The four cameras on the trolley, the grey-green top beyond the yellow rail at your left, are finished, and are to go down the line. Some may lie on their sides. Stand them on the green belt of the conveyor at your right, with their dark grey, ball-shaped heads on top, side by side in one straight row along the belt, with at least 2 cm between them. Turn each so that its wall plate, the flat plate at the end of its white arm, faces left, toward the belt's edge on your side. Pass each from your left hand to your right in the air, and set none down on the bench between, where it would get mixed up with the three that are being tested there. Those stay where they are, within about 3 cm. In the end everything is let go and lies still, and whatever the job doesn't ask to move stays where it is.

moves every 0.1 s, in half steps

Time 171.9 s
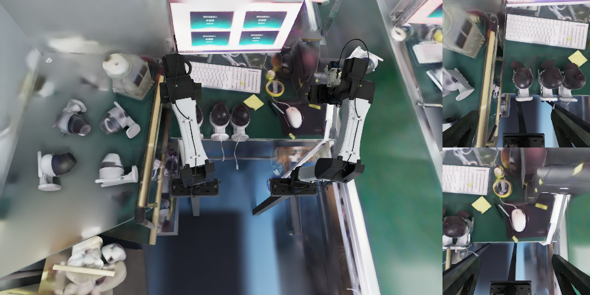C568 R614712383499588548600501502093 L485709378498587549600499506092

L484502501500492500460
L466502501502484500460
L422508500504464500476
L386512499504448500494
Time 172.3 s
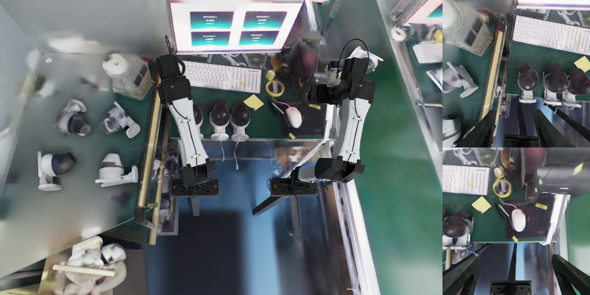C568 R614712383499588548600501502093 L477710378492587549599499517050

L354520489504436500500
L341524480506430502500
L336528466504428502500
L337530456504428500500
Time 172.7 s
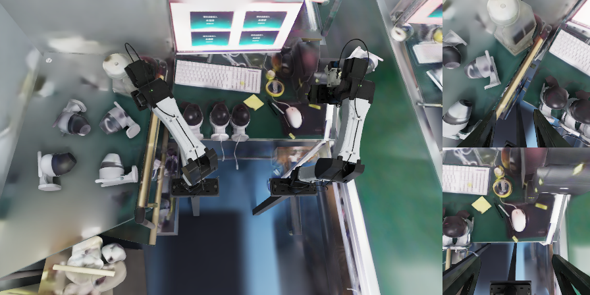C568 R614712383499588548600501502093 L450713375472584546585500553048

L340532442504430500500
L343536432504432500500
L350538420504436502500
L354542413504436502500
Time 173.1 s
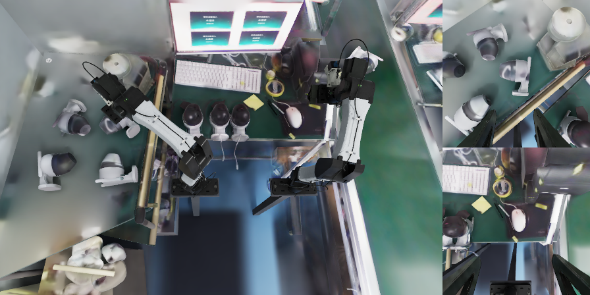C568 R614712383499588548600501502093 L423719365455582534559499580048

L365546402504438502500
L370548394504440502500
L380552383504442502500
L385554375504442502500
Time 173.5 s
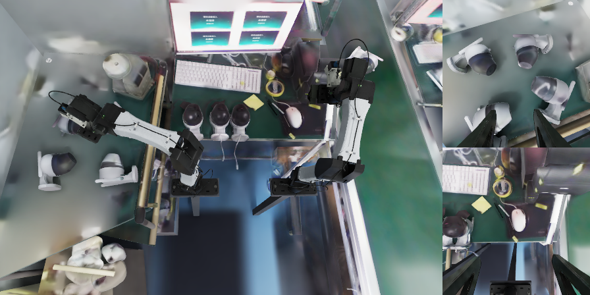C568 R614712383499588548600501502093 L400726347443580520530498595048

L398558368504444500500
L404562364504446502500
L412568361504448502500
L420574360504450502500
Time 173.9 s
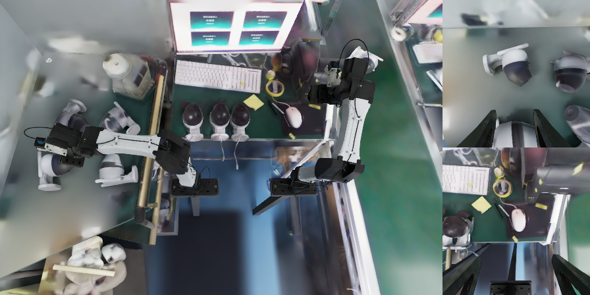C568 R614712383499588548600501502093 L382736324437578504501496600048

L429580374502458500500
L438582389502464498500
L453570432502478498500
L465554465502486498500
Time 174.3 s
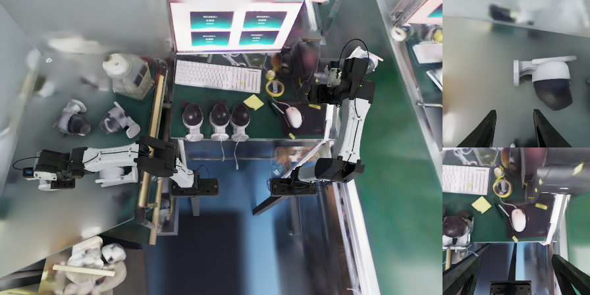C568 R614712383499588548600501502093 L371749308438578494484495599048

L479528488500494500500
L488512493
L492500495
L492498495
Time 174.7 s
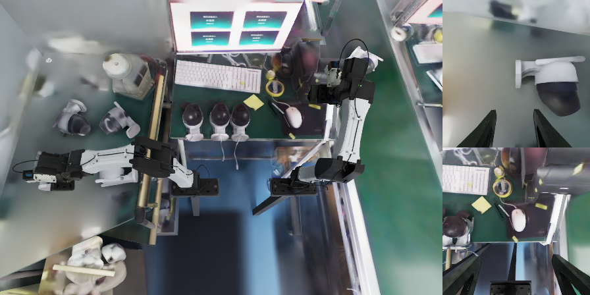C568 R614712383499588548600501502093 L370751308438578493483495598048

L494498498
L494498496
L494500498
L496500498
hold
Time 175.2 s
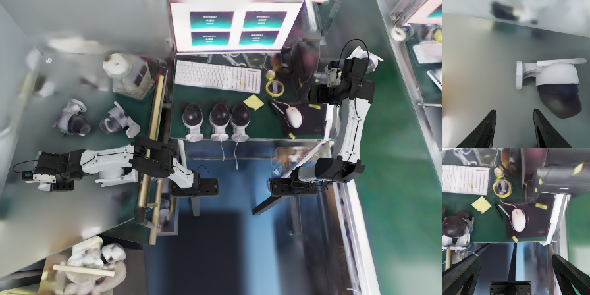C568 R614712383499588548600501502093 L370751307438578492482495598048

hold
hold
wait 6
L490510503
L482524505502502500500
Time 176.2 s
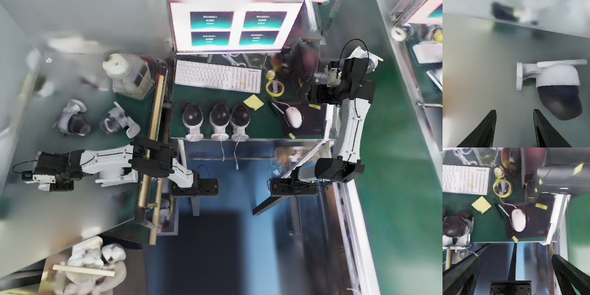C568 R614712383499588548600501502093 L369752307437578492482495598048

L465554505504504498500
L449576508506506498500
L449574510506506498500
L457562509504506498500
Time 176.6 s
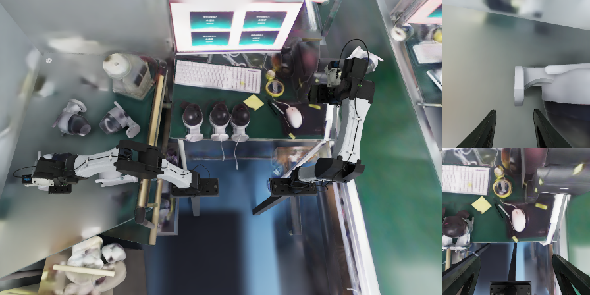C568 R614712383499588548600501502093 L362766307439579493482495598048

L467532508504506500500
L471512508504504504500
L481498507504504504500
L490494505504504502500
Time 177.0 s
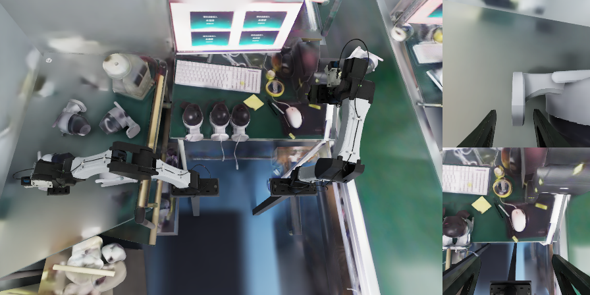C568 R614712383499588548600501502093 L358770307439579493483495598048

L494494506
L494494506
L496496506
L496496506
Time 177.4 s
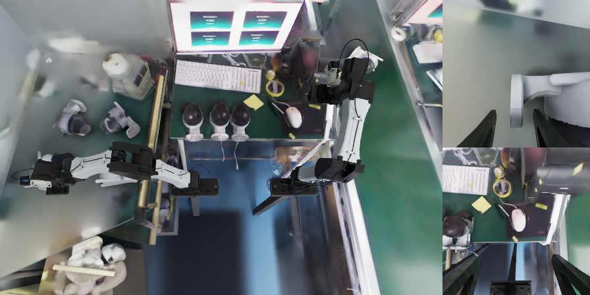C568 R614712383499588548600501502093 L357769308438578494483494598048

L498496504
hold
hold
hold
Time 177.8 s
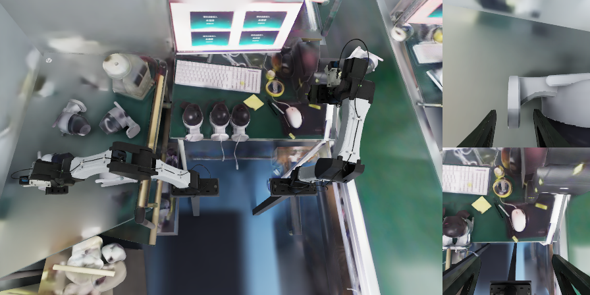C568 R614712383499588548600501502093 L357769308438578496484492598048

hold
hold
hold
hold
L500500500498500500460
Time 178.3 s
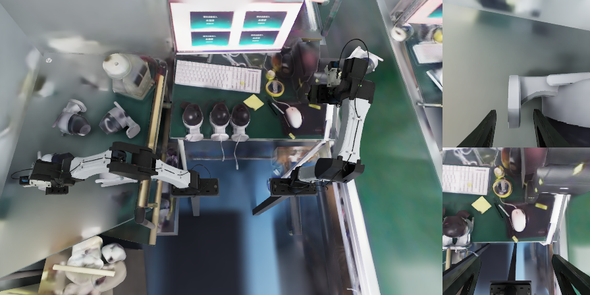C568 R614712383499588548600501502093 L357769308438578496484492598038

L500500500498500500460
L500500500498500500474
L500500502500500500488
L500500502500500500488
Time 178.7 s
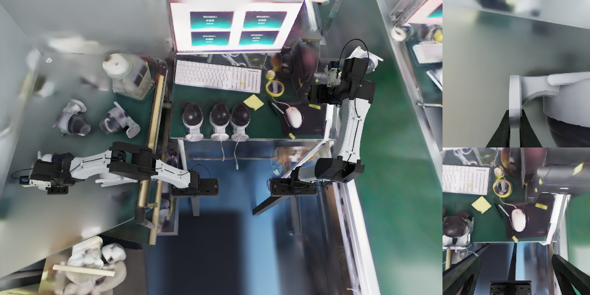C568 R614712383499588548600501502093 L357769308438578496485493599013

L500500500500498500488
R500500500500500500460 L500484500
R500500500500500500460 L500468502
R500500500500500500477 L505426518504500502490
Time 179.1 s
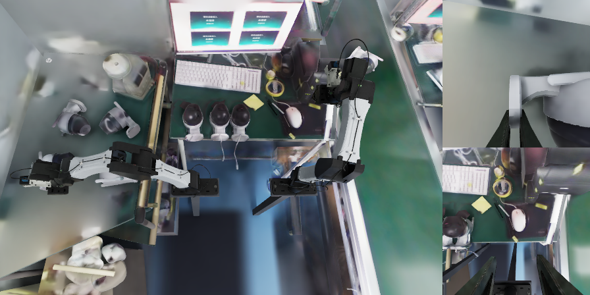C568 R614712383499588548600501502052 L359769308441581495484494599013

R500500500500500500495 L505386536508502507490
L515352573515506513490
L522318612520510522490
L538298641528512526490
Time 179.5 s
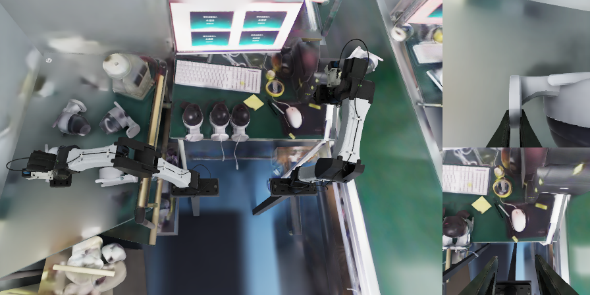C568 R614712383499588548600501502049 L366762317450586499487493599013

L547292652534514529490
L565308651540514525490
L579332646543512519490
L596352644543514511490
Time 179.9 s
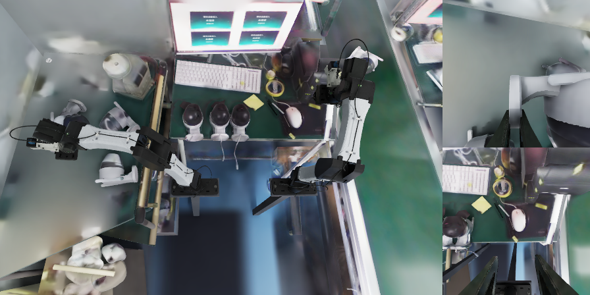C568 R614712383499588548600501502049 L376742340447584514495480598013

L608366640544514507490
L620374635544514503490
L631382630544514499490
L645394621545516493490
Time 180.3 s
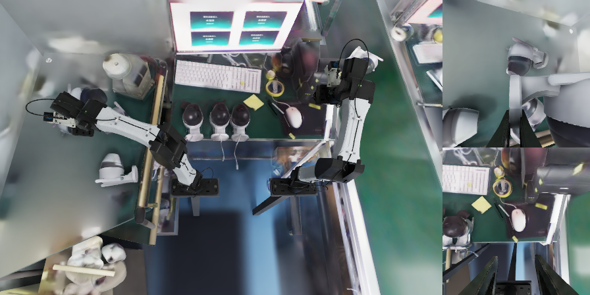C568 R614712383499588548600501502049 L394729361452582531503466594013

L652406614545516489490
L663418602543518483490
L667424597542518479490
L674428587540520475490
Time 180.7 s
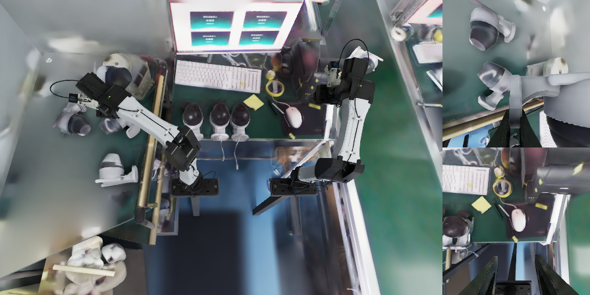C568 R614712383499588548600501502049 L418720378464580547509452587013

L678432582540520471490
R489494489502492500500 L685438570539520467490
R477488480504482498500 L690442562535522463490
R451476464510456497500 L693448551531524458490
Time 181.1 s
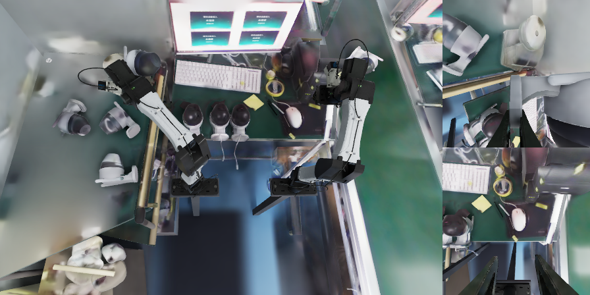C568 R613712382498588547600500505049 L445714390484578560510441580013

R423464452517430493500 L693452543530524454490
R405460463527408492500 L696458533524524450490
R397464482531396490500 L701460523520526447490
R395474506535390491500 L702464513514528445490
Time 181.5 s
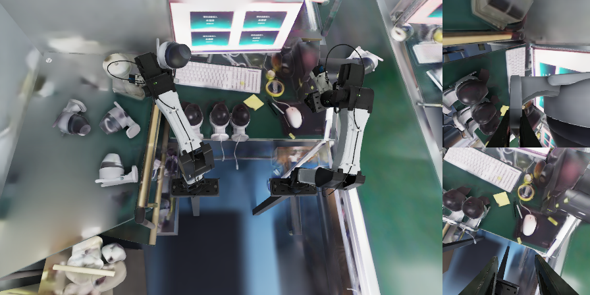C568 R601707377480583552589493545049 L475711398510575565507434575013

R396478524539388489500 L700468505508530442490
R395480530543388489500 L699472495503530440490
R393484532545390489500 L697474489499532440490
R390486526549390492500 L696476481494532441490
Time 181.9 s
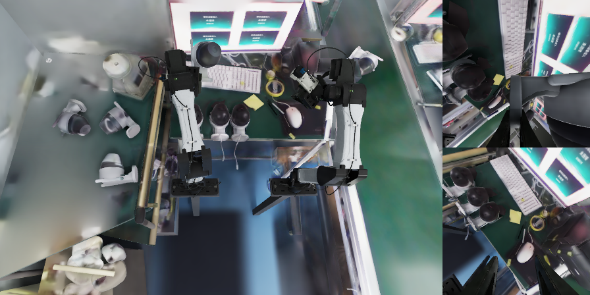C568 R587704384457574552554475581049 L505712400540571558502436577013

R387486516553392492500 L695478473488534441490
R387490504553402494500 L683486464482534445490
R392494496550414498500 L669492461478532448490
R414506496532440500500 L627498465479526460490
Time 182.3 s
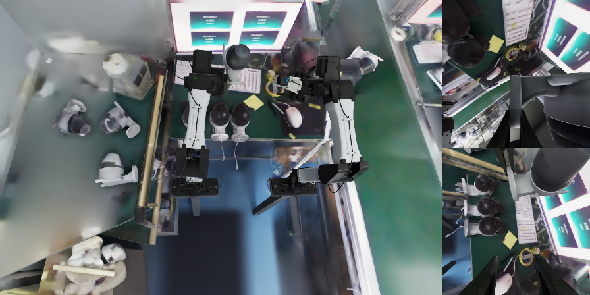C568 R571704387437563544512451587049 L533711397564564543502443582013

R436514499518464501500 L593500469482518469490
R462510501508480503500 L552492478492512479490
R478506498502488502500 L532484480497508484490
R486500497502492502500 L521482484501508488490
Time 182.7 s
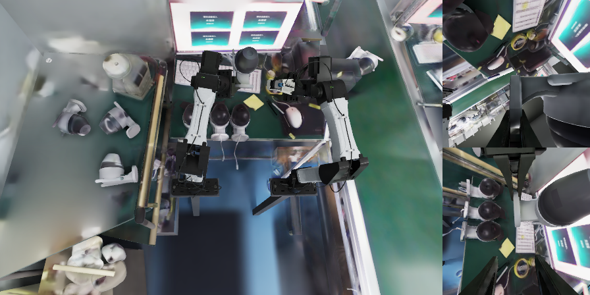C568 R566706388433562541504447585049 L540713395569562537500450586013

R486498495502492502500 L519482483503508490490
R488498495502494502500 L517482483505510490490
R490496497502494502500 L517482483507510490490
R490496497502494504500 L515482485507508492490
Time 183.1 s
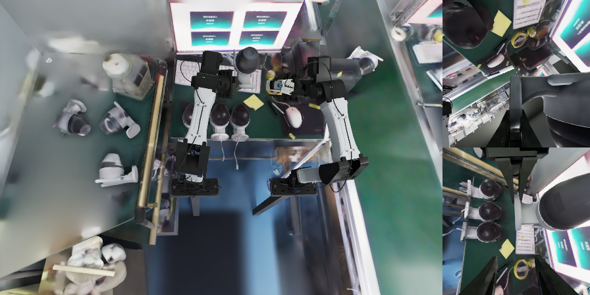C568 R565706388432561541503447585049 L541713395571561535500450587013

R494496498 L509486487506506494490
R496498498 L505484488506504496490
L501486492
L498488496
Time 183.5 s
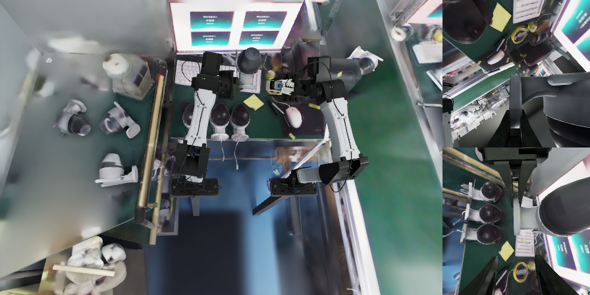C568 R564705387431560539502447585049 L542711393573559534500449586013

L498494500
hold
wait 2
R488504505
R477508506502500498500
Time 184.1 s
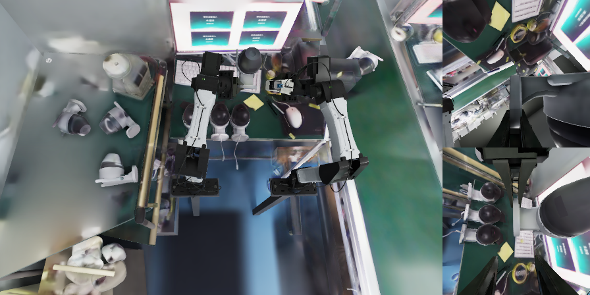C568 R563705388430559539501445584049 L542711393574558535501448585013

R453524515
R440538524500502496500
R444546526494506496500
R458546525492510495500
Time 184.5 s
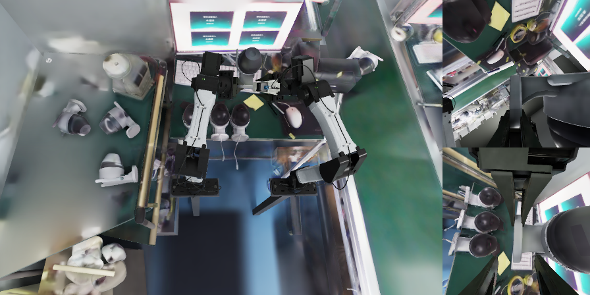C568 R552710390428558538497443582049 L542711393574558535501448585013

R476534520494512498500
R487524515494512498500
R497514512494510498500
R499508510496508498500
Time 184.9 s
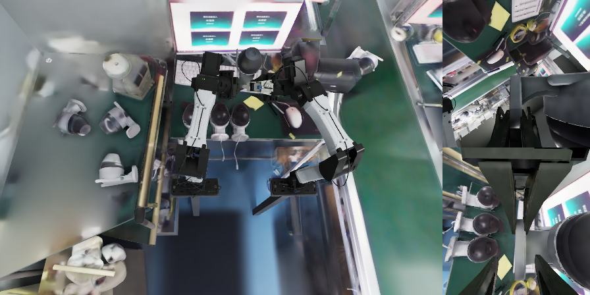C568 R549714392429559538498444583049 L542711393574558535501448585013

R503504508498508498500
R504500506500508498500
R504500504500506498500
R504500504498506498500
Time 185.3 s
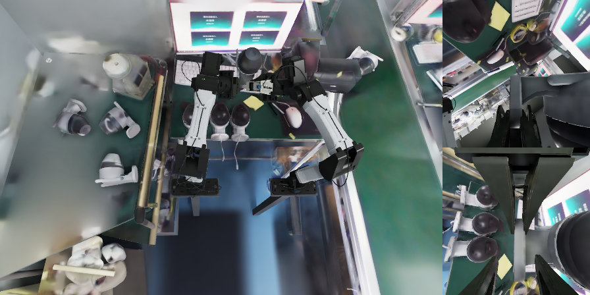C568 R549714393430560539499445583049 L542711393574558535501448585013

R504500502
hold
hold
hold
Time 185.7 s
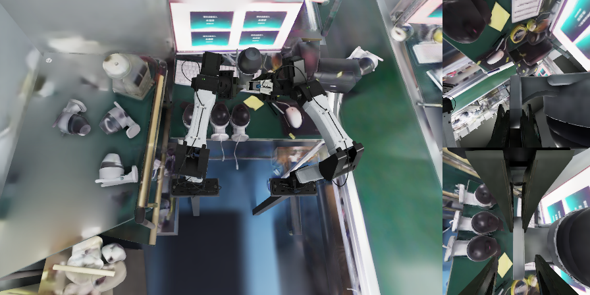C568 R549714393431560540500445584049 L542711393573558535501448585013

hold
hold
R500496500500500500460
R498496500502500500460
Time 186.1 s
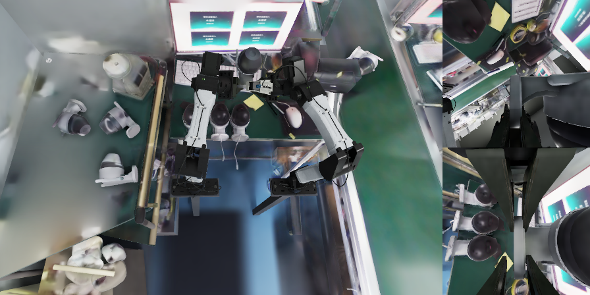C568 R549714393431561540500445584020 L542711393573558535501448585013

R498496500502500500474
R498498498502498500488
R498496498502498500488
R498496498502498500488
L500500500500500500536
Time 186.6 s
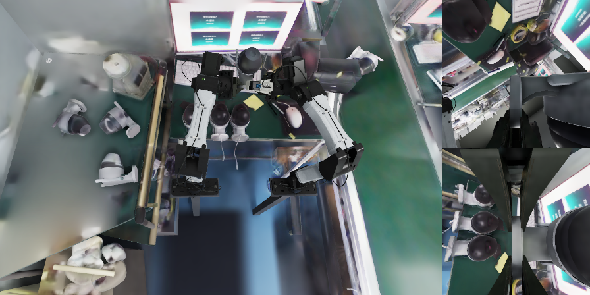C568 R549714393431561540501446584013 L542710393573558535501448585018

L500500500500500500536
R498496500 L500502498498500500525
R500488504506498502490 L498508496494498502500
R500488504506498502490 L498508496494498502500
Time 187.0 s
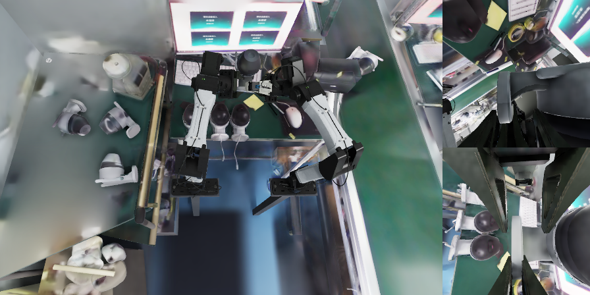C568 R549715392432562539500447585013 L543710394574557536501446584047

R500488504506498502490 L498508496494498502500
R500488504506498502490 L498506498
R500490502 L484498495
R500492500 L471490492
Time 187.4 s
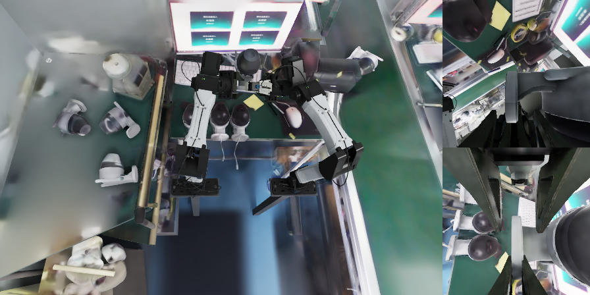C568 R549715393432561539499446584013 L541710392573559534501449586047

R500492498 L449474486
R498492498 L433460481
R511494509498504502490 L410468503517498513500
R522496522498510502490 L394482526526496526500
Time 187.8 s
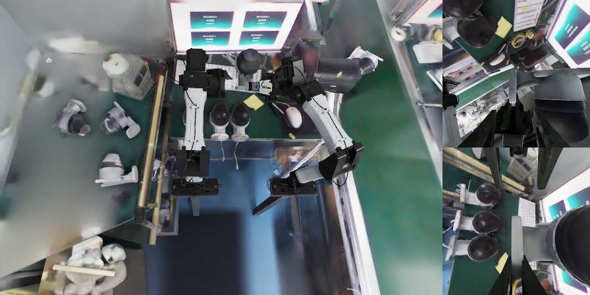C568 R549715393431561539500446584013 L528705391570561538498448586047

R561498549492524503490 L374514553529492546500
R591500571488536503490 L356544571526486560500
R627494572482550503490 L342566576519482572500
R644488559478556504490 L332570576514480575500
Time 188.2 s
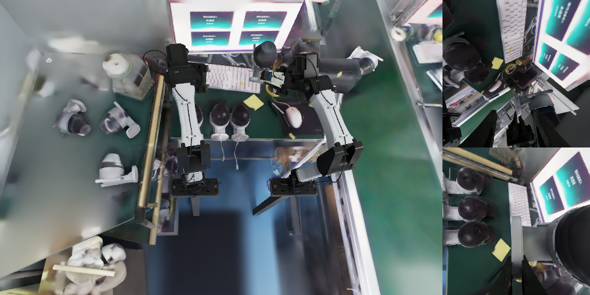C568 R566715403440564548517451586013 L506708400548570553505437577047

R654470530477558508490 L324564569510480577500
R658458510481560511490 L319564561504480579500
R652452477481560513490 L314564548496480578500
R644446453483560513490 L310562540490480575500
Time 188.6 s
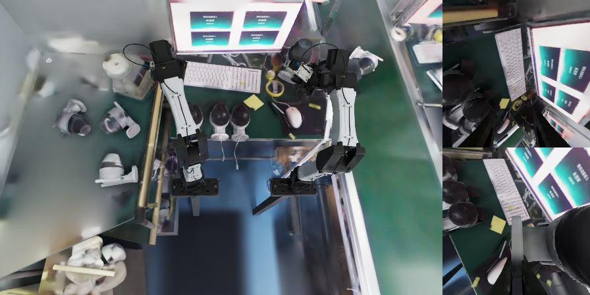C568 R594712403456570557548465580013 L480716410515578561519437575047

R635436432487562515490 L305560527484480573500
R632428422491564515490 L304560517480480573500
R634438428493566517490 L305562505477478570500
R639454442491568517490 L306562495471478568500
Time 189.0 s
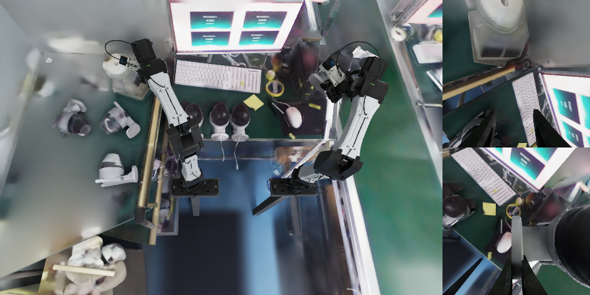C568 R618703391474572565577475559013 L450724415481580557530449581047

R644486473491564519490 L307564481465476564500
R652512501488558521490 L308564471461476561500
R655546526486548523490 L312564460458476557500
R654564536488540521490 L315566450454474555500
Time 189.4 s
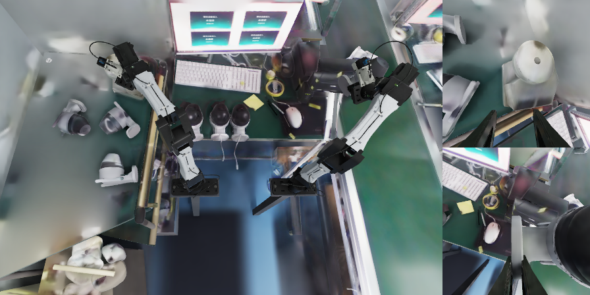C568 R645705391490574567593484532013 L420733412451576542531470590047

R646574535493534517490 L320570440452474551500
R638574534495530514490 L325576433450474546500
R628586530497526514490 L339582432451476538500
R624598527497524514490 L354586435454478531500
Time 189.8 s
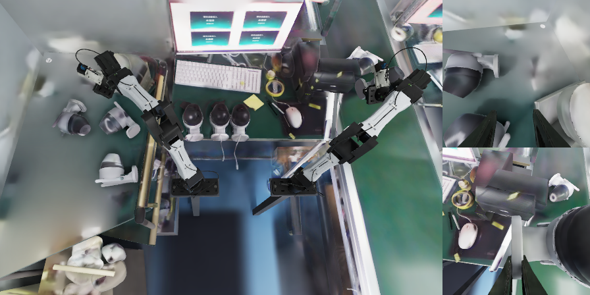C568 R669719397497574567598488517013 L393743404431569522523492597047

R617614519497520514490 L395574456464484519500
R605632512493520516490 L428560473475490512500
R590654505493516517490 L459536487483496507500
R578668500491516519490 L477520492490496505500
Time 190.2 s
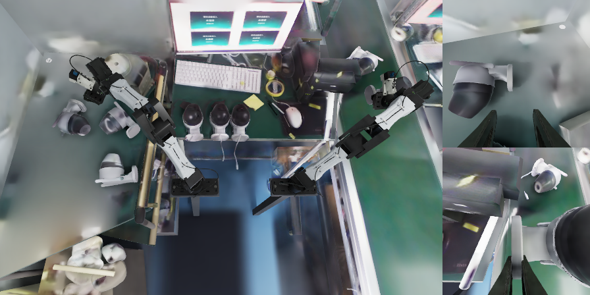C568 R689738401503574567599489507013 L382750401427567513520503598047

R555678492491512519490 L485516491492496503500
R535682489493510517490 L487520489492496503500
R509666487493506516490 L487522489492496503500
R493650485493504516490 L489524489492494501500
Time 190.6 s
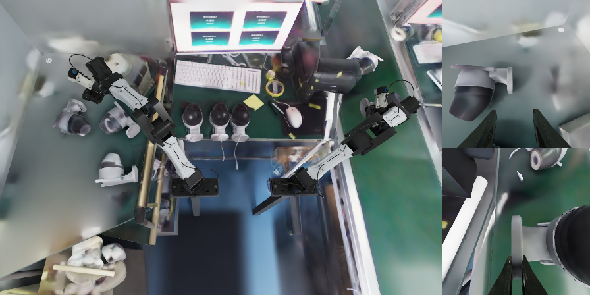C568 R697764402504575566600492503013 L381750401425565513520504598047

R485618487495504514490 L493526487492496499500
R485594489495504512490 L495520492494496500500
R485568489495502512490 L498508494
R487554489495502512490 L500504498
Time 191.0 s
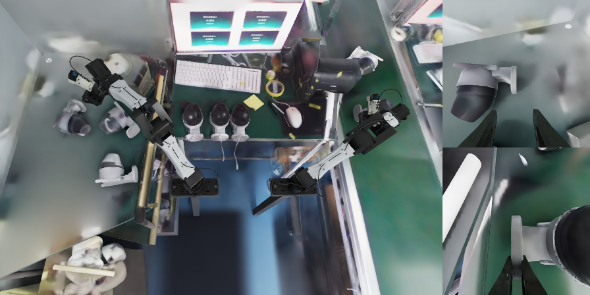C568 R696775401503575566600493503013 L380752400425566509518507598047

R489542489495502510490 L502504500
R489534489497502510490 L502504500
R487530489495502510490 L502504502
R487530489495502510490 L502504502
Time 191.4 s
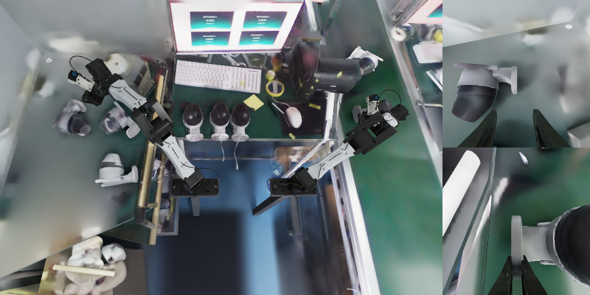C568 R696776401503575566600493503013 L380752400425565509517507598047

R487528489495502510490 L502504502
R487530489495502510490
R491526491495502510490
R492518493497502508490
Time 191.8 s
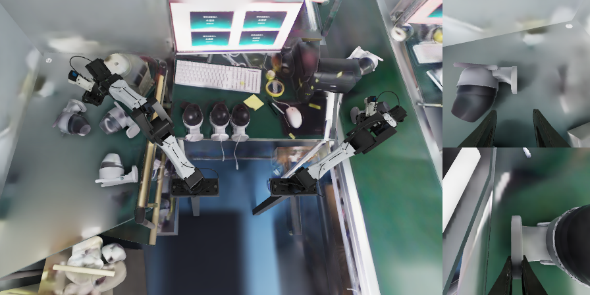C568 R695779400501576565600496503013 L380752400425566509517507598047

R496506496
R496502496
R496500498
hold
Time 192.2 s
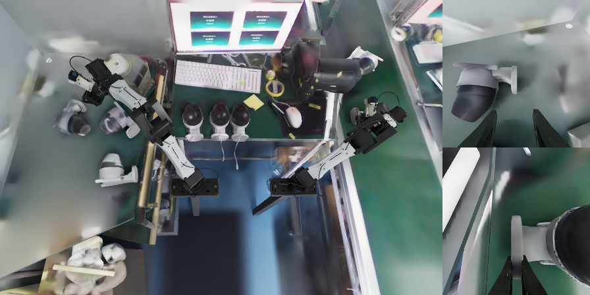C568 R695780400501576565600497502013 L380752400425566509517507598047

hold
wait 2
R500500498500500500536 L492514499
R500500498500500498536 L484528499
R500502498498500498524 L464560499500502500500
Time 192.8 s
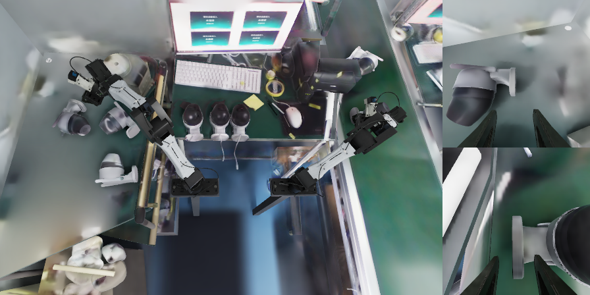C568 R695779400500576565600498502047 L378754401424564510517505598047

L444584496
R501486490 L444590492496504494500
R501470482 L450578498496506494500
R501430464 L459530511502506500500
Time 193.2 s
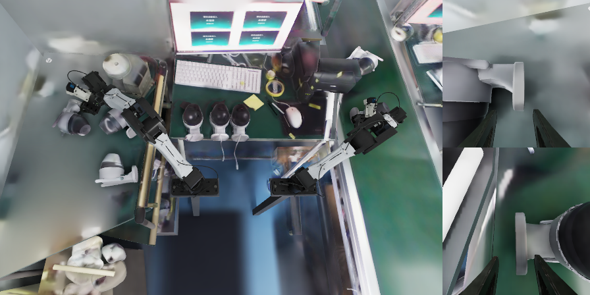C568 R693779398498577564600501502047 L370772398426567507516508598047

R508390450 L466494520506506504500
R517382461505500490500 L479478518506506504500
R524394478509498487500 L485476513506506504500
R518432497509498487500 L489482509504504502500
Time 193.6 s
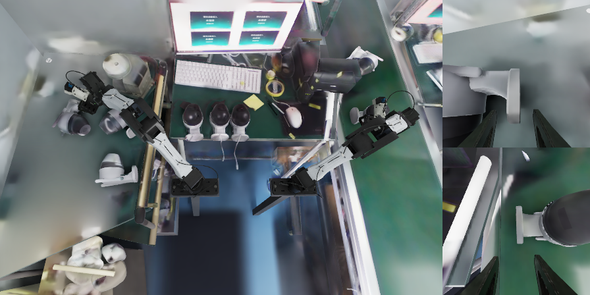C568 R694766391499577563600500501047 L368772400425566508517507598047

R510462503505498490500 L490484505
R508474505502498494500 L490484505
R508474505502498494500 L492484505
R508474507504500494500 L494488504
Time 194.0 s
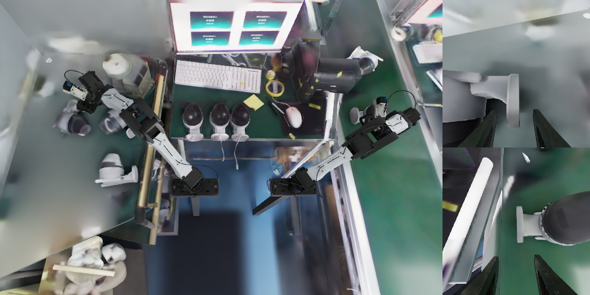C568 R693765390499577563600500502047 L367770401425565510518506598047

R512474507505500492500 L498494502
R510476507504500494500
R508480507504500494500
R504486504
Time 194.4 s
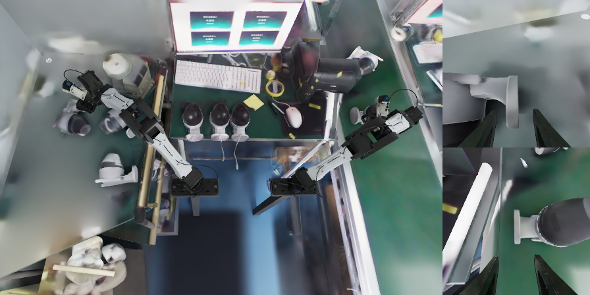C568 R695762391500576565600498502047 L367770401425565510519506598047

R502494502
hold
hold
hold
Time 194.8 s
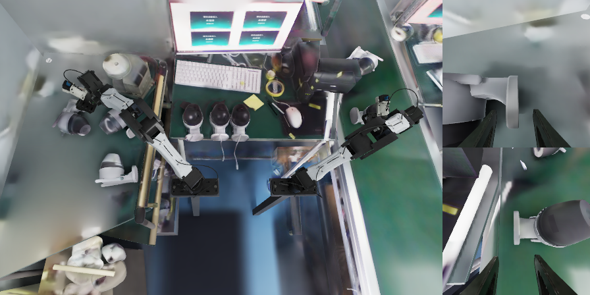C568 R695761391501576565600497502047 L367770401425565510519506598047

hold
hold
L500500500500500500460
L500500500500500500460
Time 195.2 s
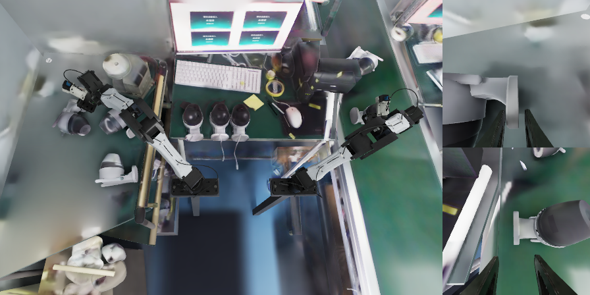C568 R695761391501576565600497502047 L366770401425565510518506598020

L500500500500500500474
L502500504502502500488
L502500504500502500488
L502502504500502500488
L506484500
L508468499
L519420491
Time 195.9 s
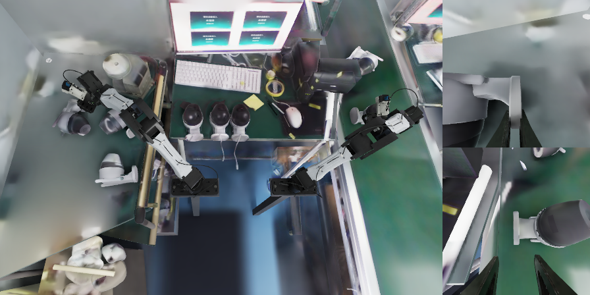C568 R695761391501576565600497502047 L367770400426566510518506598013

L529372486
L545320491508502507490
L550270506517502515490
L566238531528504524490
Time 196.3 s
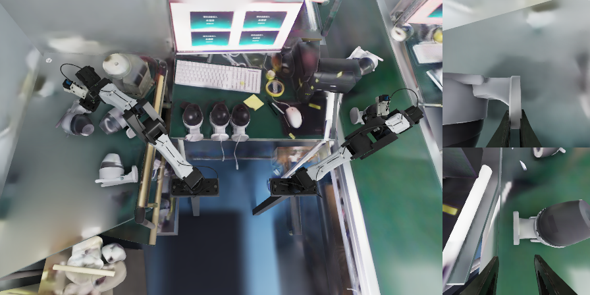C568 R695761391501576565600497502047 L376761397434575509522508597013

L583224548538506527490
R487492507500502504500 L608244556544508523490
R477480514502506506500 L622274553545508517490
R447450532505516512500 L637308548547510512490
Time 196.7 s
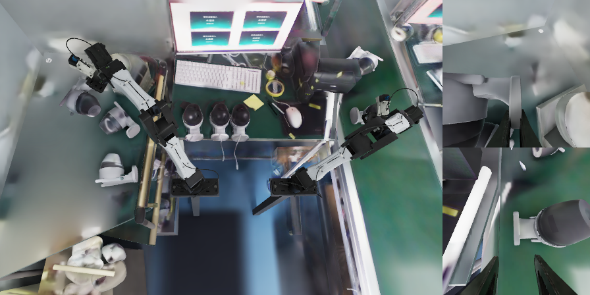C568 R694760392501575566600498500047 L393732408433569525529494595013

R416422550509522519500 L645328545550510508490
R384402555512528527500 L658348536550512502490
R372404549513536535500 L666368527548514496490
R365416536513540545500 L671388519547516489490
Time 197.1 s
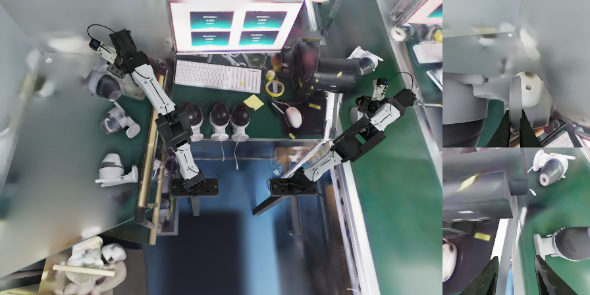C568 R676741403502568573599507491047 L418715418439564547539473588013

R362426526510542551500 L671398515547518485490
R361432514510540557500 L674404507550518482490
R361436506512540559500 L676408501550520480490
R362440494511540563500 L679414491548522474490
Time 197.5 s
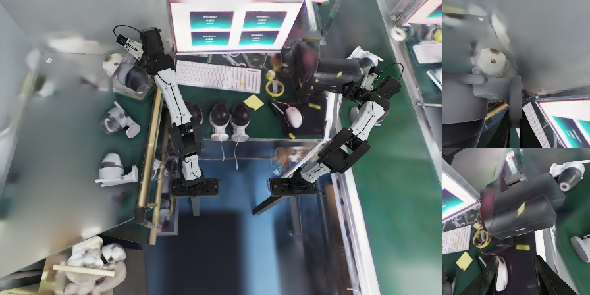C568 R651724407497559580593532480047 L448707423454559566546452575013

R361444486511538565500 L680420485546524469490
R364452474509534571500 L678430475545526465490
R366456466506532575500 L679438469543528461490
R373464454504530579500 L677448461539530457490
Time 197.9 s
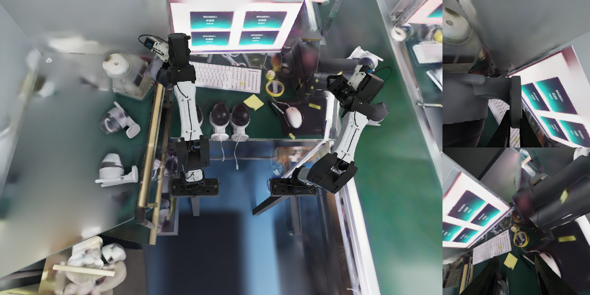C568 R625710404488548587575562476047 L478700423477552582547432556013

R376468447504526583500 L678454455536532453490
R384476437502524586500 L676460447532534448490
R389482433497520588500 L675466441528536446490
R391490432493516590500 L672472431522538444490
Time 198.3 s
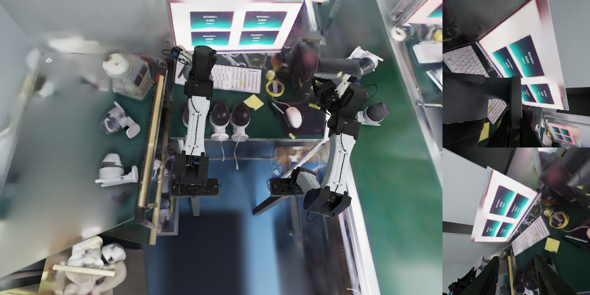C568 R602699392474533591544588481047 L508699417506543590538415537013

R391496432489512589500 L668476424518540441490
R396506440484512581500 L663482416512544441490
R403512451480512573500 L657484410508544440490
R422518476482518553500 L644490404502544442490
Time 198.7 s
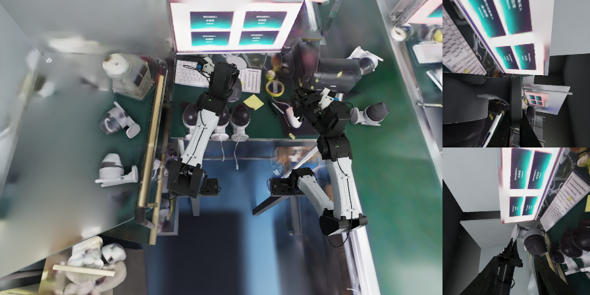C568 R578692377454518587508598484047 L536700406538533586522406526013

R438532501481526533500 L632490402498542444490
R466538520483530515500 L594486417497534454490
R486540527486532505500 L563482433499524464490
R508538529488530497500 L527474456502512476490
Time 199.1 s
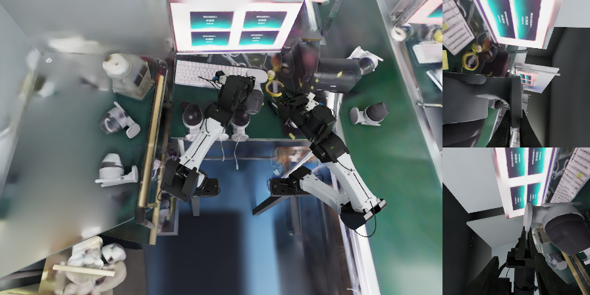C568 R567691376454517587496598479047 L552703396558527577509404527013

R514536525490524495500 L508468469503506482490
R516532521492520493500 L500464476505502486490
R511530517494514494500 L498462478507502486490
R507530515494510494500 L498462478509502489490
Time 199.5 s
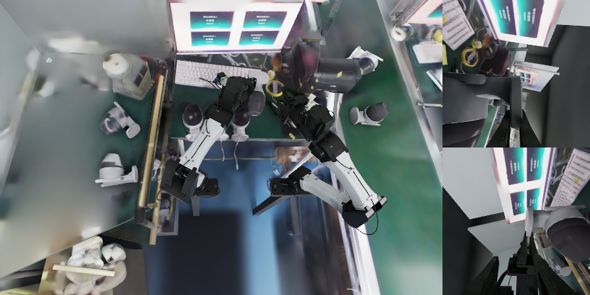C568 R569692377460518590494597478047 L553703395559527576507404528013

R505532514494508494500 L498462478509502489490
R503528510494506494500 L499468482507502490490
R502518506496504496500 L501484488502502494490
R502508502 L502500496
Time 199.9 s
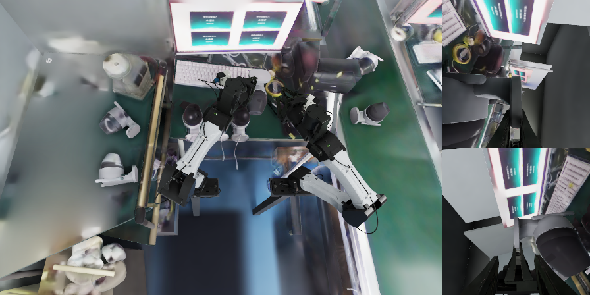C568 R569695379463520591495597476047 L553698393561521576503403525013

R500504500
hold
hold
hold
R491502511500498498500
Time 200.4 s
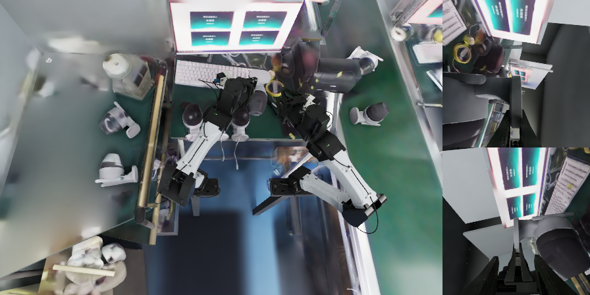C568 R569696379463521591495597476047 L553699393561522576503403525013

R480504523
R462510549502494494500
R449514568503494492500
R451520568501494492500
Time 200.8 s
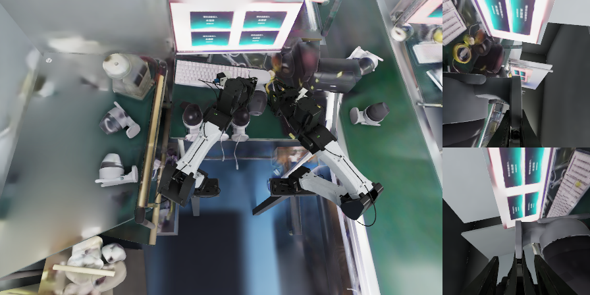C568 R563698388463521591497597477047 L553699393561522576503403525013

R461518561498494494500
R477502542
R488482527506496500500
R493474514508496501500
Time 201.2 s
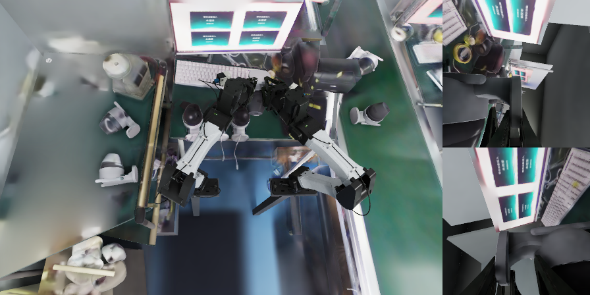C568 R558704395463525590500596473047 L553699393561522576503403525013

R495472508506496500500
R498472504506496500500
R498472504506496500500
R498472502506496500500
R498472502506496500500
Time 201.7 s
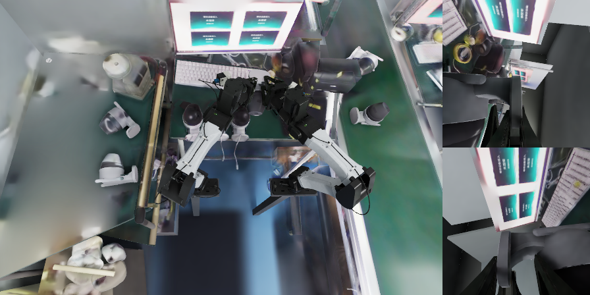C568 R558703395462524589500597474047 L553699393561522576503403525013

R500474502
R502482502
R500494500
hold
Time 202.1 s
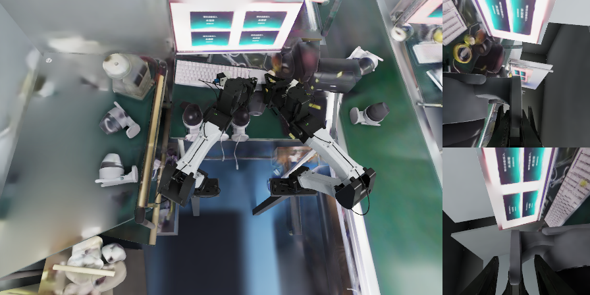C568 R558700396461522589500597476047 L553699393561522576503403525013

hold
hold
R500500500500502502460
R500500500500502502460
R500500500500502502475
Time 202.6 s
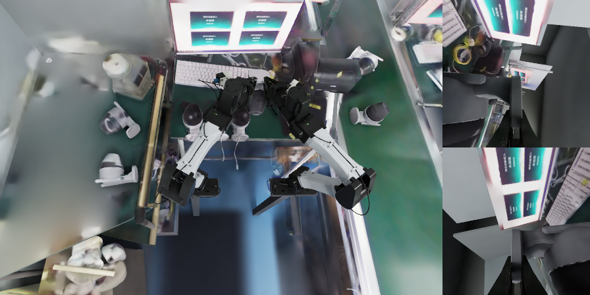C568 R558699396461521590498597476013 L553699393560521577503403525013

R500506500498500498488 L502498496
R502506500500500496488 L502498496
R500506500500500496488 L502498496
R500506500 L502498496500502500536
R500506500 L502498496500502500536
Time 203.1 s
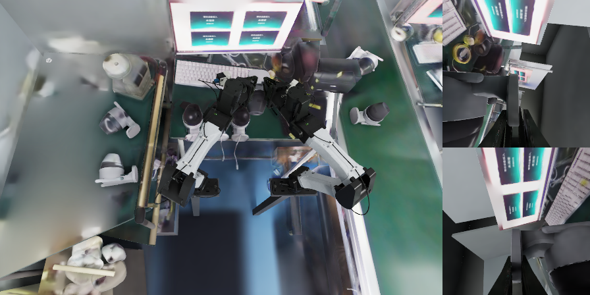C568 R558701396461523589501597475013 L553698393561521576502403525034

L502500500500500500525
R504490498 L498506506
R504488496502502506490 L495510508
R504488496502502506490 L495510508
R504488496502502506490 L495510508
R504490496502502506490 L484506495
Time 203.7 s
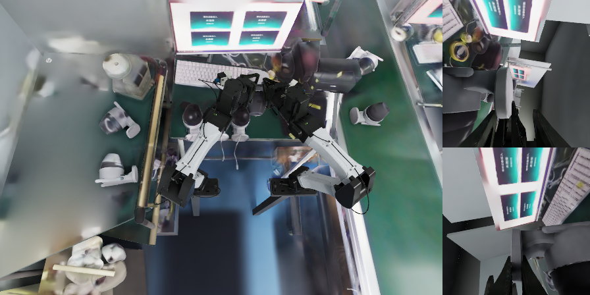C568 R558701396462524589502597475013 L553697392563520575502403524047

R504490498502502506490 L475504484
R502494498 L449498464
L430494449500498504500
R514504507500502494490 L403514459502490522500
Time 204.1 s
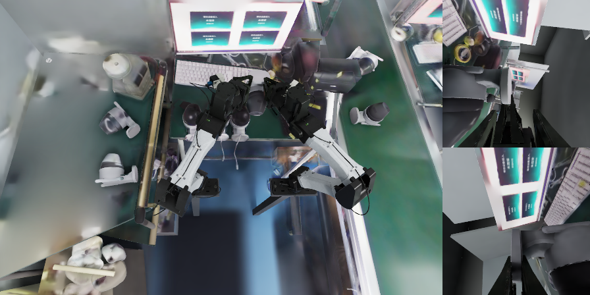C568 R558700396462523590500597475013 L544694386559520578502403524047

R525506512499506484490 L390536474503484540500
R556516524497512462490 L374558491501480562500
R586522535494516443490 L366560498502478576500
R615512541493518427490 L362548494502482584500
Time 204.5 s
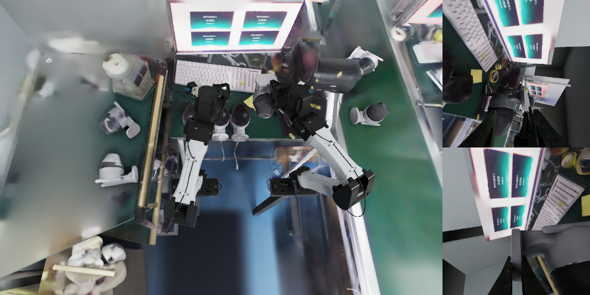C568 R569708399475536590515593467013 L522704384539540583526409532047

R627500544494516417490 L363536488501486588500
R634502536487510413490 L361536478493492590500
R638510528479506408490 L362540472485494591500
R641516517471500410490 L362542464475500590500
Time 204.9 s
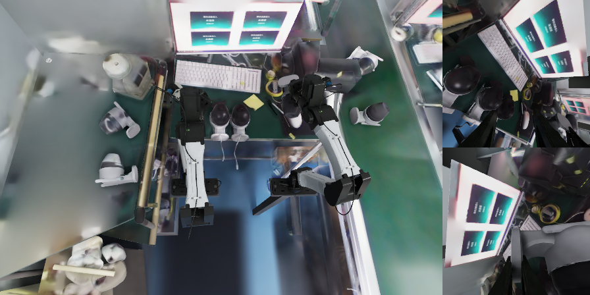C568 R593714403501552585546575453013 L500712379511557581556429543047

R642516511465496411490 L365546458465504588500
R644518499456492416490 L368548448456512583500
R645520493448488420490 L370552440448516576500
R646524481441484427490 L375548428441522568500
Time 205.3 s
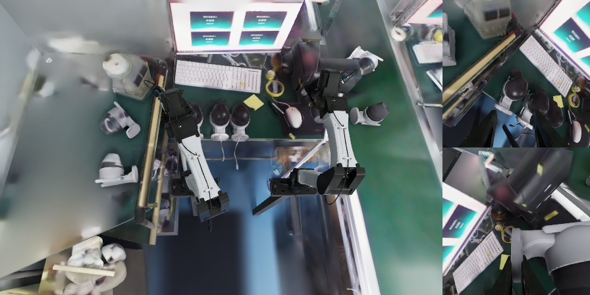C568 R617720401525568569567540437013 L478721369487576564575466556047

R646524475437480433490 L382544421435528559500
R647528463430474441490 L388544413432534547500
R646530455426472448490 L393544406431540537500
R643534445421468458490 L399544400430546523500
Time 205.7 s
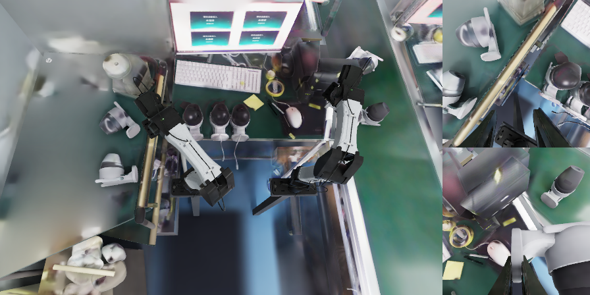C568 R641728393538581544575500434013 L460729354476590536584501554047

R641538436420464466490 L405546397431550513500
R638540426419460478490 L412554391436554499500
R635544418419458488490 L418562386439556489500
R629548411420456498490 L436572397451552482500
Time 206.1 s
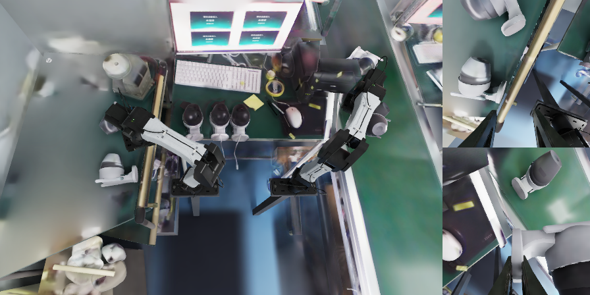C568 R663736379539591515582473449013 L445737337483598509593513535047

R623552405423454506490 L449580410461550479500
R616558396427454517490 L474572440475538484500
R611562390432452525490 L493570463485526487500
R601570385439452534490 L509550481491516489500
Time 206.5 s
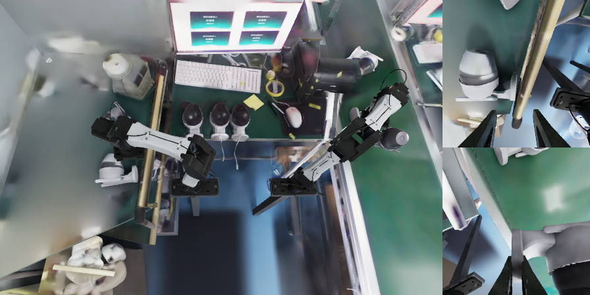C568 R682747362527596490592471473013 L438745328488599501598512517047

R591578380445454540490 L511536485493508489500
R575594383453456543490 L513526487495504492500
R565606387459456545490 L511524487495500492500
R542608415471464536490 L513524487495500490500
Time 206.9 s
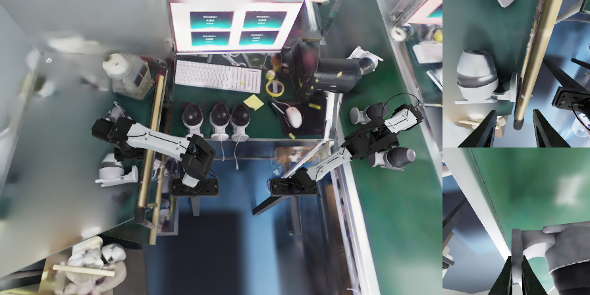C568 R694763343509596473599488491013 L438747328488599500598511515047

R530608442480470525490 L511522487495500492500
R509588467485478517490 L509518489497500492500
R488580475485484517490 L507512492
R485564481487490515490 L504506496
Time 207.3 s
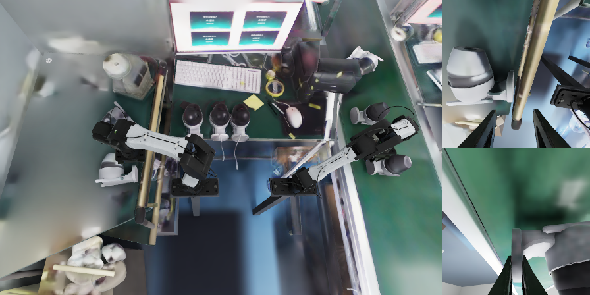C568 R698775340507596471600492500013 L439749327492600499599509515047

R487550483489492511490 L502504500
R487534483489494511490
R487524483489496511490
R487520483489496511490
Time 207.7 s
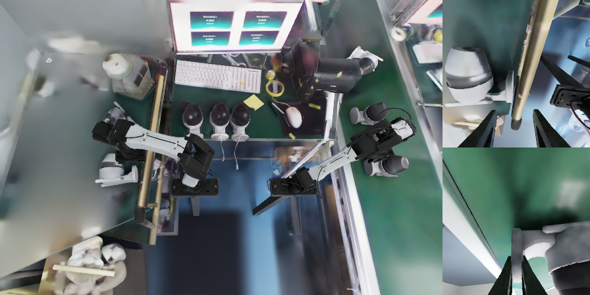C568 R698778340507596471600493501013 L439749327492600498599508515047

R487520485489496509490
R487518485489496509490
R487518485489496511490
R487516485489496509490
R491510489494498506490
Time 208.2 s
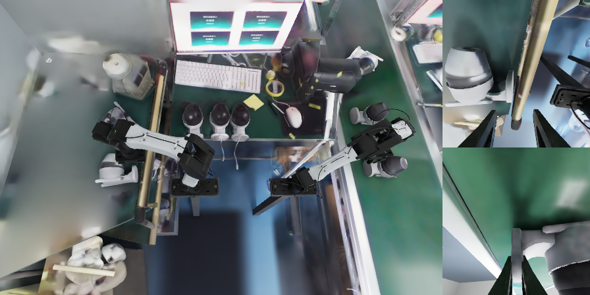C568 R698779339506595470600494503013 L439749327492600498599508515047

R493508491494498506490
R493506491496500504490
R493506491496500504490
R495506492
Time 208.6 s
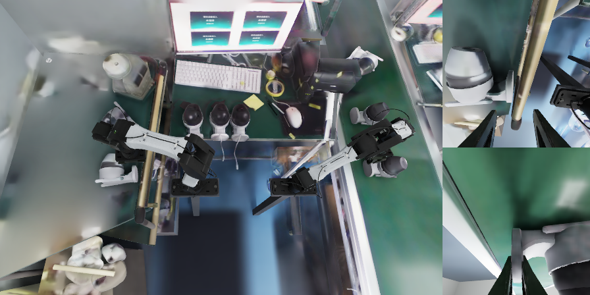C568 R698779339506595469600495503013 L439749327492600498599508515047

R495506492
R494506494
R494506494
R494506494
R496506494
R496506494
R494506496
R496506496
R496506496
R496506496
R496506496
R496506496
R496506496498500502536 L494514500
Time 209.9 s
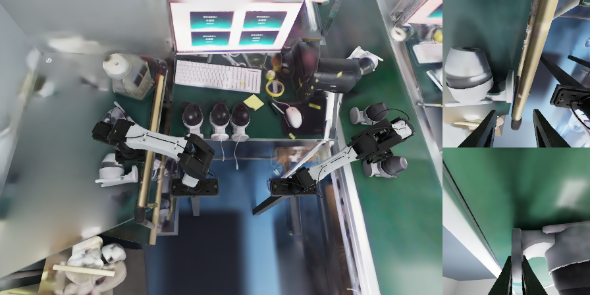C568 R697779338506594467600495504018 L439749327492600498599508515047

R496506496498500502536 L488528499502502498500
R500504502502500500524 L478562498506504498500
R505502516510502499500 L474588498508506499500
R502484526514502499500 L486590499506506496500
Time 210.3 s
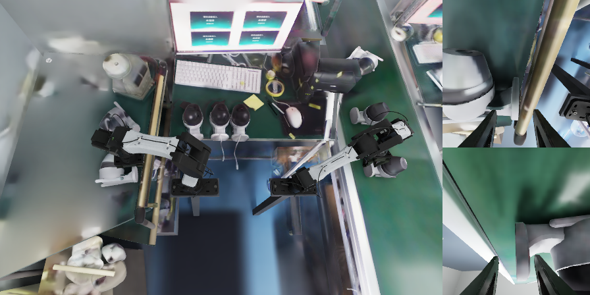C568 R697780335505592461600497504047 L435761326492600500599508515047

R502464532514502499500 L498578502504506494500
R501420540514502499500 L500550506502506498500
R514380555515502493500 L498532506
R524382558517502485500 L498516504
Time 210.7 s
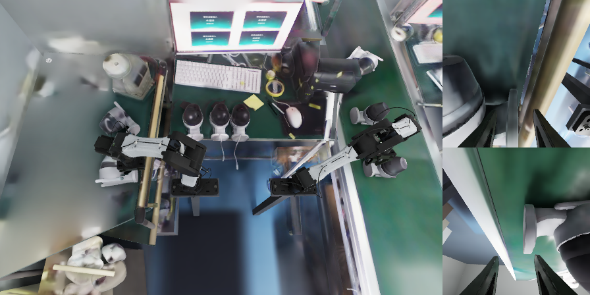C568 R695769335499591459600503503048 L435770326494600501599506514047

R522404560519500483500 L498506504
R513442547517500487500 L498500506
R511460539517502487500 L496498506
R507472535515502489500 L496500506
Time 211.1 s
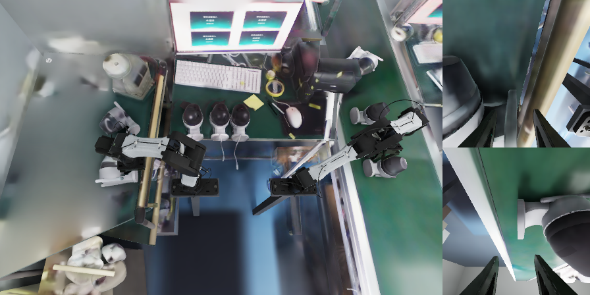C568 R696763337501592460600500503048 L436770326494600501599506514047

R507472535515500491500 L496500506
R507472535515500491500 L496500504
R507474535515500491500
R504480528513500493500
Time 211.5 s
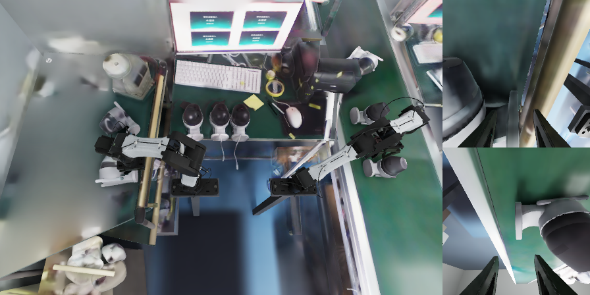C568 R696762340502593463600499503048 L435770326494600501599506513047

R503484518510500495500
R503484508506500494500
R504484504504500494500
R504484502502500494500
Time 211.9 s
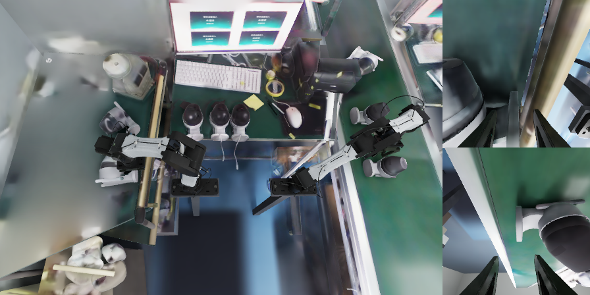C568 R696761342503594466600498503048 L435771326493600502599506513047

R504488502
R502494500
hold
hold
hold
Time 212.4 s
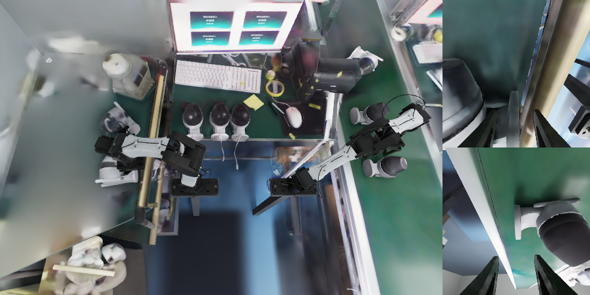C568 R697760342504594466600497503048 L435771326493600502599506513047

L500498500500500500460
L500498500500500500460
L500498500500500500474
L502498500500500498488
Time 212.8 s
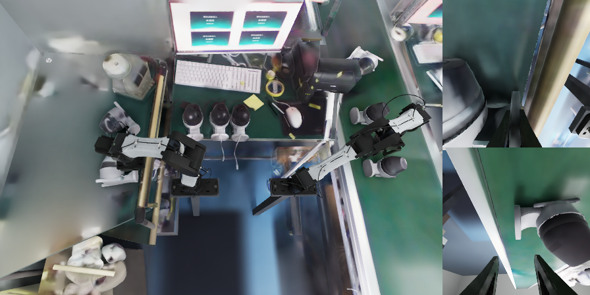C568 R696760342504594467600497503048 L435771326493600502599507513013

L502498500500500498488
L500498500500500500488
L500482502
L500466500
R489494513504494502500 L507424513506504502490
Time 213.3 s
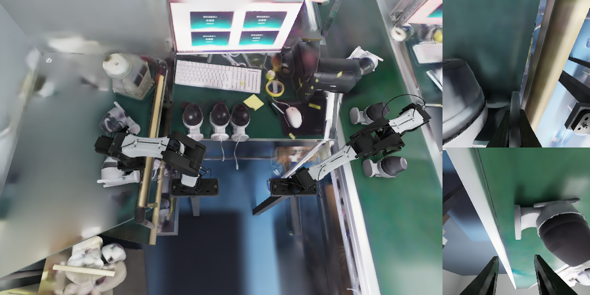C568 R696760342504594467600497503048 L437769326497600501599503512013

R478488524508490505500 L508384529509508509490
R448470554519476511500 L528356556521518518490
R422458580529464518500 L554348580530528522490
R390450598536452527500 L573358594540536525490
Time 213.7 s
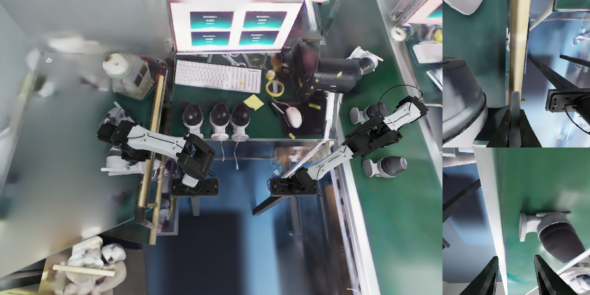C568 R690753351506597476599497515048 L447752333500600508600500500013

R374448607542446529500 L587368597546540526490
R362452602544442533500 L605384594551546520490
R356454598545440536500 L615392593553550514490
R351454591545438538500 L624398590558556508490
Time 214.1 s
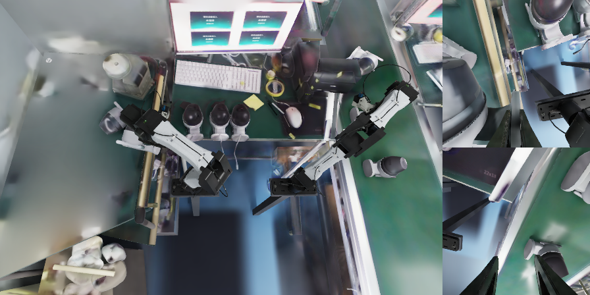C568 R669742368498600499590502543048 L465738347500596529596508473013

R345454587545436538500 L630400588560560504490
R340452578545434538500 L634402584560564499490
R336450570547432540500 L636402580563566493490
R333448558547432540500 L636402580563568487490
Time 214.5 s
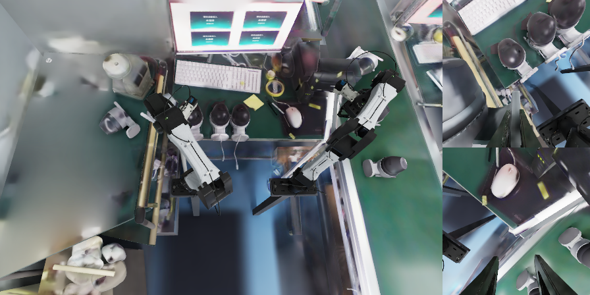C568 R645733381481596519569499572048 L485729360518586549580516443013

R332446552547432540500 L638400579561570483490
R330444541549432542500 L645402575558574476490
R331440533549430544500 L649402573556576472490
R332438521549430546500 L653412572549576468490
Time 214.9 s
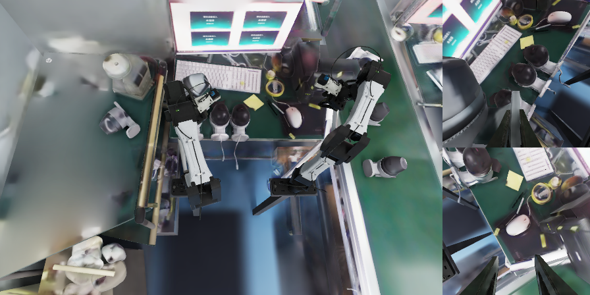C568 R619723388457585531540487591048 L507721374547569555555526420013

R330436515549430546500 L657418566545578465490
R331436505551432548500 L664426556541576465490
R332434499550432550500 L667432551541576463490
R346448498545442547500 L660442536535572465490
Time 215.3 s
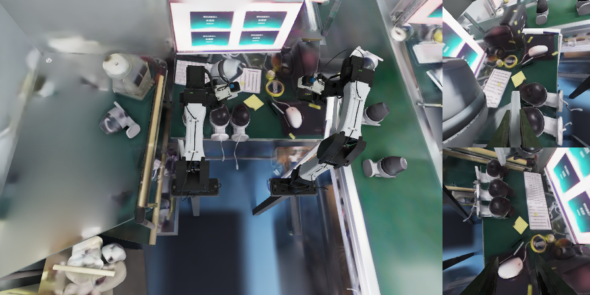C568 R592713389431565530509467594048 L532718387576552540524534409013

R360464499537452543500 L651452523529566466490
R400488498518470531500 L614454509524552472490
R434504499502486522500 L584448500522540476490
R468510502493496516500 L546438495521524482490
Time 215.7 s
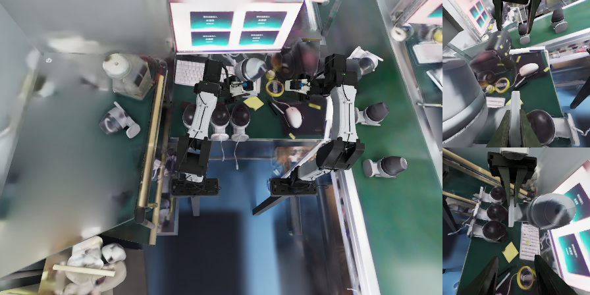C568 R576710389419552526498452588048 L549722391588542522507535407013

R484510501489500511500 L529434494521516486490
R494508502489500509500 L517434493521512488490
R494508504491500509500 L514436495521510488490
R496508504493500508500 L514436495521510488490
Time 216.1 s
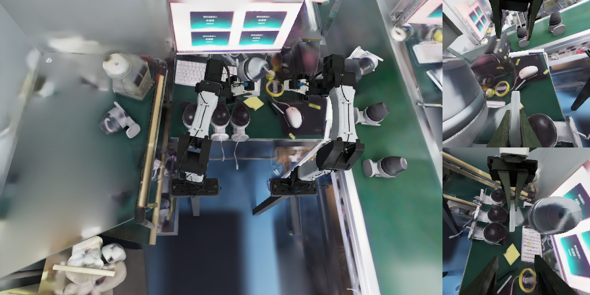C568 R575710389418552526499454589048 L551720391589540521505537407013

R496508504493498508500 L512438495519510489490
R496506504496498506500 L511448491515508491490
R498506504496500506500 L507464490510506495490
R500510504 L503482492506502496490
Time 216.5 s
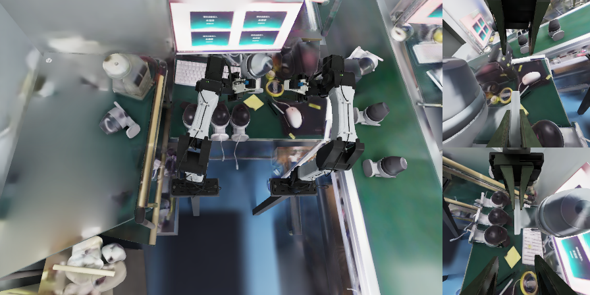C568 R574710389417549525500455589048 L552715391591536520503541409013

R502508506 L500486496506500498490
R502506506 L498488496
R502504504 L498494496
hold
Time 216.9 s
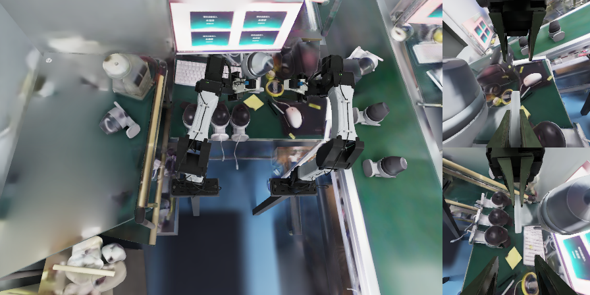C568 R574711389416549524500456590048 L552713390592534520504544410013

hold
L500504502
L500504502
L500504502
L498504502
L498504500
L500504500
L500504500
L500504500
R490500501502500496500 L498504500
R478500502 L498504500
R448508504503498492500 L498504500
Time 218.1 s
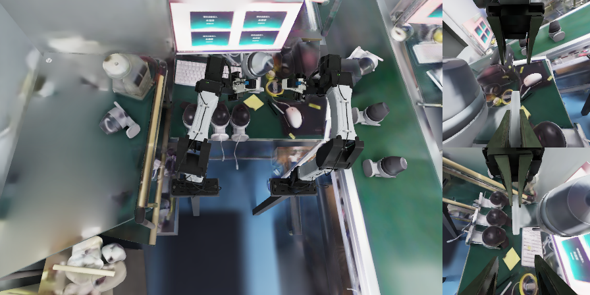C568 R572712391416549524499454589048 L552713390592534520504544410013

R425514504503500490500 L500504500
R426518500499504492500 L500504500
R440522499492508493500 L498504500
R464520499490510495500
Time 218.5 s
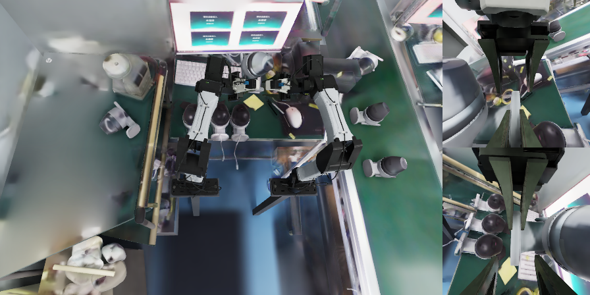C568 R559715393417550523495451587048 L552713390592534521504544410013

R476516500492508495500
R490506499496508496500
R496498498498506498500
R502496498
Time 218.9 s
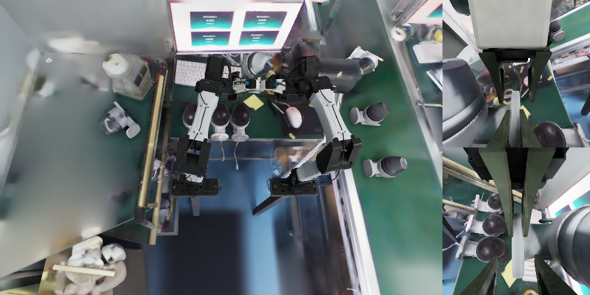C568 R557717393418552524497455589048 L552713390592535521504544410013

R502494496
R500494496
R500492496
R500492496
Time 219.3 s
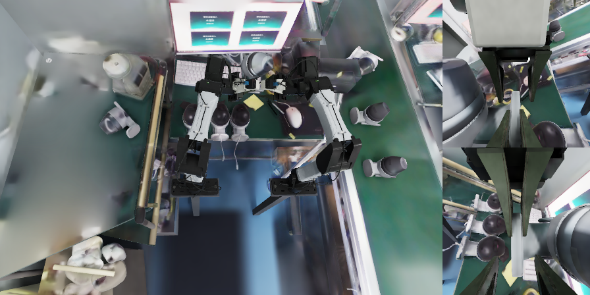C568 R557717393418552525498455589048 L552713390592535521504544410013

R500494498
hold
hold
hold
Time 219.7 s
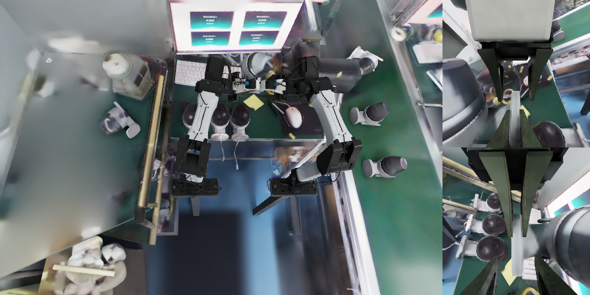C568 R557717392418552525498454589048 L552713390592535521504544410013

R500498500502498500460
R500498500502498500460
R500498500502498500475
R500498500502498500488
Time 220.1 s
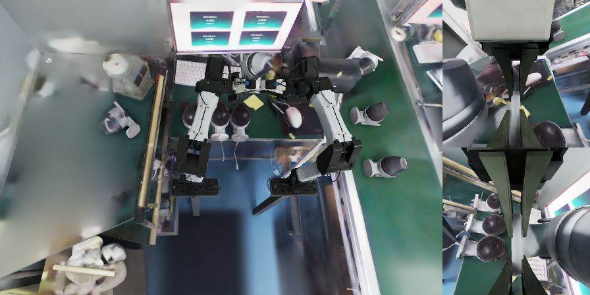C568 R557717392419552525498455589013 L552713390592535521504544410013

R500498500502498500488
R500498500502498500488
L500500500500500500536
L500500500500500500536
L502502502498500500525
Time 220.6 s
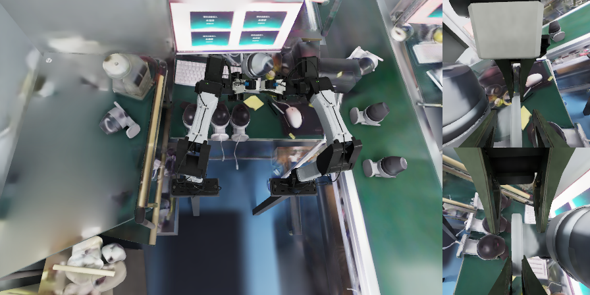C568 R558717392419553525498454589013 L552711389592534521503546411047

R496494500 L501512508
R496494500 L501514510494498502500
R496494500 L501514510494498502500
R496494500 L501514510494498502500
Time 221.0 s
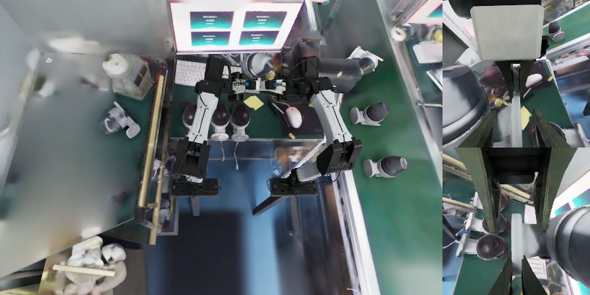C568 R557717392419553525498454589013 L552712389592534521503546411047

R496494500 L485510507
R496494500 L472502502
R498496500 L444488496
R500496500 L422472492
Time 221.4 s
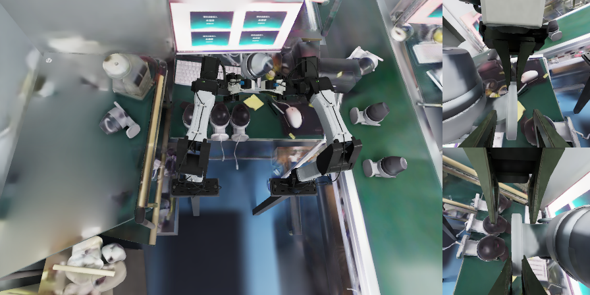C568 R557717392419553525497454589013 L546714388591537520505537407047

R516492501498506498490 L393474506509490511500
R534486501496514498490 L376484519510480521500
R579470496492530493490 L360504528507468535500
R619452495493546491490 L347526531500460548500
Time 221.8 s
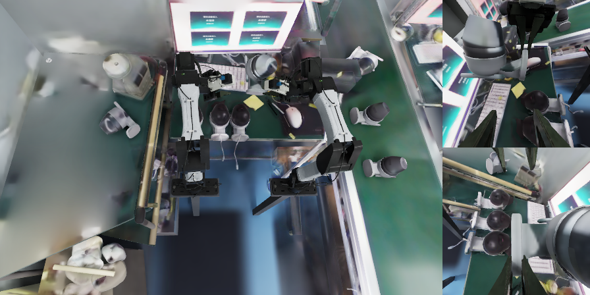C568 R564718391421556526504463593013 L524712390583546532516534407047

R651438489495562490490 L338542524490454555500
R664428482497568488490 L330552517482452557500
R668442479491572487490 L325558503474452556500
R670458481485574487490 L324558493468452556500
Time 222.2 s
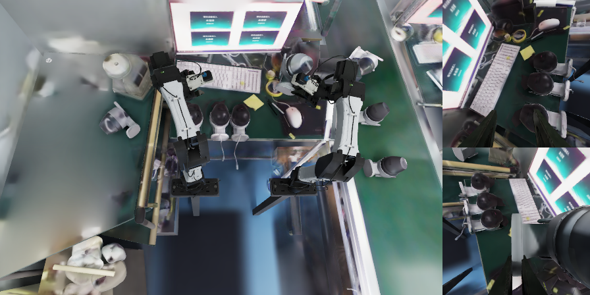C568 R591710388438562547537470588013 L497719392558569544534530411047

R674480483481576489490 L323556477464454553500
R676492483479576488490 L322554467462454551500
R677508487477572492490 L323554453458456547500
R679520487472570496490 L326552443457458545500
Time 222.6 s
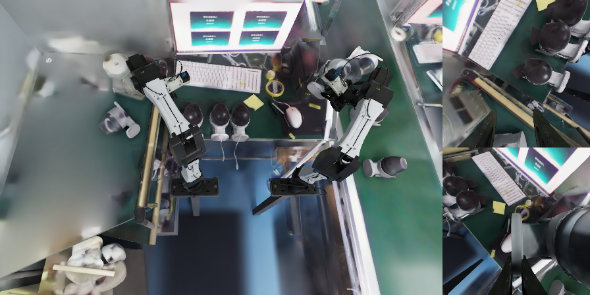C568 R620709386462570561569478569013 L469727387529587541551522417047

R680534483472566498490 L329552431453460541500
R678538477474562500490 L331552421453462539500
R675544469476558500490 L338556412451464536500
R671548463478554500490 L345560404449466532500
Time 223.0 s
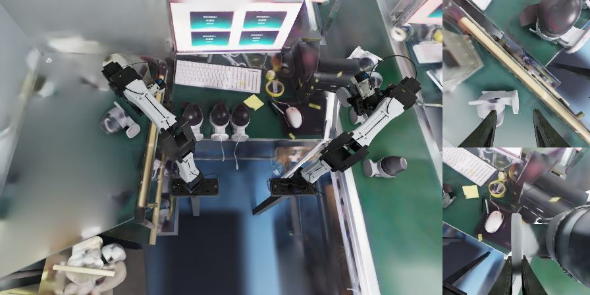C568 R649717383480577561589488545013 L443736376507597523566513426047

R666558456478550502490 L370564410454472527500
R664566452480548500490 L390568420460478523500
R654580447482544501490 L432562447473488516500
R645592441482542501490 L469562462479496506500
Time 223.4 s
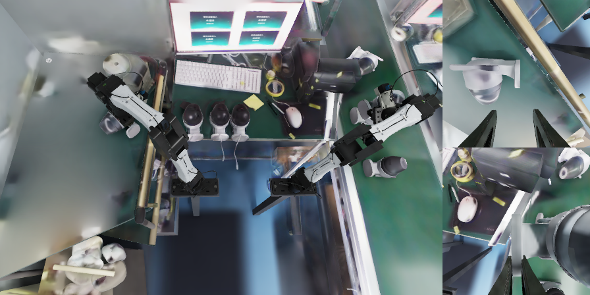C568 R676729377493581558597493522013 L427745366494599509574511433047

R627610437484536503490 L492544473484500501500
R609630436483534507490 L498526480488500499500
R573658439483528511490 L497516482490500499500
R548674447483522511490 L497516484492500499500
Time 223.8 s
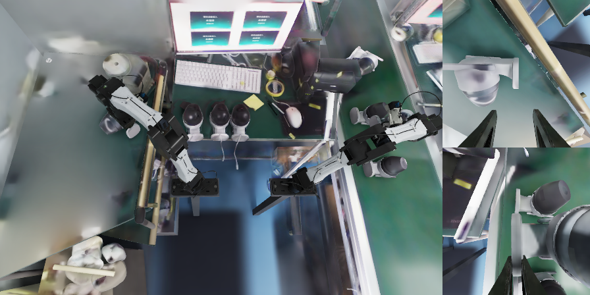C568 R695750370502583556599492507013 L426747366493600507574509433047

R517666461485514511490 L497516484492500499500
R500650474487508509490 L499516484492500499500
R492616479489506507490 L499510488492500499500
R491590481491506507490 L499506492
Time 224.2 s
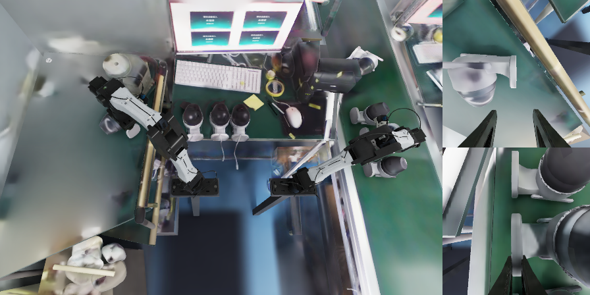C568 R696772368501584554600495505013 L426749364494600504574507433047

R493562483492506505490 L498504496
R495546484492506503490
R495530484492506503490
R497522484492506503490
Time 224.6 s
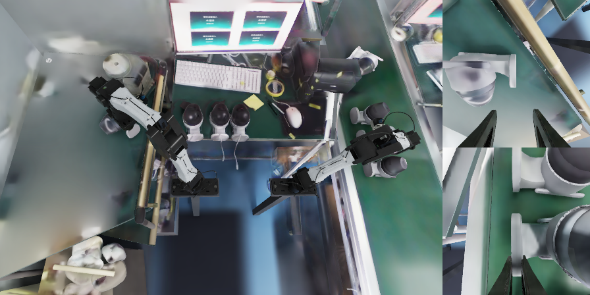C568 R696777368501584554600496505013 L426749364493600503574507433047

R497518484492506503490
R497518484492506503490
R497518484492506503490
R497518484492506503490
R497514486494506504490
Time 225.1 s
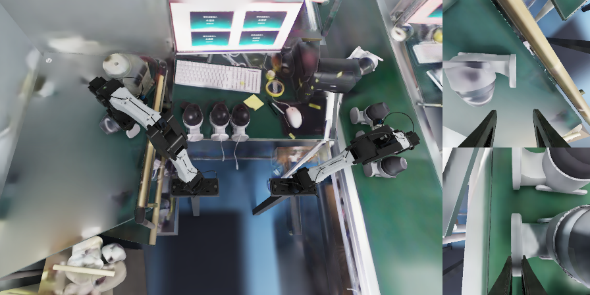C568 R696779367501585552600497504013 L426749364493600503574507433047

R499510488496504502490
R501504492
R498504494
R500504494
R498504494
R498504494
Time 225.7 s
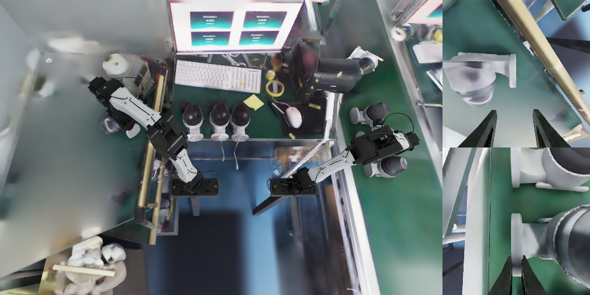C568 R696779366501585552600497503013 L426749364493600503574507433047

R498504494
R498504494
R498504494
R498504494
R498504494
R498504496
R498504496
R498502496
R498504496
R498502498
R498502498
R498502498
R500502498
R500502498
R500502498
R500502498498500500536 L496514502
R500502498498500500536 L494528502
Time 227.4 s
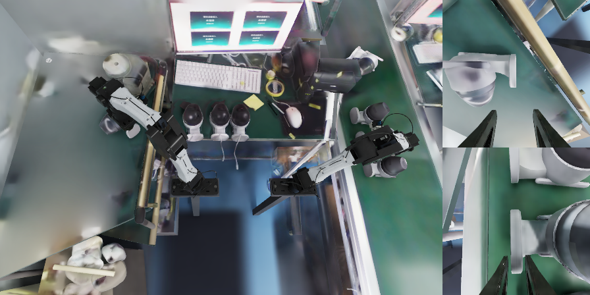C568 R696780365502587549600496502035 L425749364493600503574508433047

R498498504502500502524 L490566499500498498500
R499490514508498503500 L492602493496498494500
R497472510510498503500 L501608488495500490500
R500454504510498503500 L509596489495502490500
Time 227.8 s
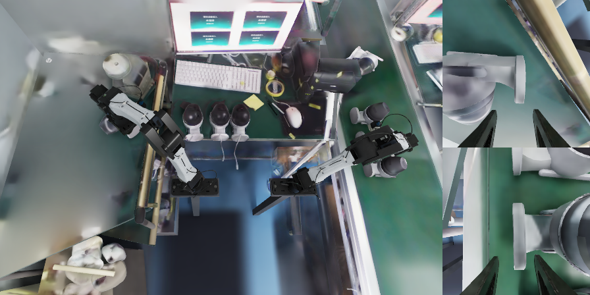C568 R694781363500588547600499502047 L422763364492600503575508434047

R507412490510500499500 L511566491496502494500
R519368481511500491500 L513548493498502494500
R527362488513498485500 L512530495
R528378496515498481500 L510520495
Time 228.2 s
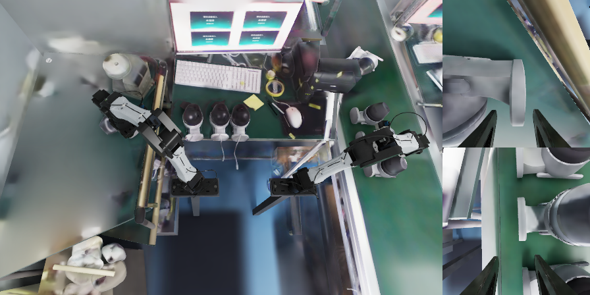C568 R694768358498589546600501501047 L422768364493600503575507434047

R519424507513496487500 L510516495
R511456511511496491500 L510514495
R511468513511498493500 L510514497
R509468515511498493500 L512514497
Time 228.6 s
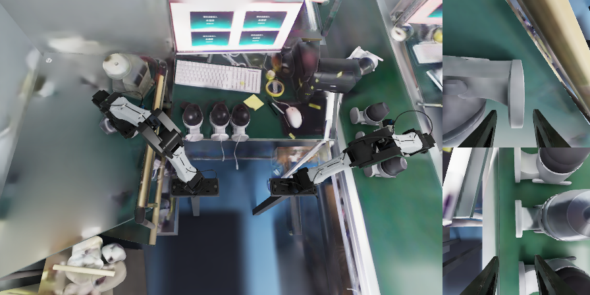C568 R695764357499588547600499502047 L422769364494600503575506434047

R509468515511500493500 L510512497
R509468513510500495500 L506508498
R509470511508500495500
R507476509506500494500
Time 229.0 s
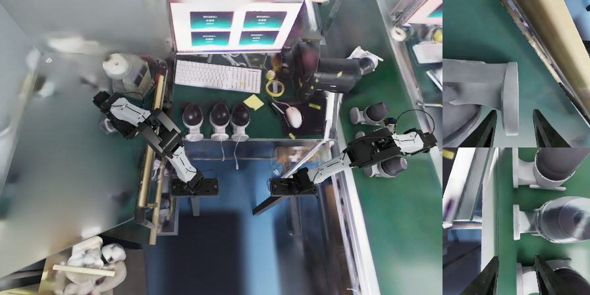C568 R696761359501586550600497503047 L423770363495600503574505433047

R504486504
R500496502
hold
hold
hold
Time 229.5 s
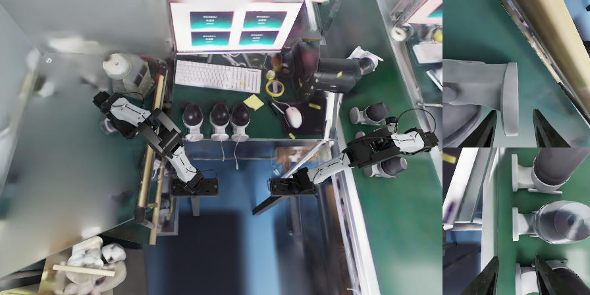C568 R696760359502586551600496503047 L423770363495600503574505433047

L500500500500500500460
L500500500500500500460
L500500500500500500474
L504500496498500500488
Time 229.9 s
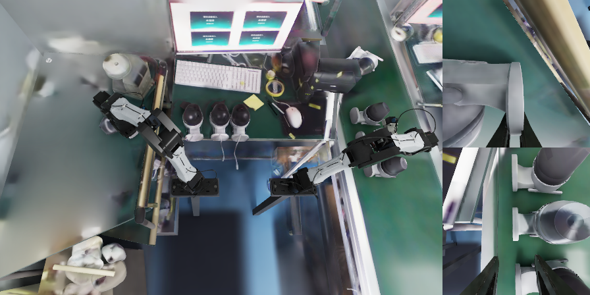C568 R696760359502586551600496503047 L423770364494600503574506433013

L504500498498500500488
L504500498498500500488
L502484498
L500468498
L514422507504494500490
L523382520508488503490
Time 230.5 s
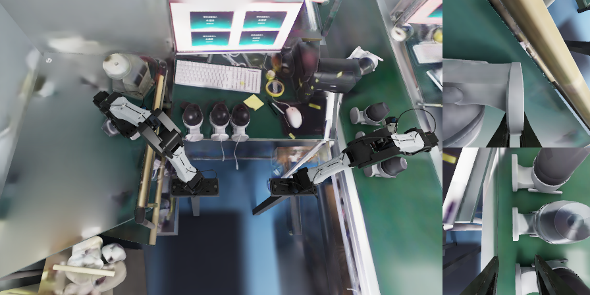C568 R696760359502586551600496503047 L427767360502600497575497434013

L541350547523474508490
L552324578539460517490
L582318584547448514490
L602326580552440506490
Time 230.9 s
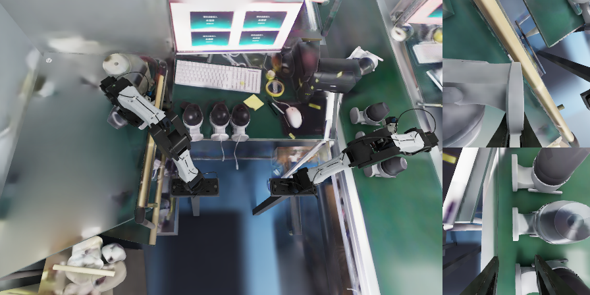C568 R696760359502586551600496503047 L440749368503600505584501446013

R489494511500494500500 L615346571550436496490
R480484525502488498500 L624360563547432485490
R452460553511470493500 L628370558546430475490
R425434585517454489500 L630374552544430469490
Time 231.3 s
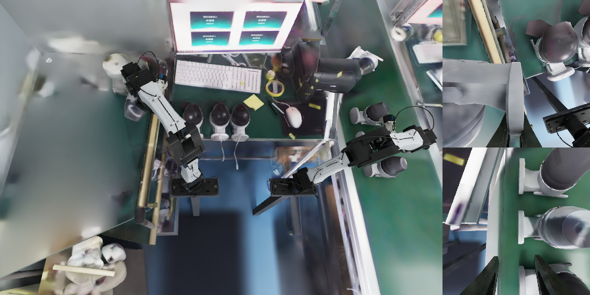C568 R692758363497586552600497509047 L461735376508597521596498473013

R398412603525440486500 L635378544541430461490
R383404610531434484500 L638382538536432455490
R376400601535430483500 L638390532530436446490
R369398592537430483500 L636394528525438440490
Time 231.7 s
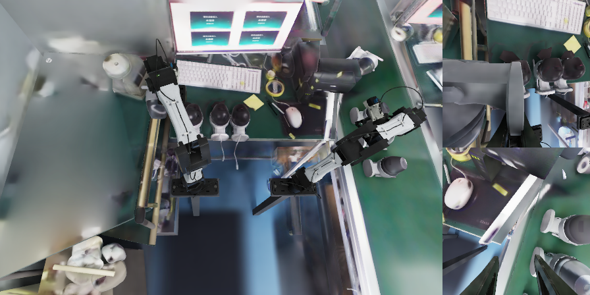C568 R672745378483580558591490541047 L484725382522591535597477501013

R362400580539430485500 L637398524517442435490
R354400569541430485500 L637402522511446431490
R349402555543430487500 L637406518501450428490
R344400544543430489500 L637408514494454423490
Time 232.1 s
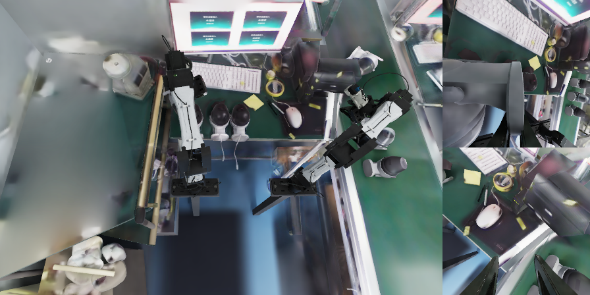C568 R647730388465571561570477567047 L506716387540582541582448524013

R341402528545430491500 L640412508484460423490
R340402516547430493500 L640414507478464422490
R340406500548432496500 L640420503468468421490
R336406494548436496500 L640426503460474421490
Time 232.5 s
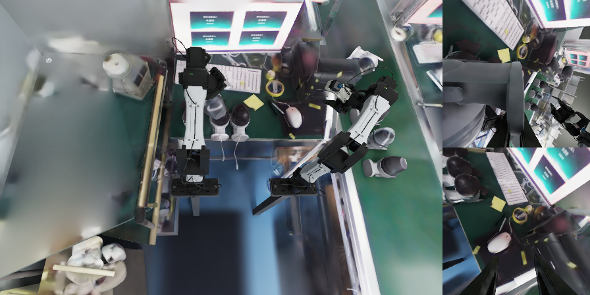C568 R621716389445561558541460582047 L528708391561569539554428543013

R333414483546442499500 L644438499448480424490
R329424475540446503500 L647452497437486427490
R343450482525460508500 L639462492433490435490
R358476491509476511500 L629464486432494441490
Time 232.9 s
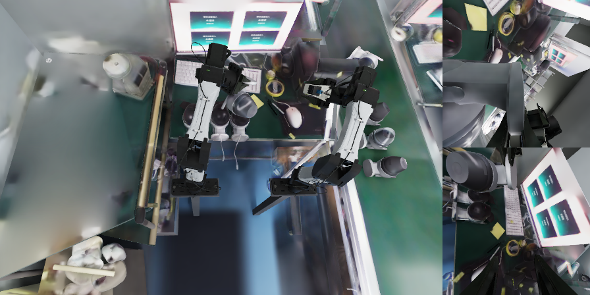C568 R593702387431549553514437576047 L550705393578556527528429565013

R398500500493492514500 L600468481441498453490
R434514503481502513500 L574470477453500464490
R471522508479508508500 L542466479470500476490
R491524509484508505500 L525462482485500483490
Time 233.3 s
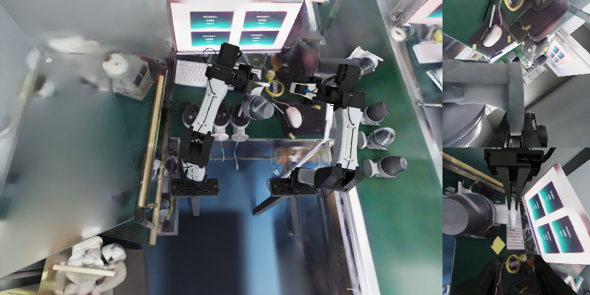C568 R581701386427546550514439578047 L560706393585550517518443580013

R499520508488506501500 L515462483495502486490
R497516508492502501500 L515462485499504488490
R498514506 L513464485501504488490
R498514506 L513462485501506488490
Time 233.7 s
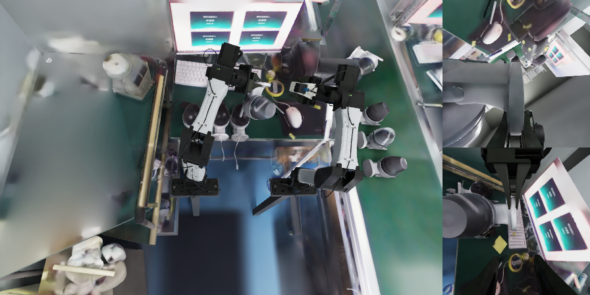C568 R581702386428547550516441579047 L561705393586549516516445582013

R498514506 L511466485503504490490
R500512506 L507470488503504492490
R500510506 L503472492504502494490
R500506506 L500476494506500496490
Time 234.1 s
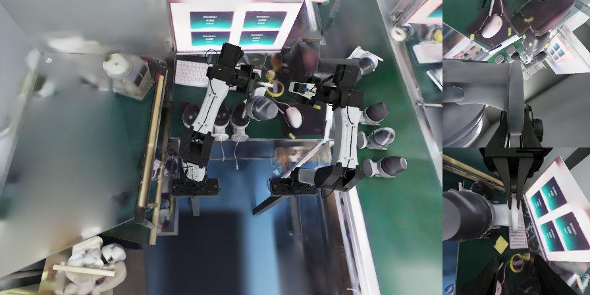C568 R581703387427548549516442580047 L562704392587547514516446583013

R500504504 L498478498506500498490
L498480498508500499490
L498484498506500500490
L498492498
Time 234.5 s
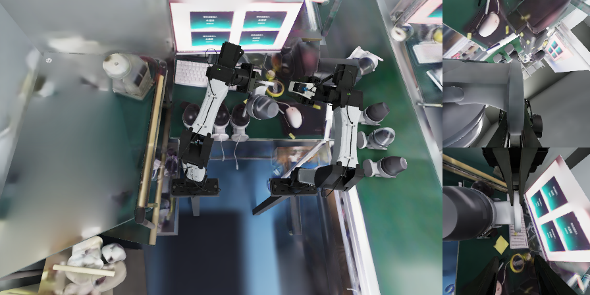C568 R581703387427548549516442580047 L562701391588545515515444581013

hold
hold
L498504500
L498504500
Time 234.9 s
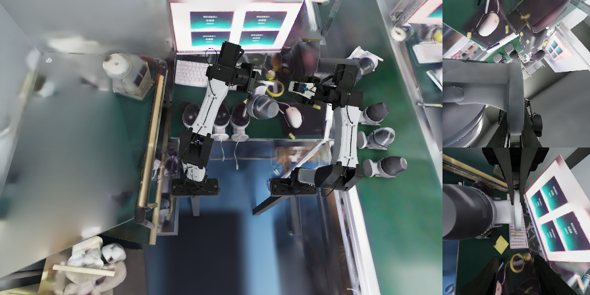C568 R581703387427548549516442580047 L562700391588545515515444581013

hold
hold
R490500503502500500500
R477500508504498500500
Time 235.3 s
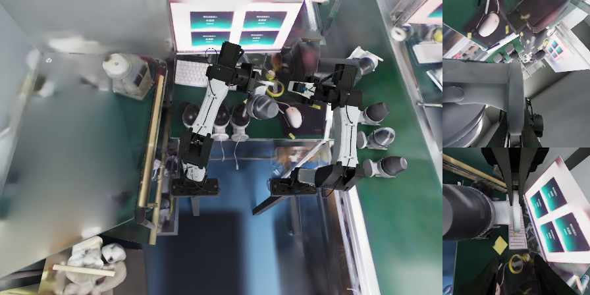C568 R580703388427547549515441579047 L562701391588546515516444581013

R453508516
R436512523502498500500
R438520523
R452526522492508501500
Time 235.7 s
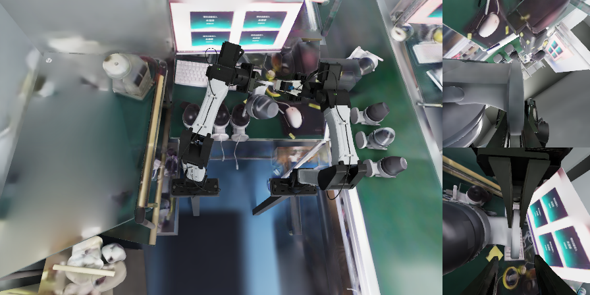C568 R568705392424544548511437577047 L562701391588546515516443581013

R470526522490510499500
R483522517490510499500
R495512512494508500500
R502504506498506500500
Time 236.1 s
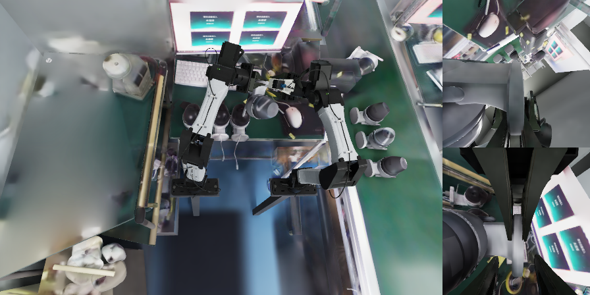C568 R565708394425546548513440579047 L562701391588546515516443581013

R504502504
R504500502
hold
hold
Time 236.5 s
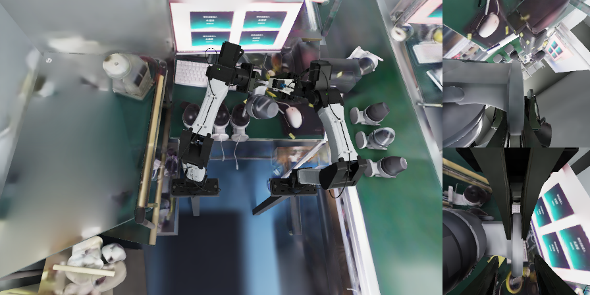C568 R565708394426546549514440579047 L562701391588546515516443581013

hold
R502498500500502500460
R502498500500500500460
R502498498500500500475
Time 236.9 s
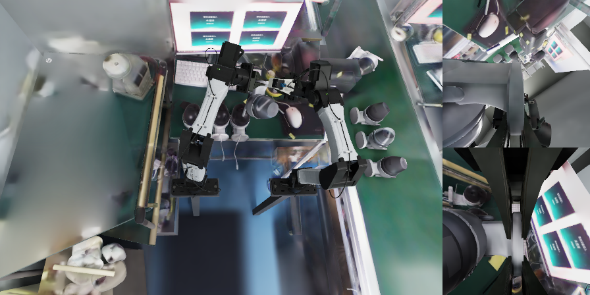C568 R565708394426547549515441579013 L562701391588546515515443581013

R502496500502500498488
R502496500502500498488
R502496500502500498488
L500502500500500500536
L500502500500500500536
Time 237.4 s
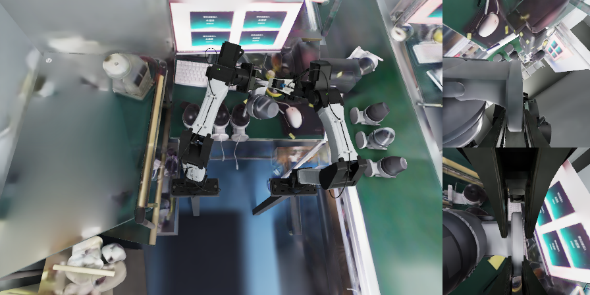C568 R566709395427548549514440579013 L562700391588545515515443581034

R500494500 L500504502500500500525
R494492498 L501512508
R494490496500496506490 L501516510
R494490496500498506490 L501516510
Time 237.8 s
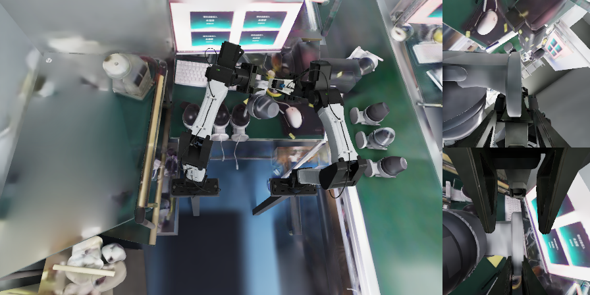C568 R566709395428548550514439578013 L562699390588544515515442580047

R492490495500496506490 L501516510
R494492496 L485510509
R496492498 L467504506
R498494498 L436488501
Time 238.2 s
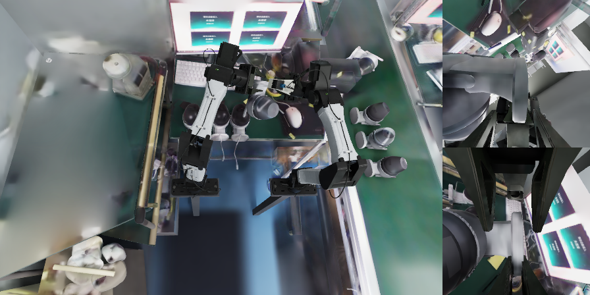C568 R565709394426547549514440579013 L559700389587547514515446583047

R498494500 L410466503
R514496505494510502490 L421460504512504497500
R527498508488520503490 L448466504516508495500
R565502515473542508490 L476480504514508495500
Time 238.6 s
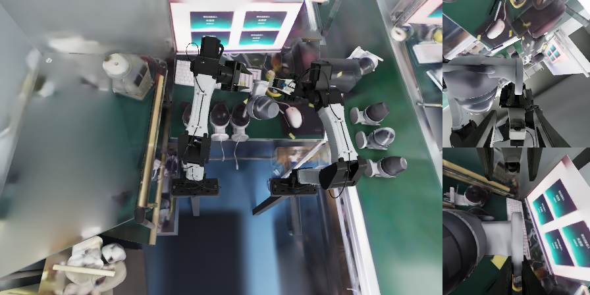C568 R567709394427548549518445581013 L546696389587547515514447583047

R599500521461564511490 L490488505512508497500
R625500521453582515490 L496494504508506499500
R635496518450590518490 L498496504
R640500510450596522490 L498496504
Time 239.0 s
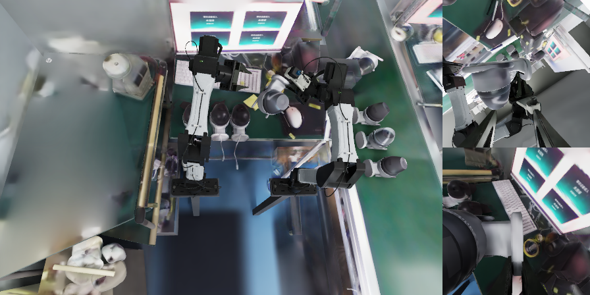C568 R586711396446558560555470578013 L546695389587546515516444581047

R640504505452600524490 L496496504
R639510496454602527490 L496498504
R639512488454604527490
R640514480458606527490
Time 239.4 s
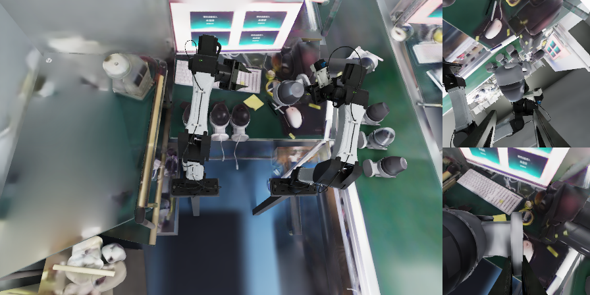C568 R607713394470570565590498543013 L546695390588546515516443581047

R640512476462606527490
R639514466464608527490
R635512460468608528490
R632514450470608526490
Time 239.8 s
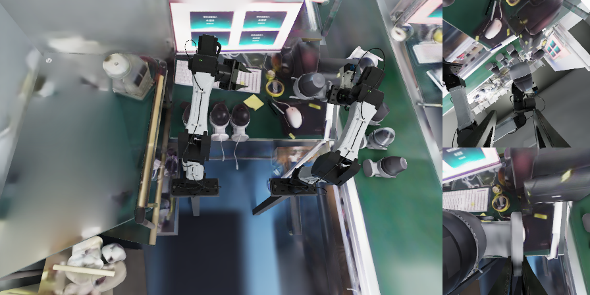C568 R627716388493581559598518487013 L546694390588545515516443580047

R631512444472610524490
R627514435476610522490
R626514429476610520490
R622514419479612518490
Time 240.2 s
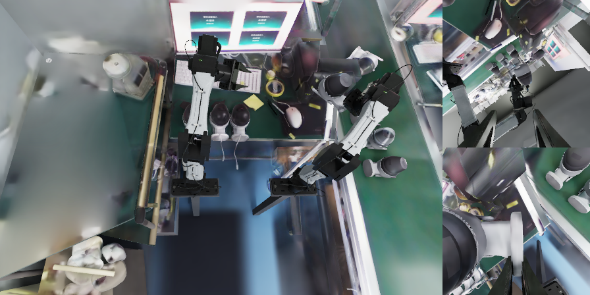C568 R646719379510589545570526434013 L546694390588545515516443580047

R621514417479612516490
R615514408479612512490
R612516402479612510490
R608516392479612508490
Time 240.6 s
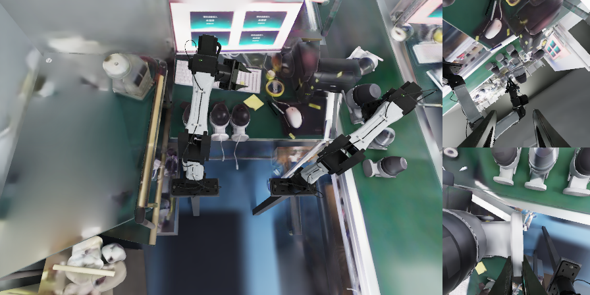C568 R664723366519595526518522404013 L546694390588545515516443580047

R605516386477612506490
R601518377478612504490
R598520373476612502490
R590522364474612500490
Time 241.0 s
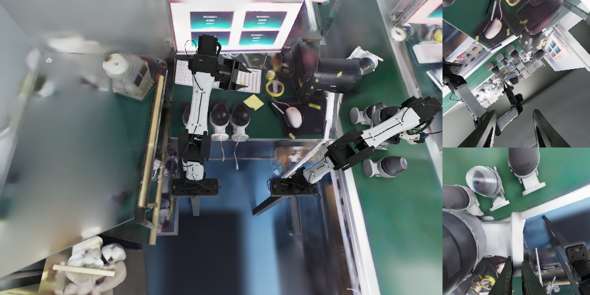C568 R679728350518598506459513410013 L546694390588545515516443580047

R585524358472612498490
R578534349468610496490
R572540343466610495490
R562560340464606495490
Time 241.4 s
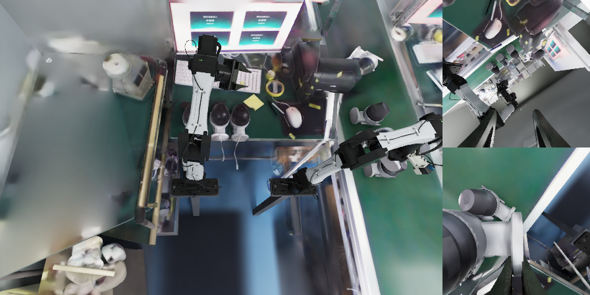C568 R692736330511599488415503448013 L546694390588545515516443580047

R558576340462602493490
R541610355462586493490
R518644369462572501490
R497658408467544506490
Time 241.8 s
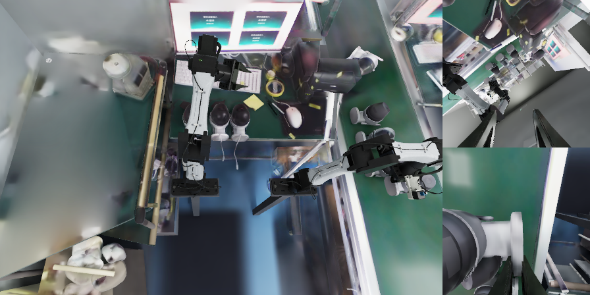C568 R702756312506597477400504491013 L546694390588545515516443580047

R487654437471524508490
R481618454475508508490
R481588460475502508490
R483554463476498504490
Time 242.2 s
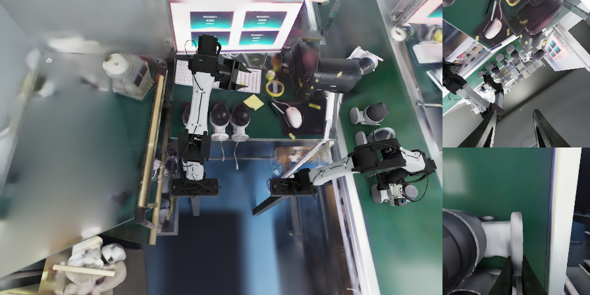C568 R701776310503597475400502499013 L546694390588545515516443580047

R487536463476498504490
R485518463475498506490
R489510463476498504490
R489510463476496504490
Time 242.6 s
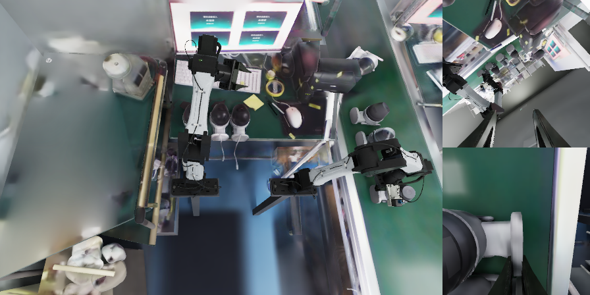C568 R701779310503597475400503500013 L546694390588545515516443580047

R487510463475496506490
R487510463475496506490
R487510463475496506490
R487510463475496506490
R489508461478498504490
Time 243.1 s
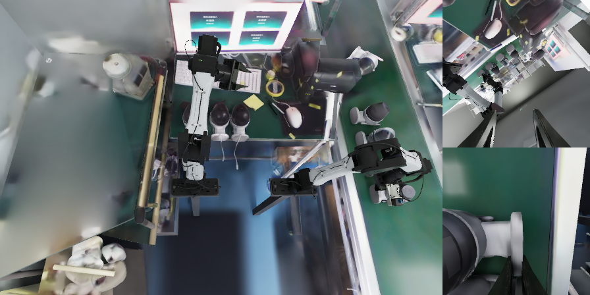C568 R701779310503596474400503499013 L546694390588545515516443580047

R489508461480498504490
R489508461480498504490
R489508461480498504490
R489508461479498506490
R489508461479498506490
R489508461480498504536
R489508461479498506536
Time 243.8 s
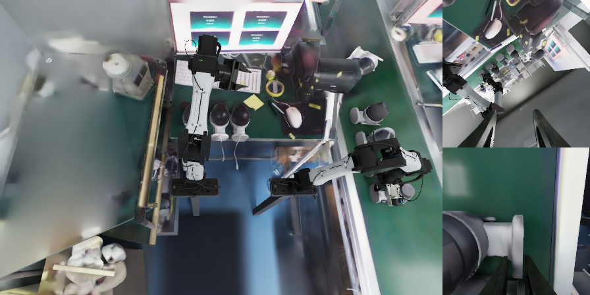C568 R701779309504596471400504499035 L546694390588545515516443580047

R485506465481498509524
R488504477487498507500
R489502489494498506500
R492502495
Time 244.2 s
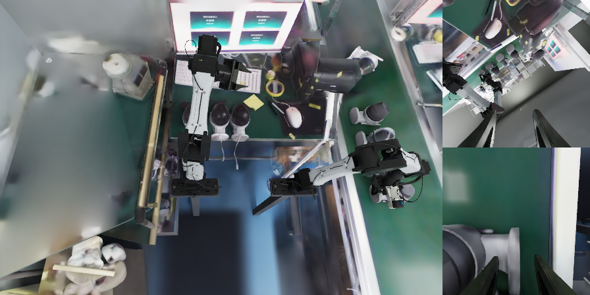C568 R701780305503594465400503498047 L546694390588545515516443580047

R496502500
R496502502
R498484506
R497464510
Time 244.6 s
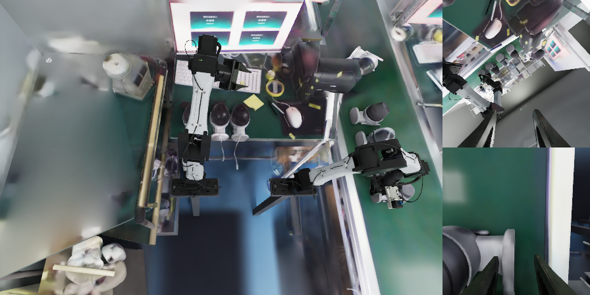C568 R698780304499593464400498498047 L546694390588545515516443580047

R504418520
R520374532503500488500
R528372532503502482500
R532386532504502476500
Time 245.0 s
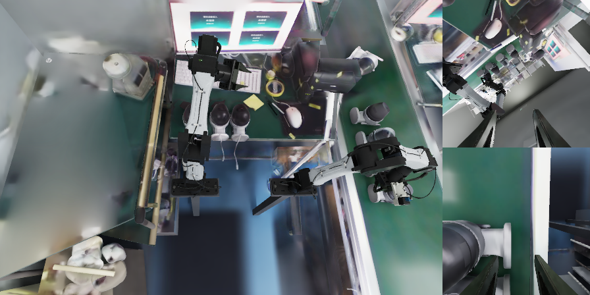C568 R696768306494593464400492497048 L546694390588545515516443580047

R526422524504502478500
R521448518503502482500
R519460515503502484500
R519462515503502482500
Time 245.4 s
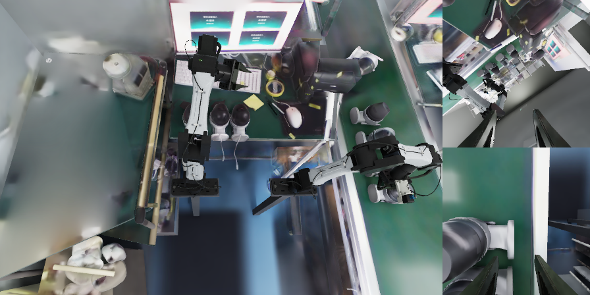C568 R697764307495593464400494497048 L546694390588545515516443580047

R519464515503502482500
R517464515503502484500
R517466513503502486500
R512476507503502490500
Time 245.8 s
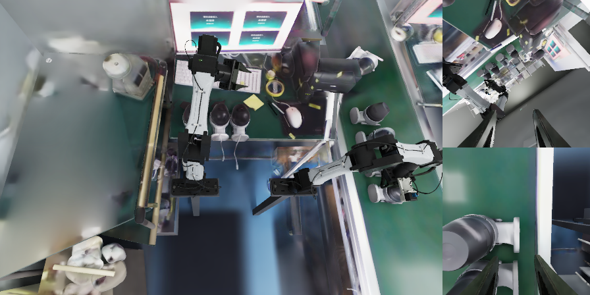C568 R699760308501593465400500498048 L546694390588545515516443580047

R502490504
hold
R498502502
R498504502
R498502502
hold
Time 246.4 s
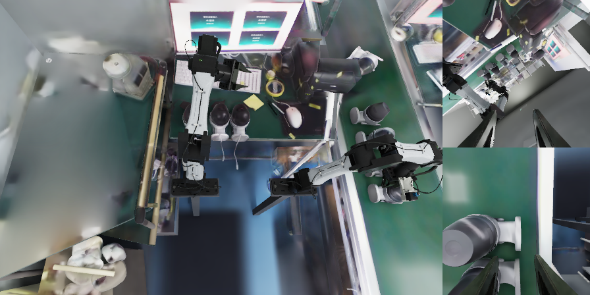C568 R700759309502594465400501498048 L546694390588545515516443581047

hold
hold
hold
hold
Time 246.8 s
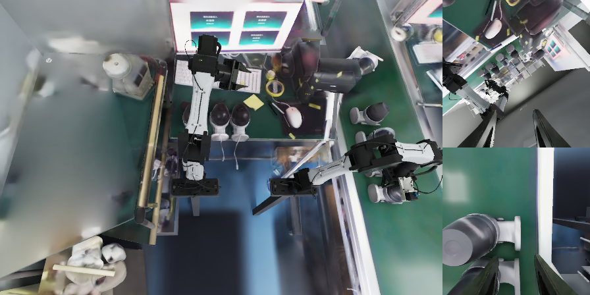C568 R700759309502594465400501498048 L546694390588545515516443581047

hold
hold
hold
hold
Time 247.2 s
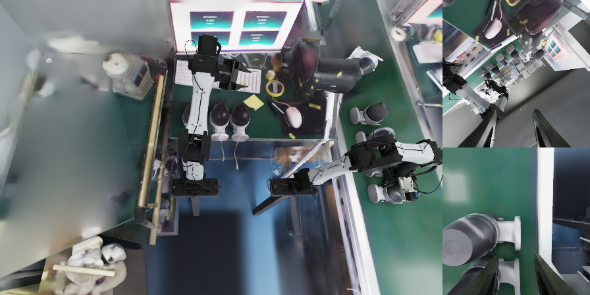C568 R700759309502594465400501498048 L546694390588545515516443581047

hold
hold
hold
hold
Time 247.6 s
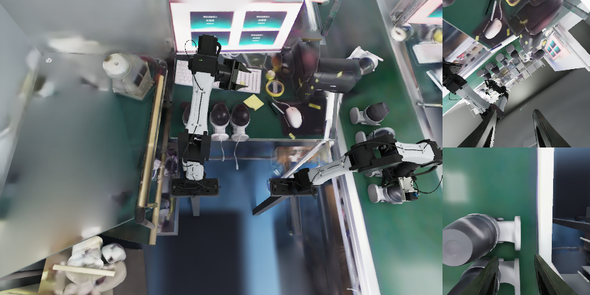C568 R700759309502594465400501498048 L546694390588545515516443581047

done
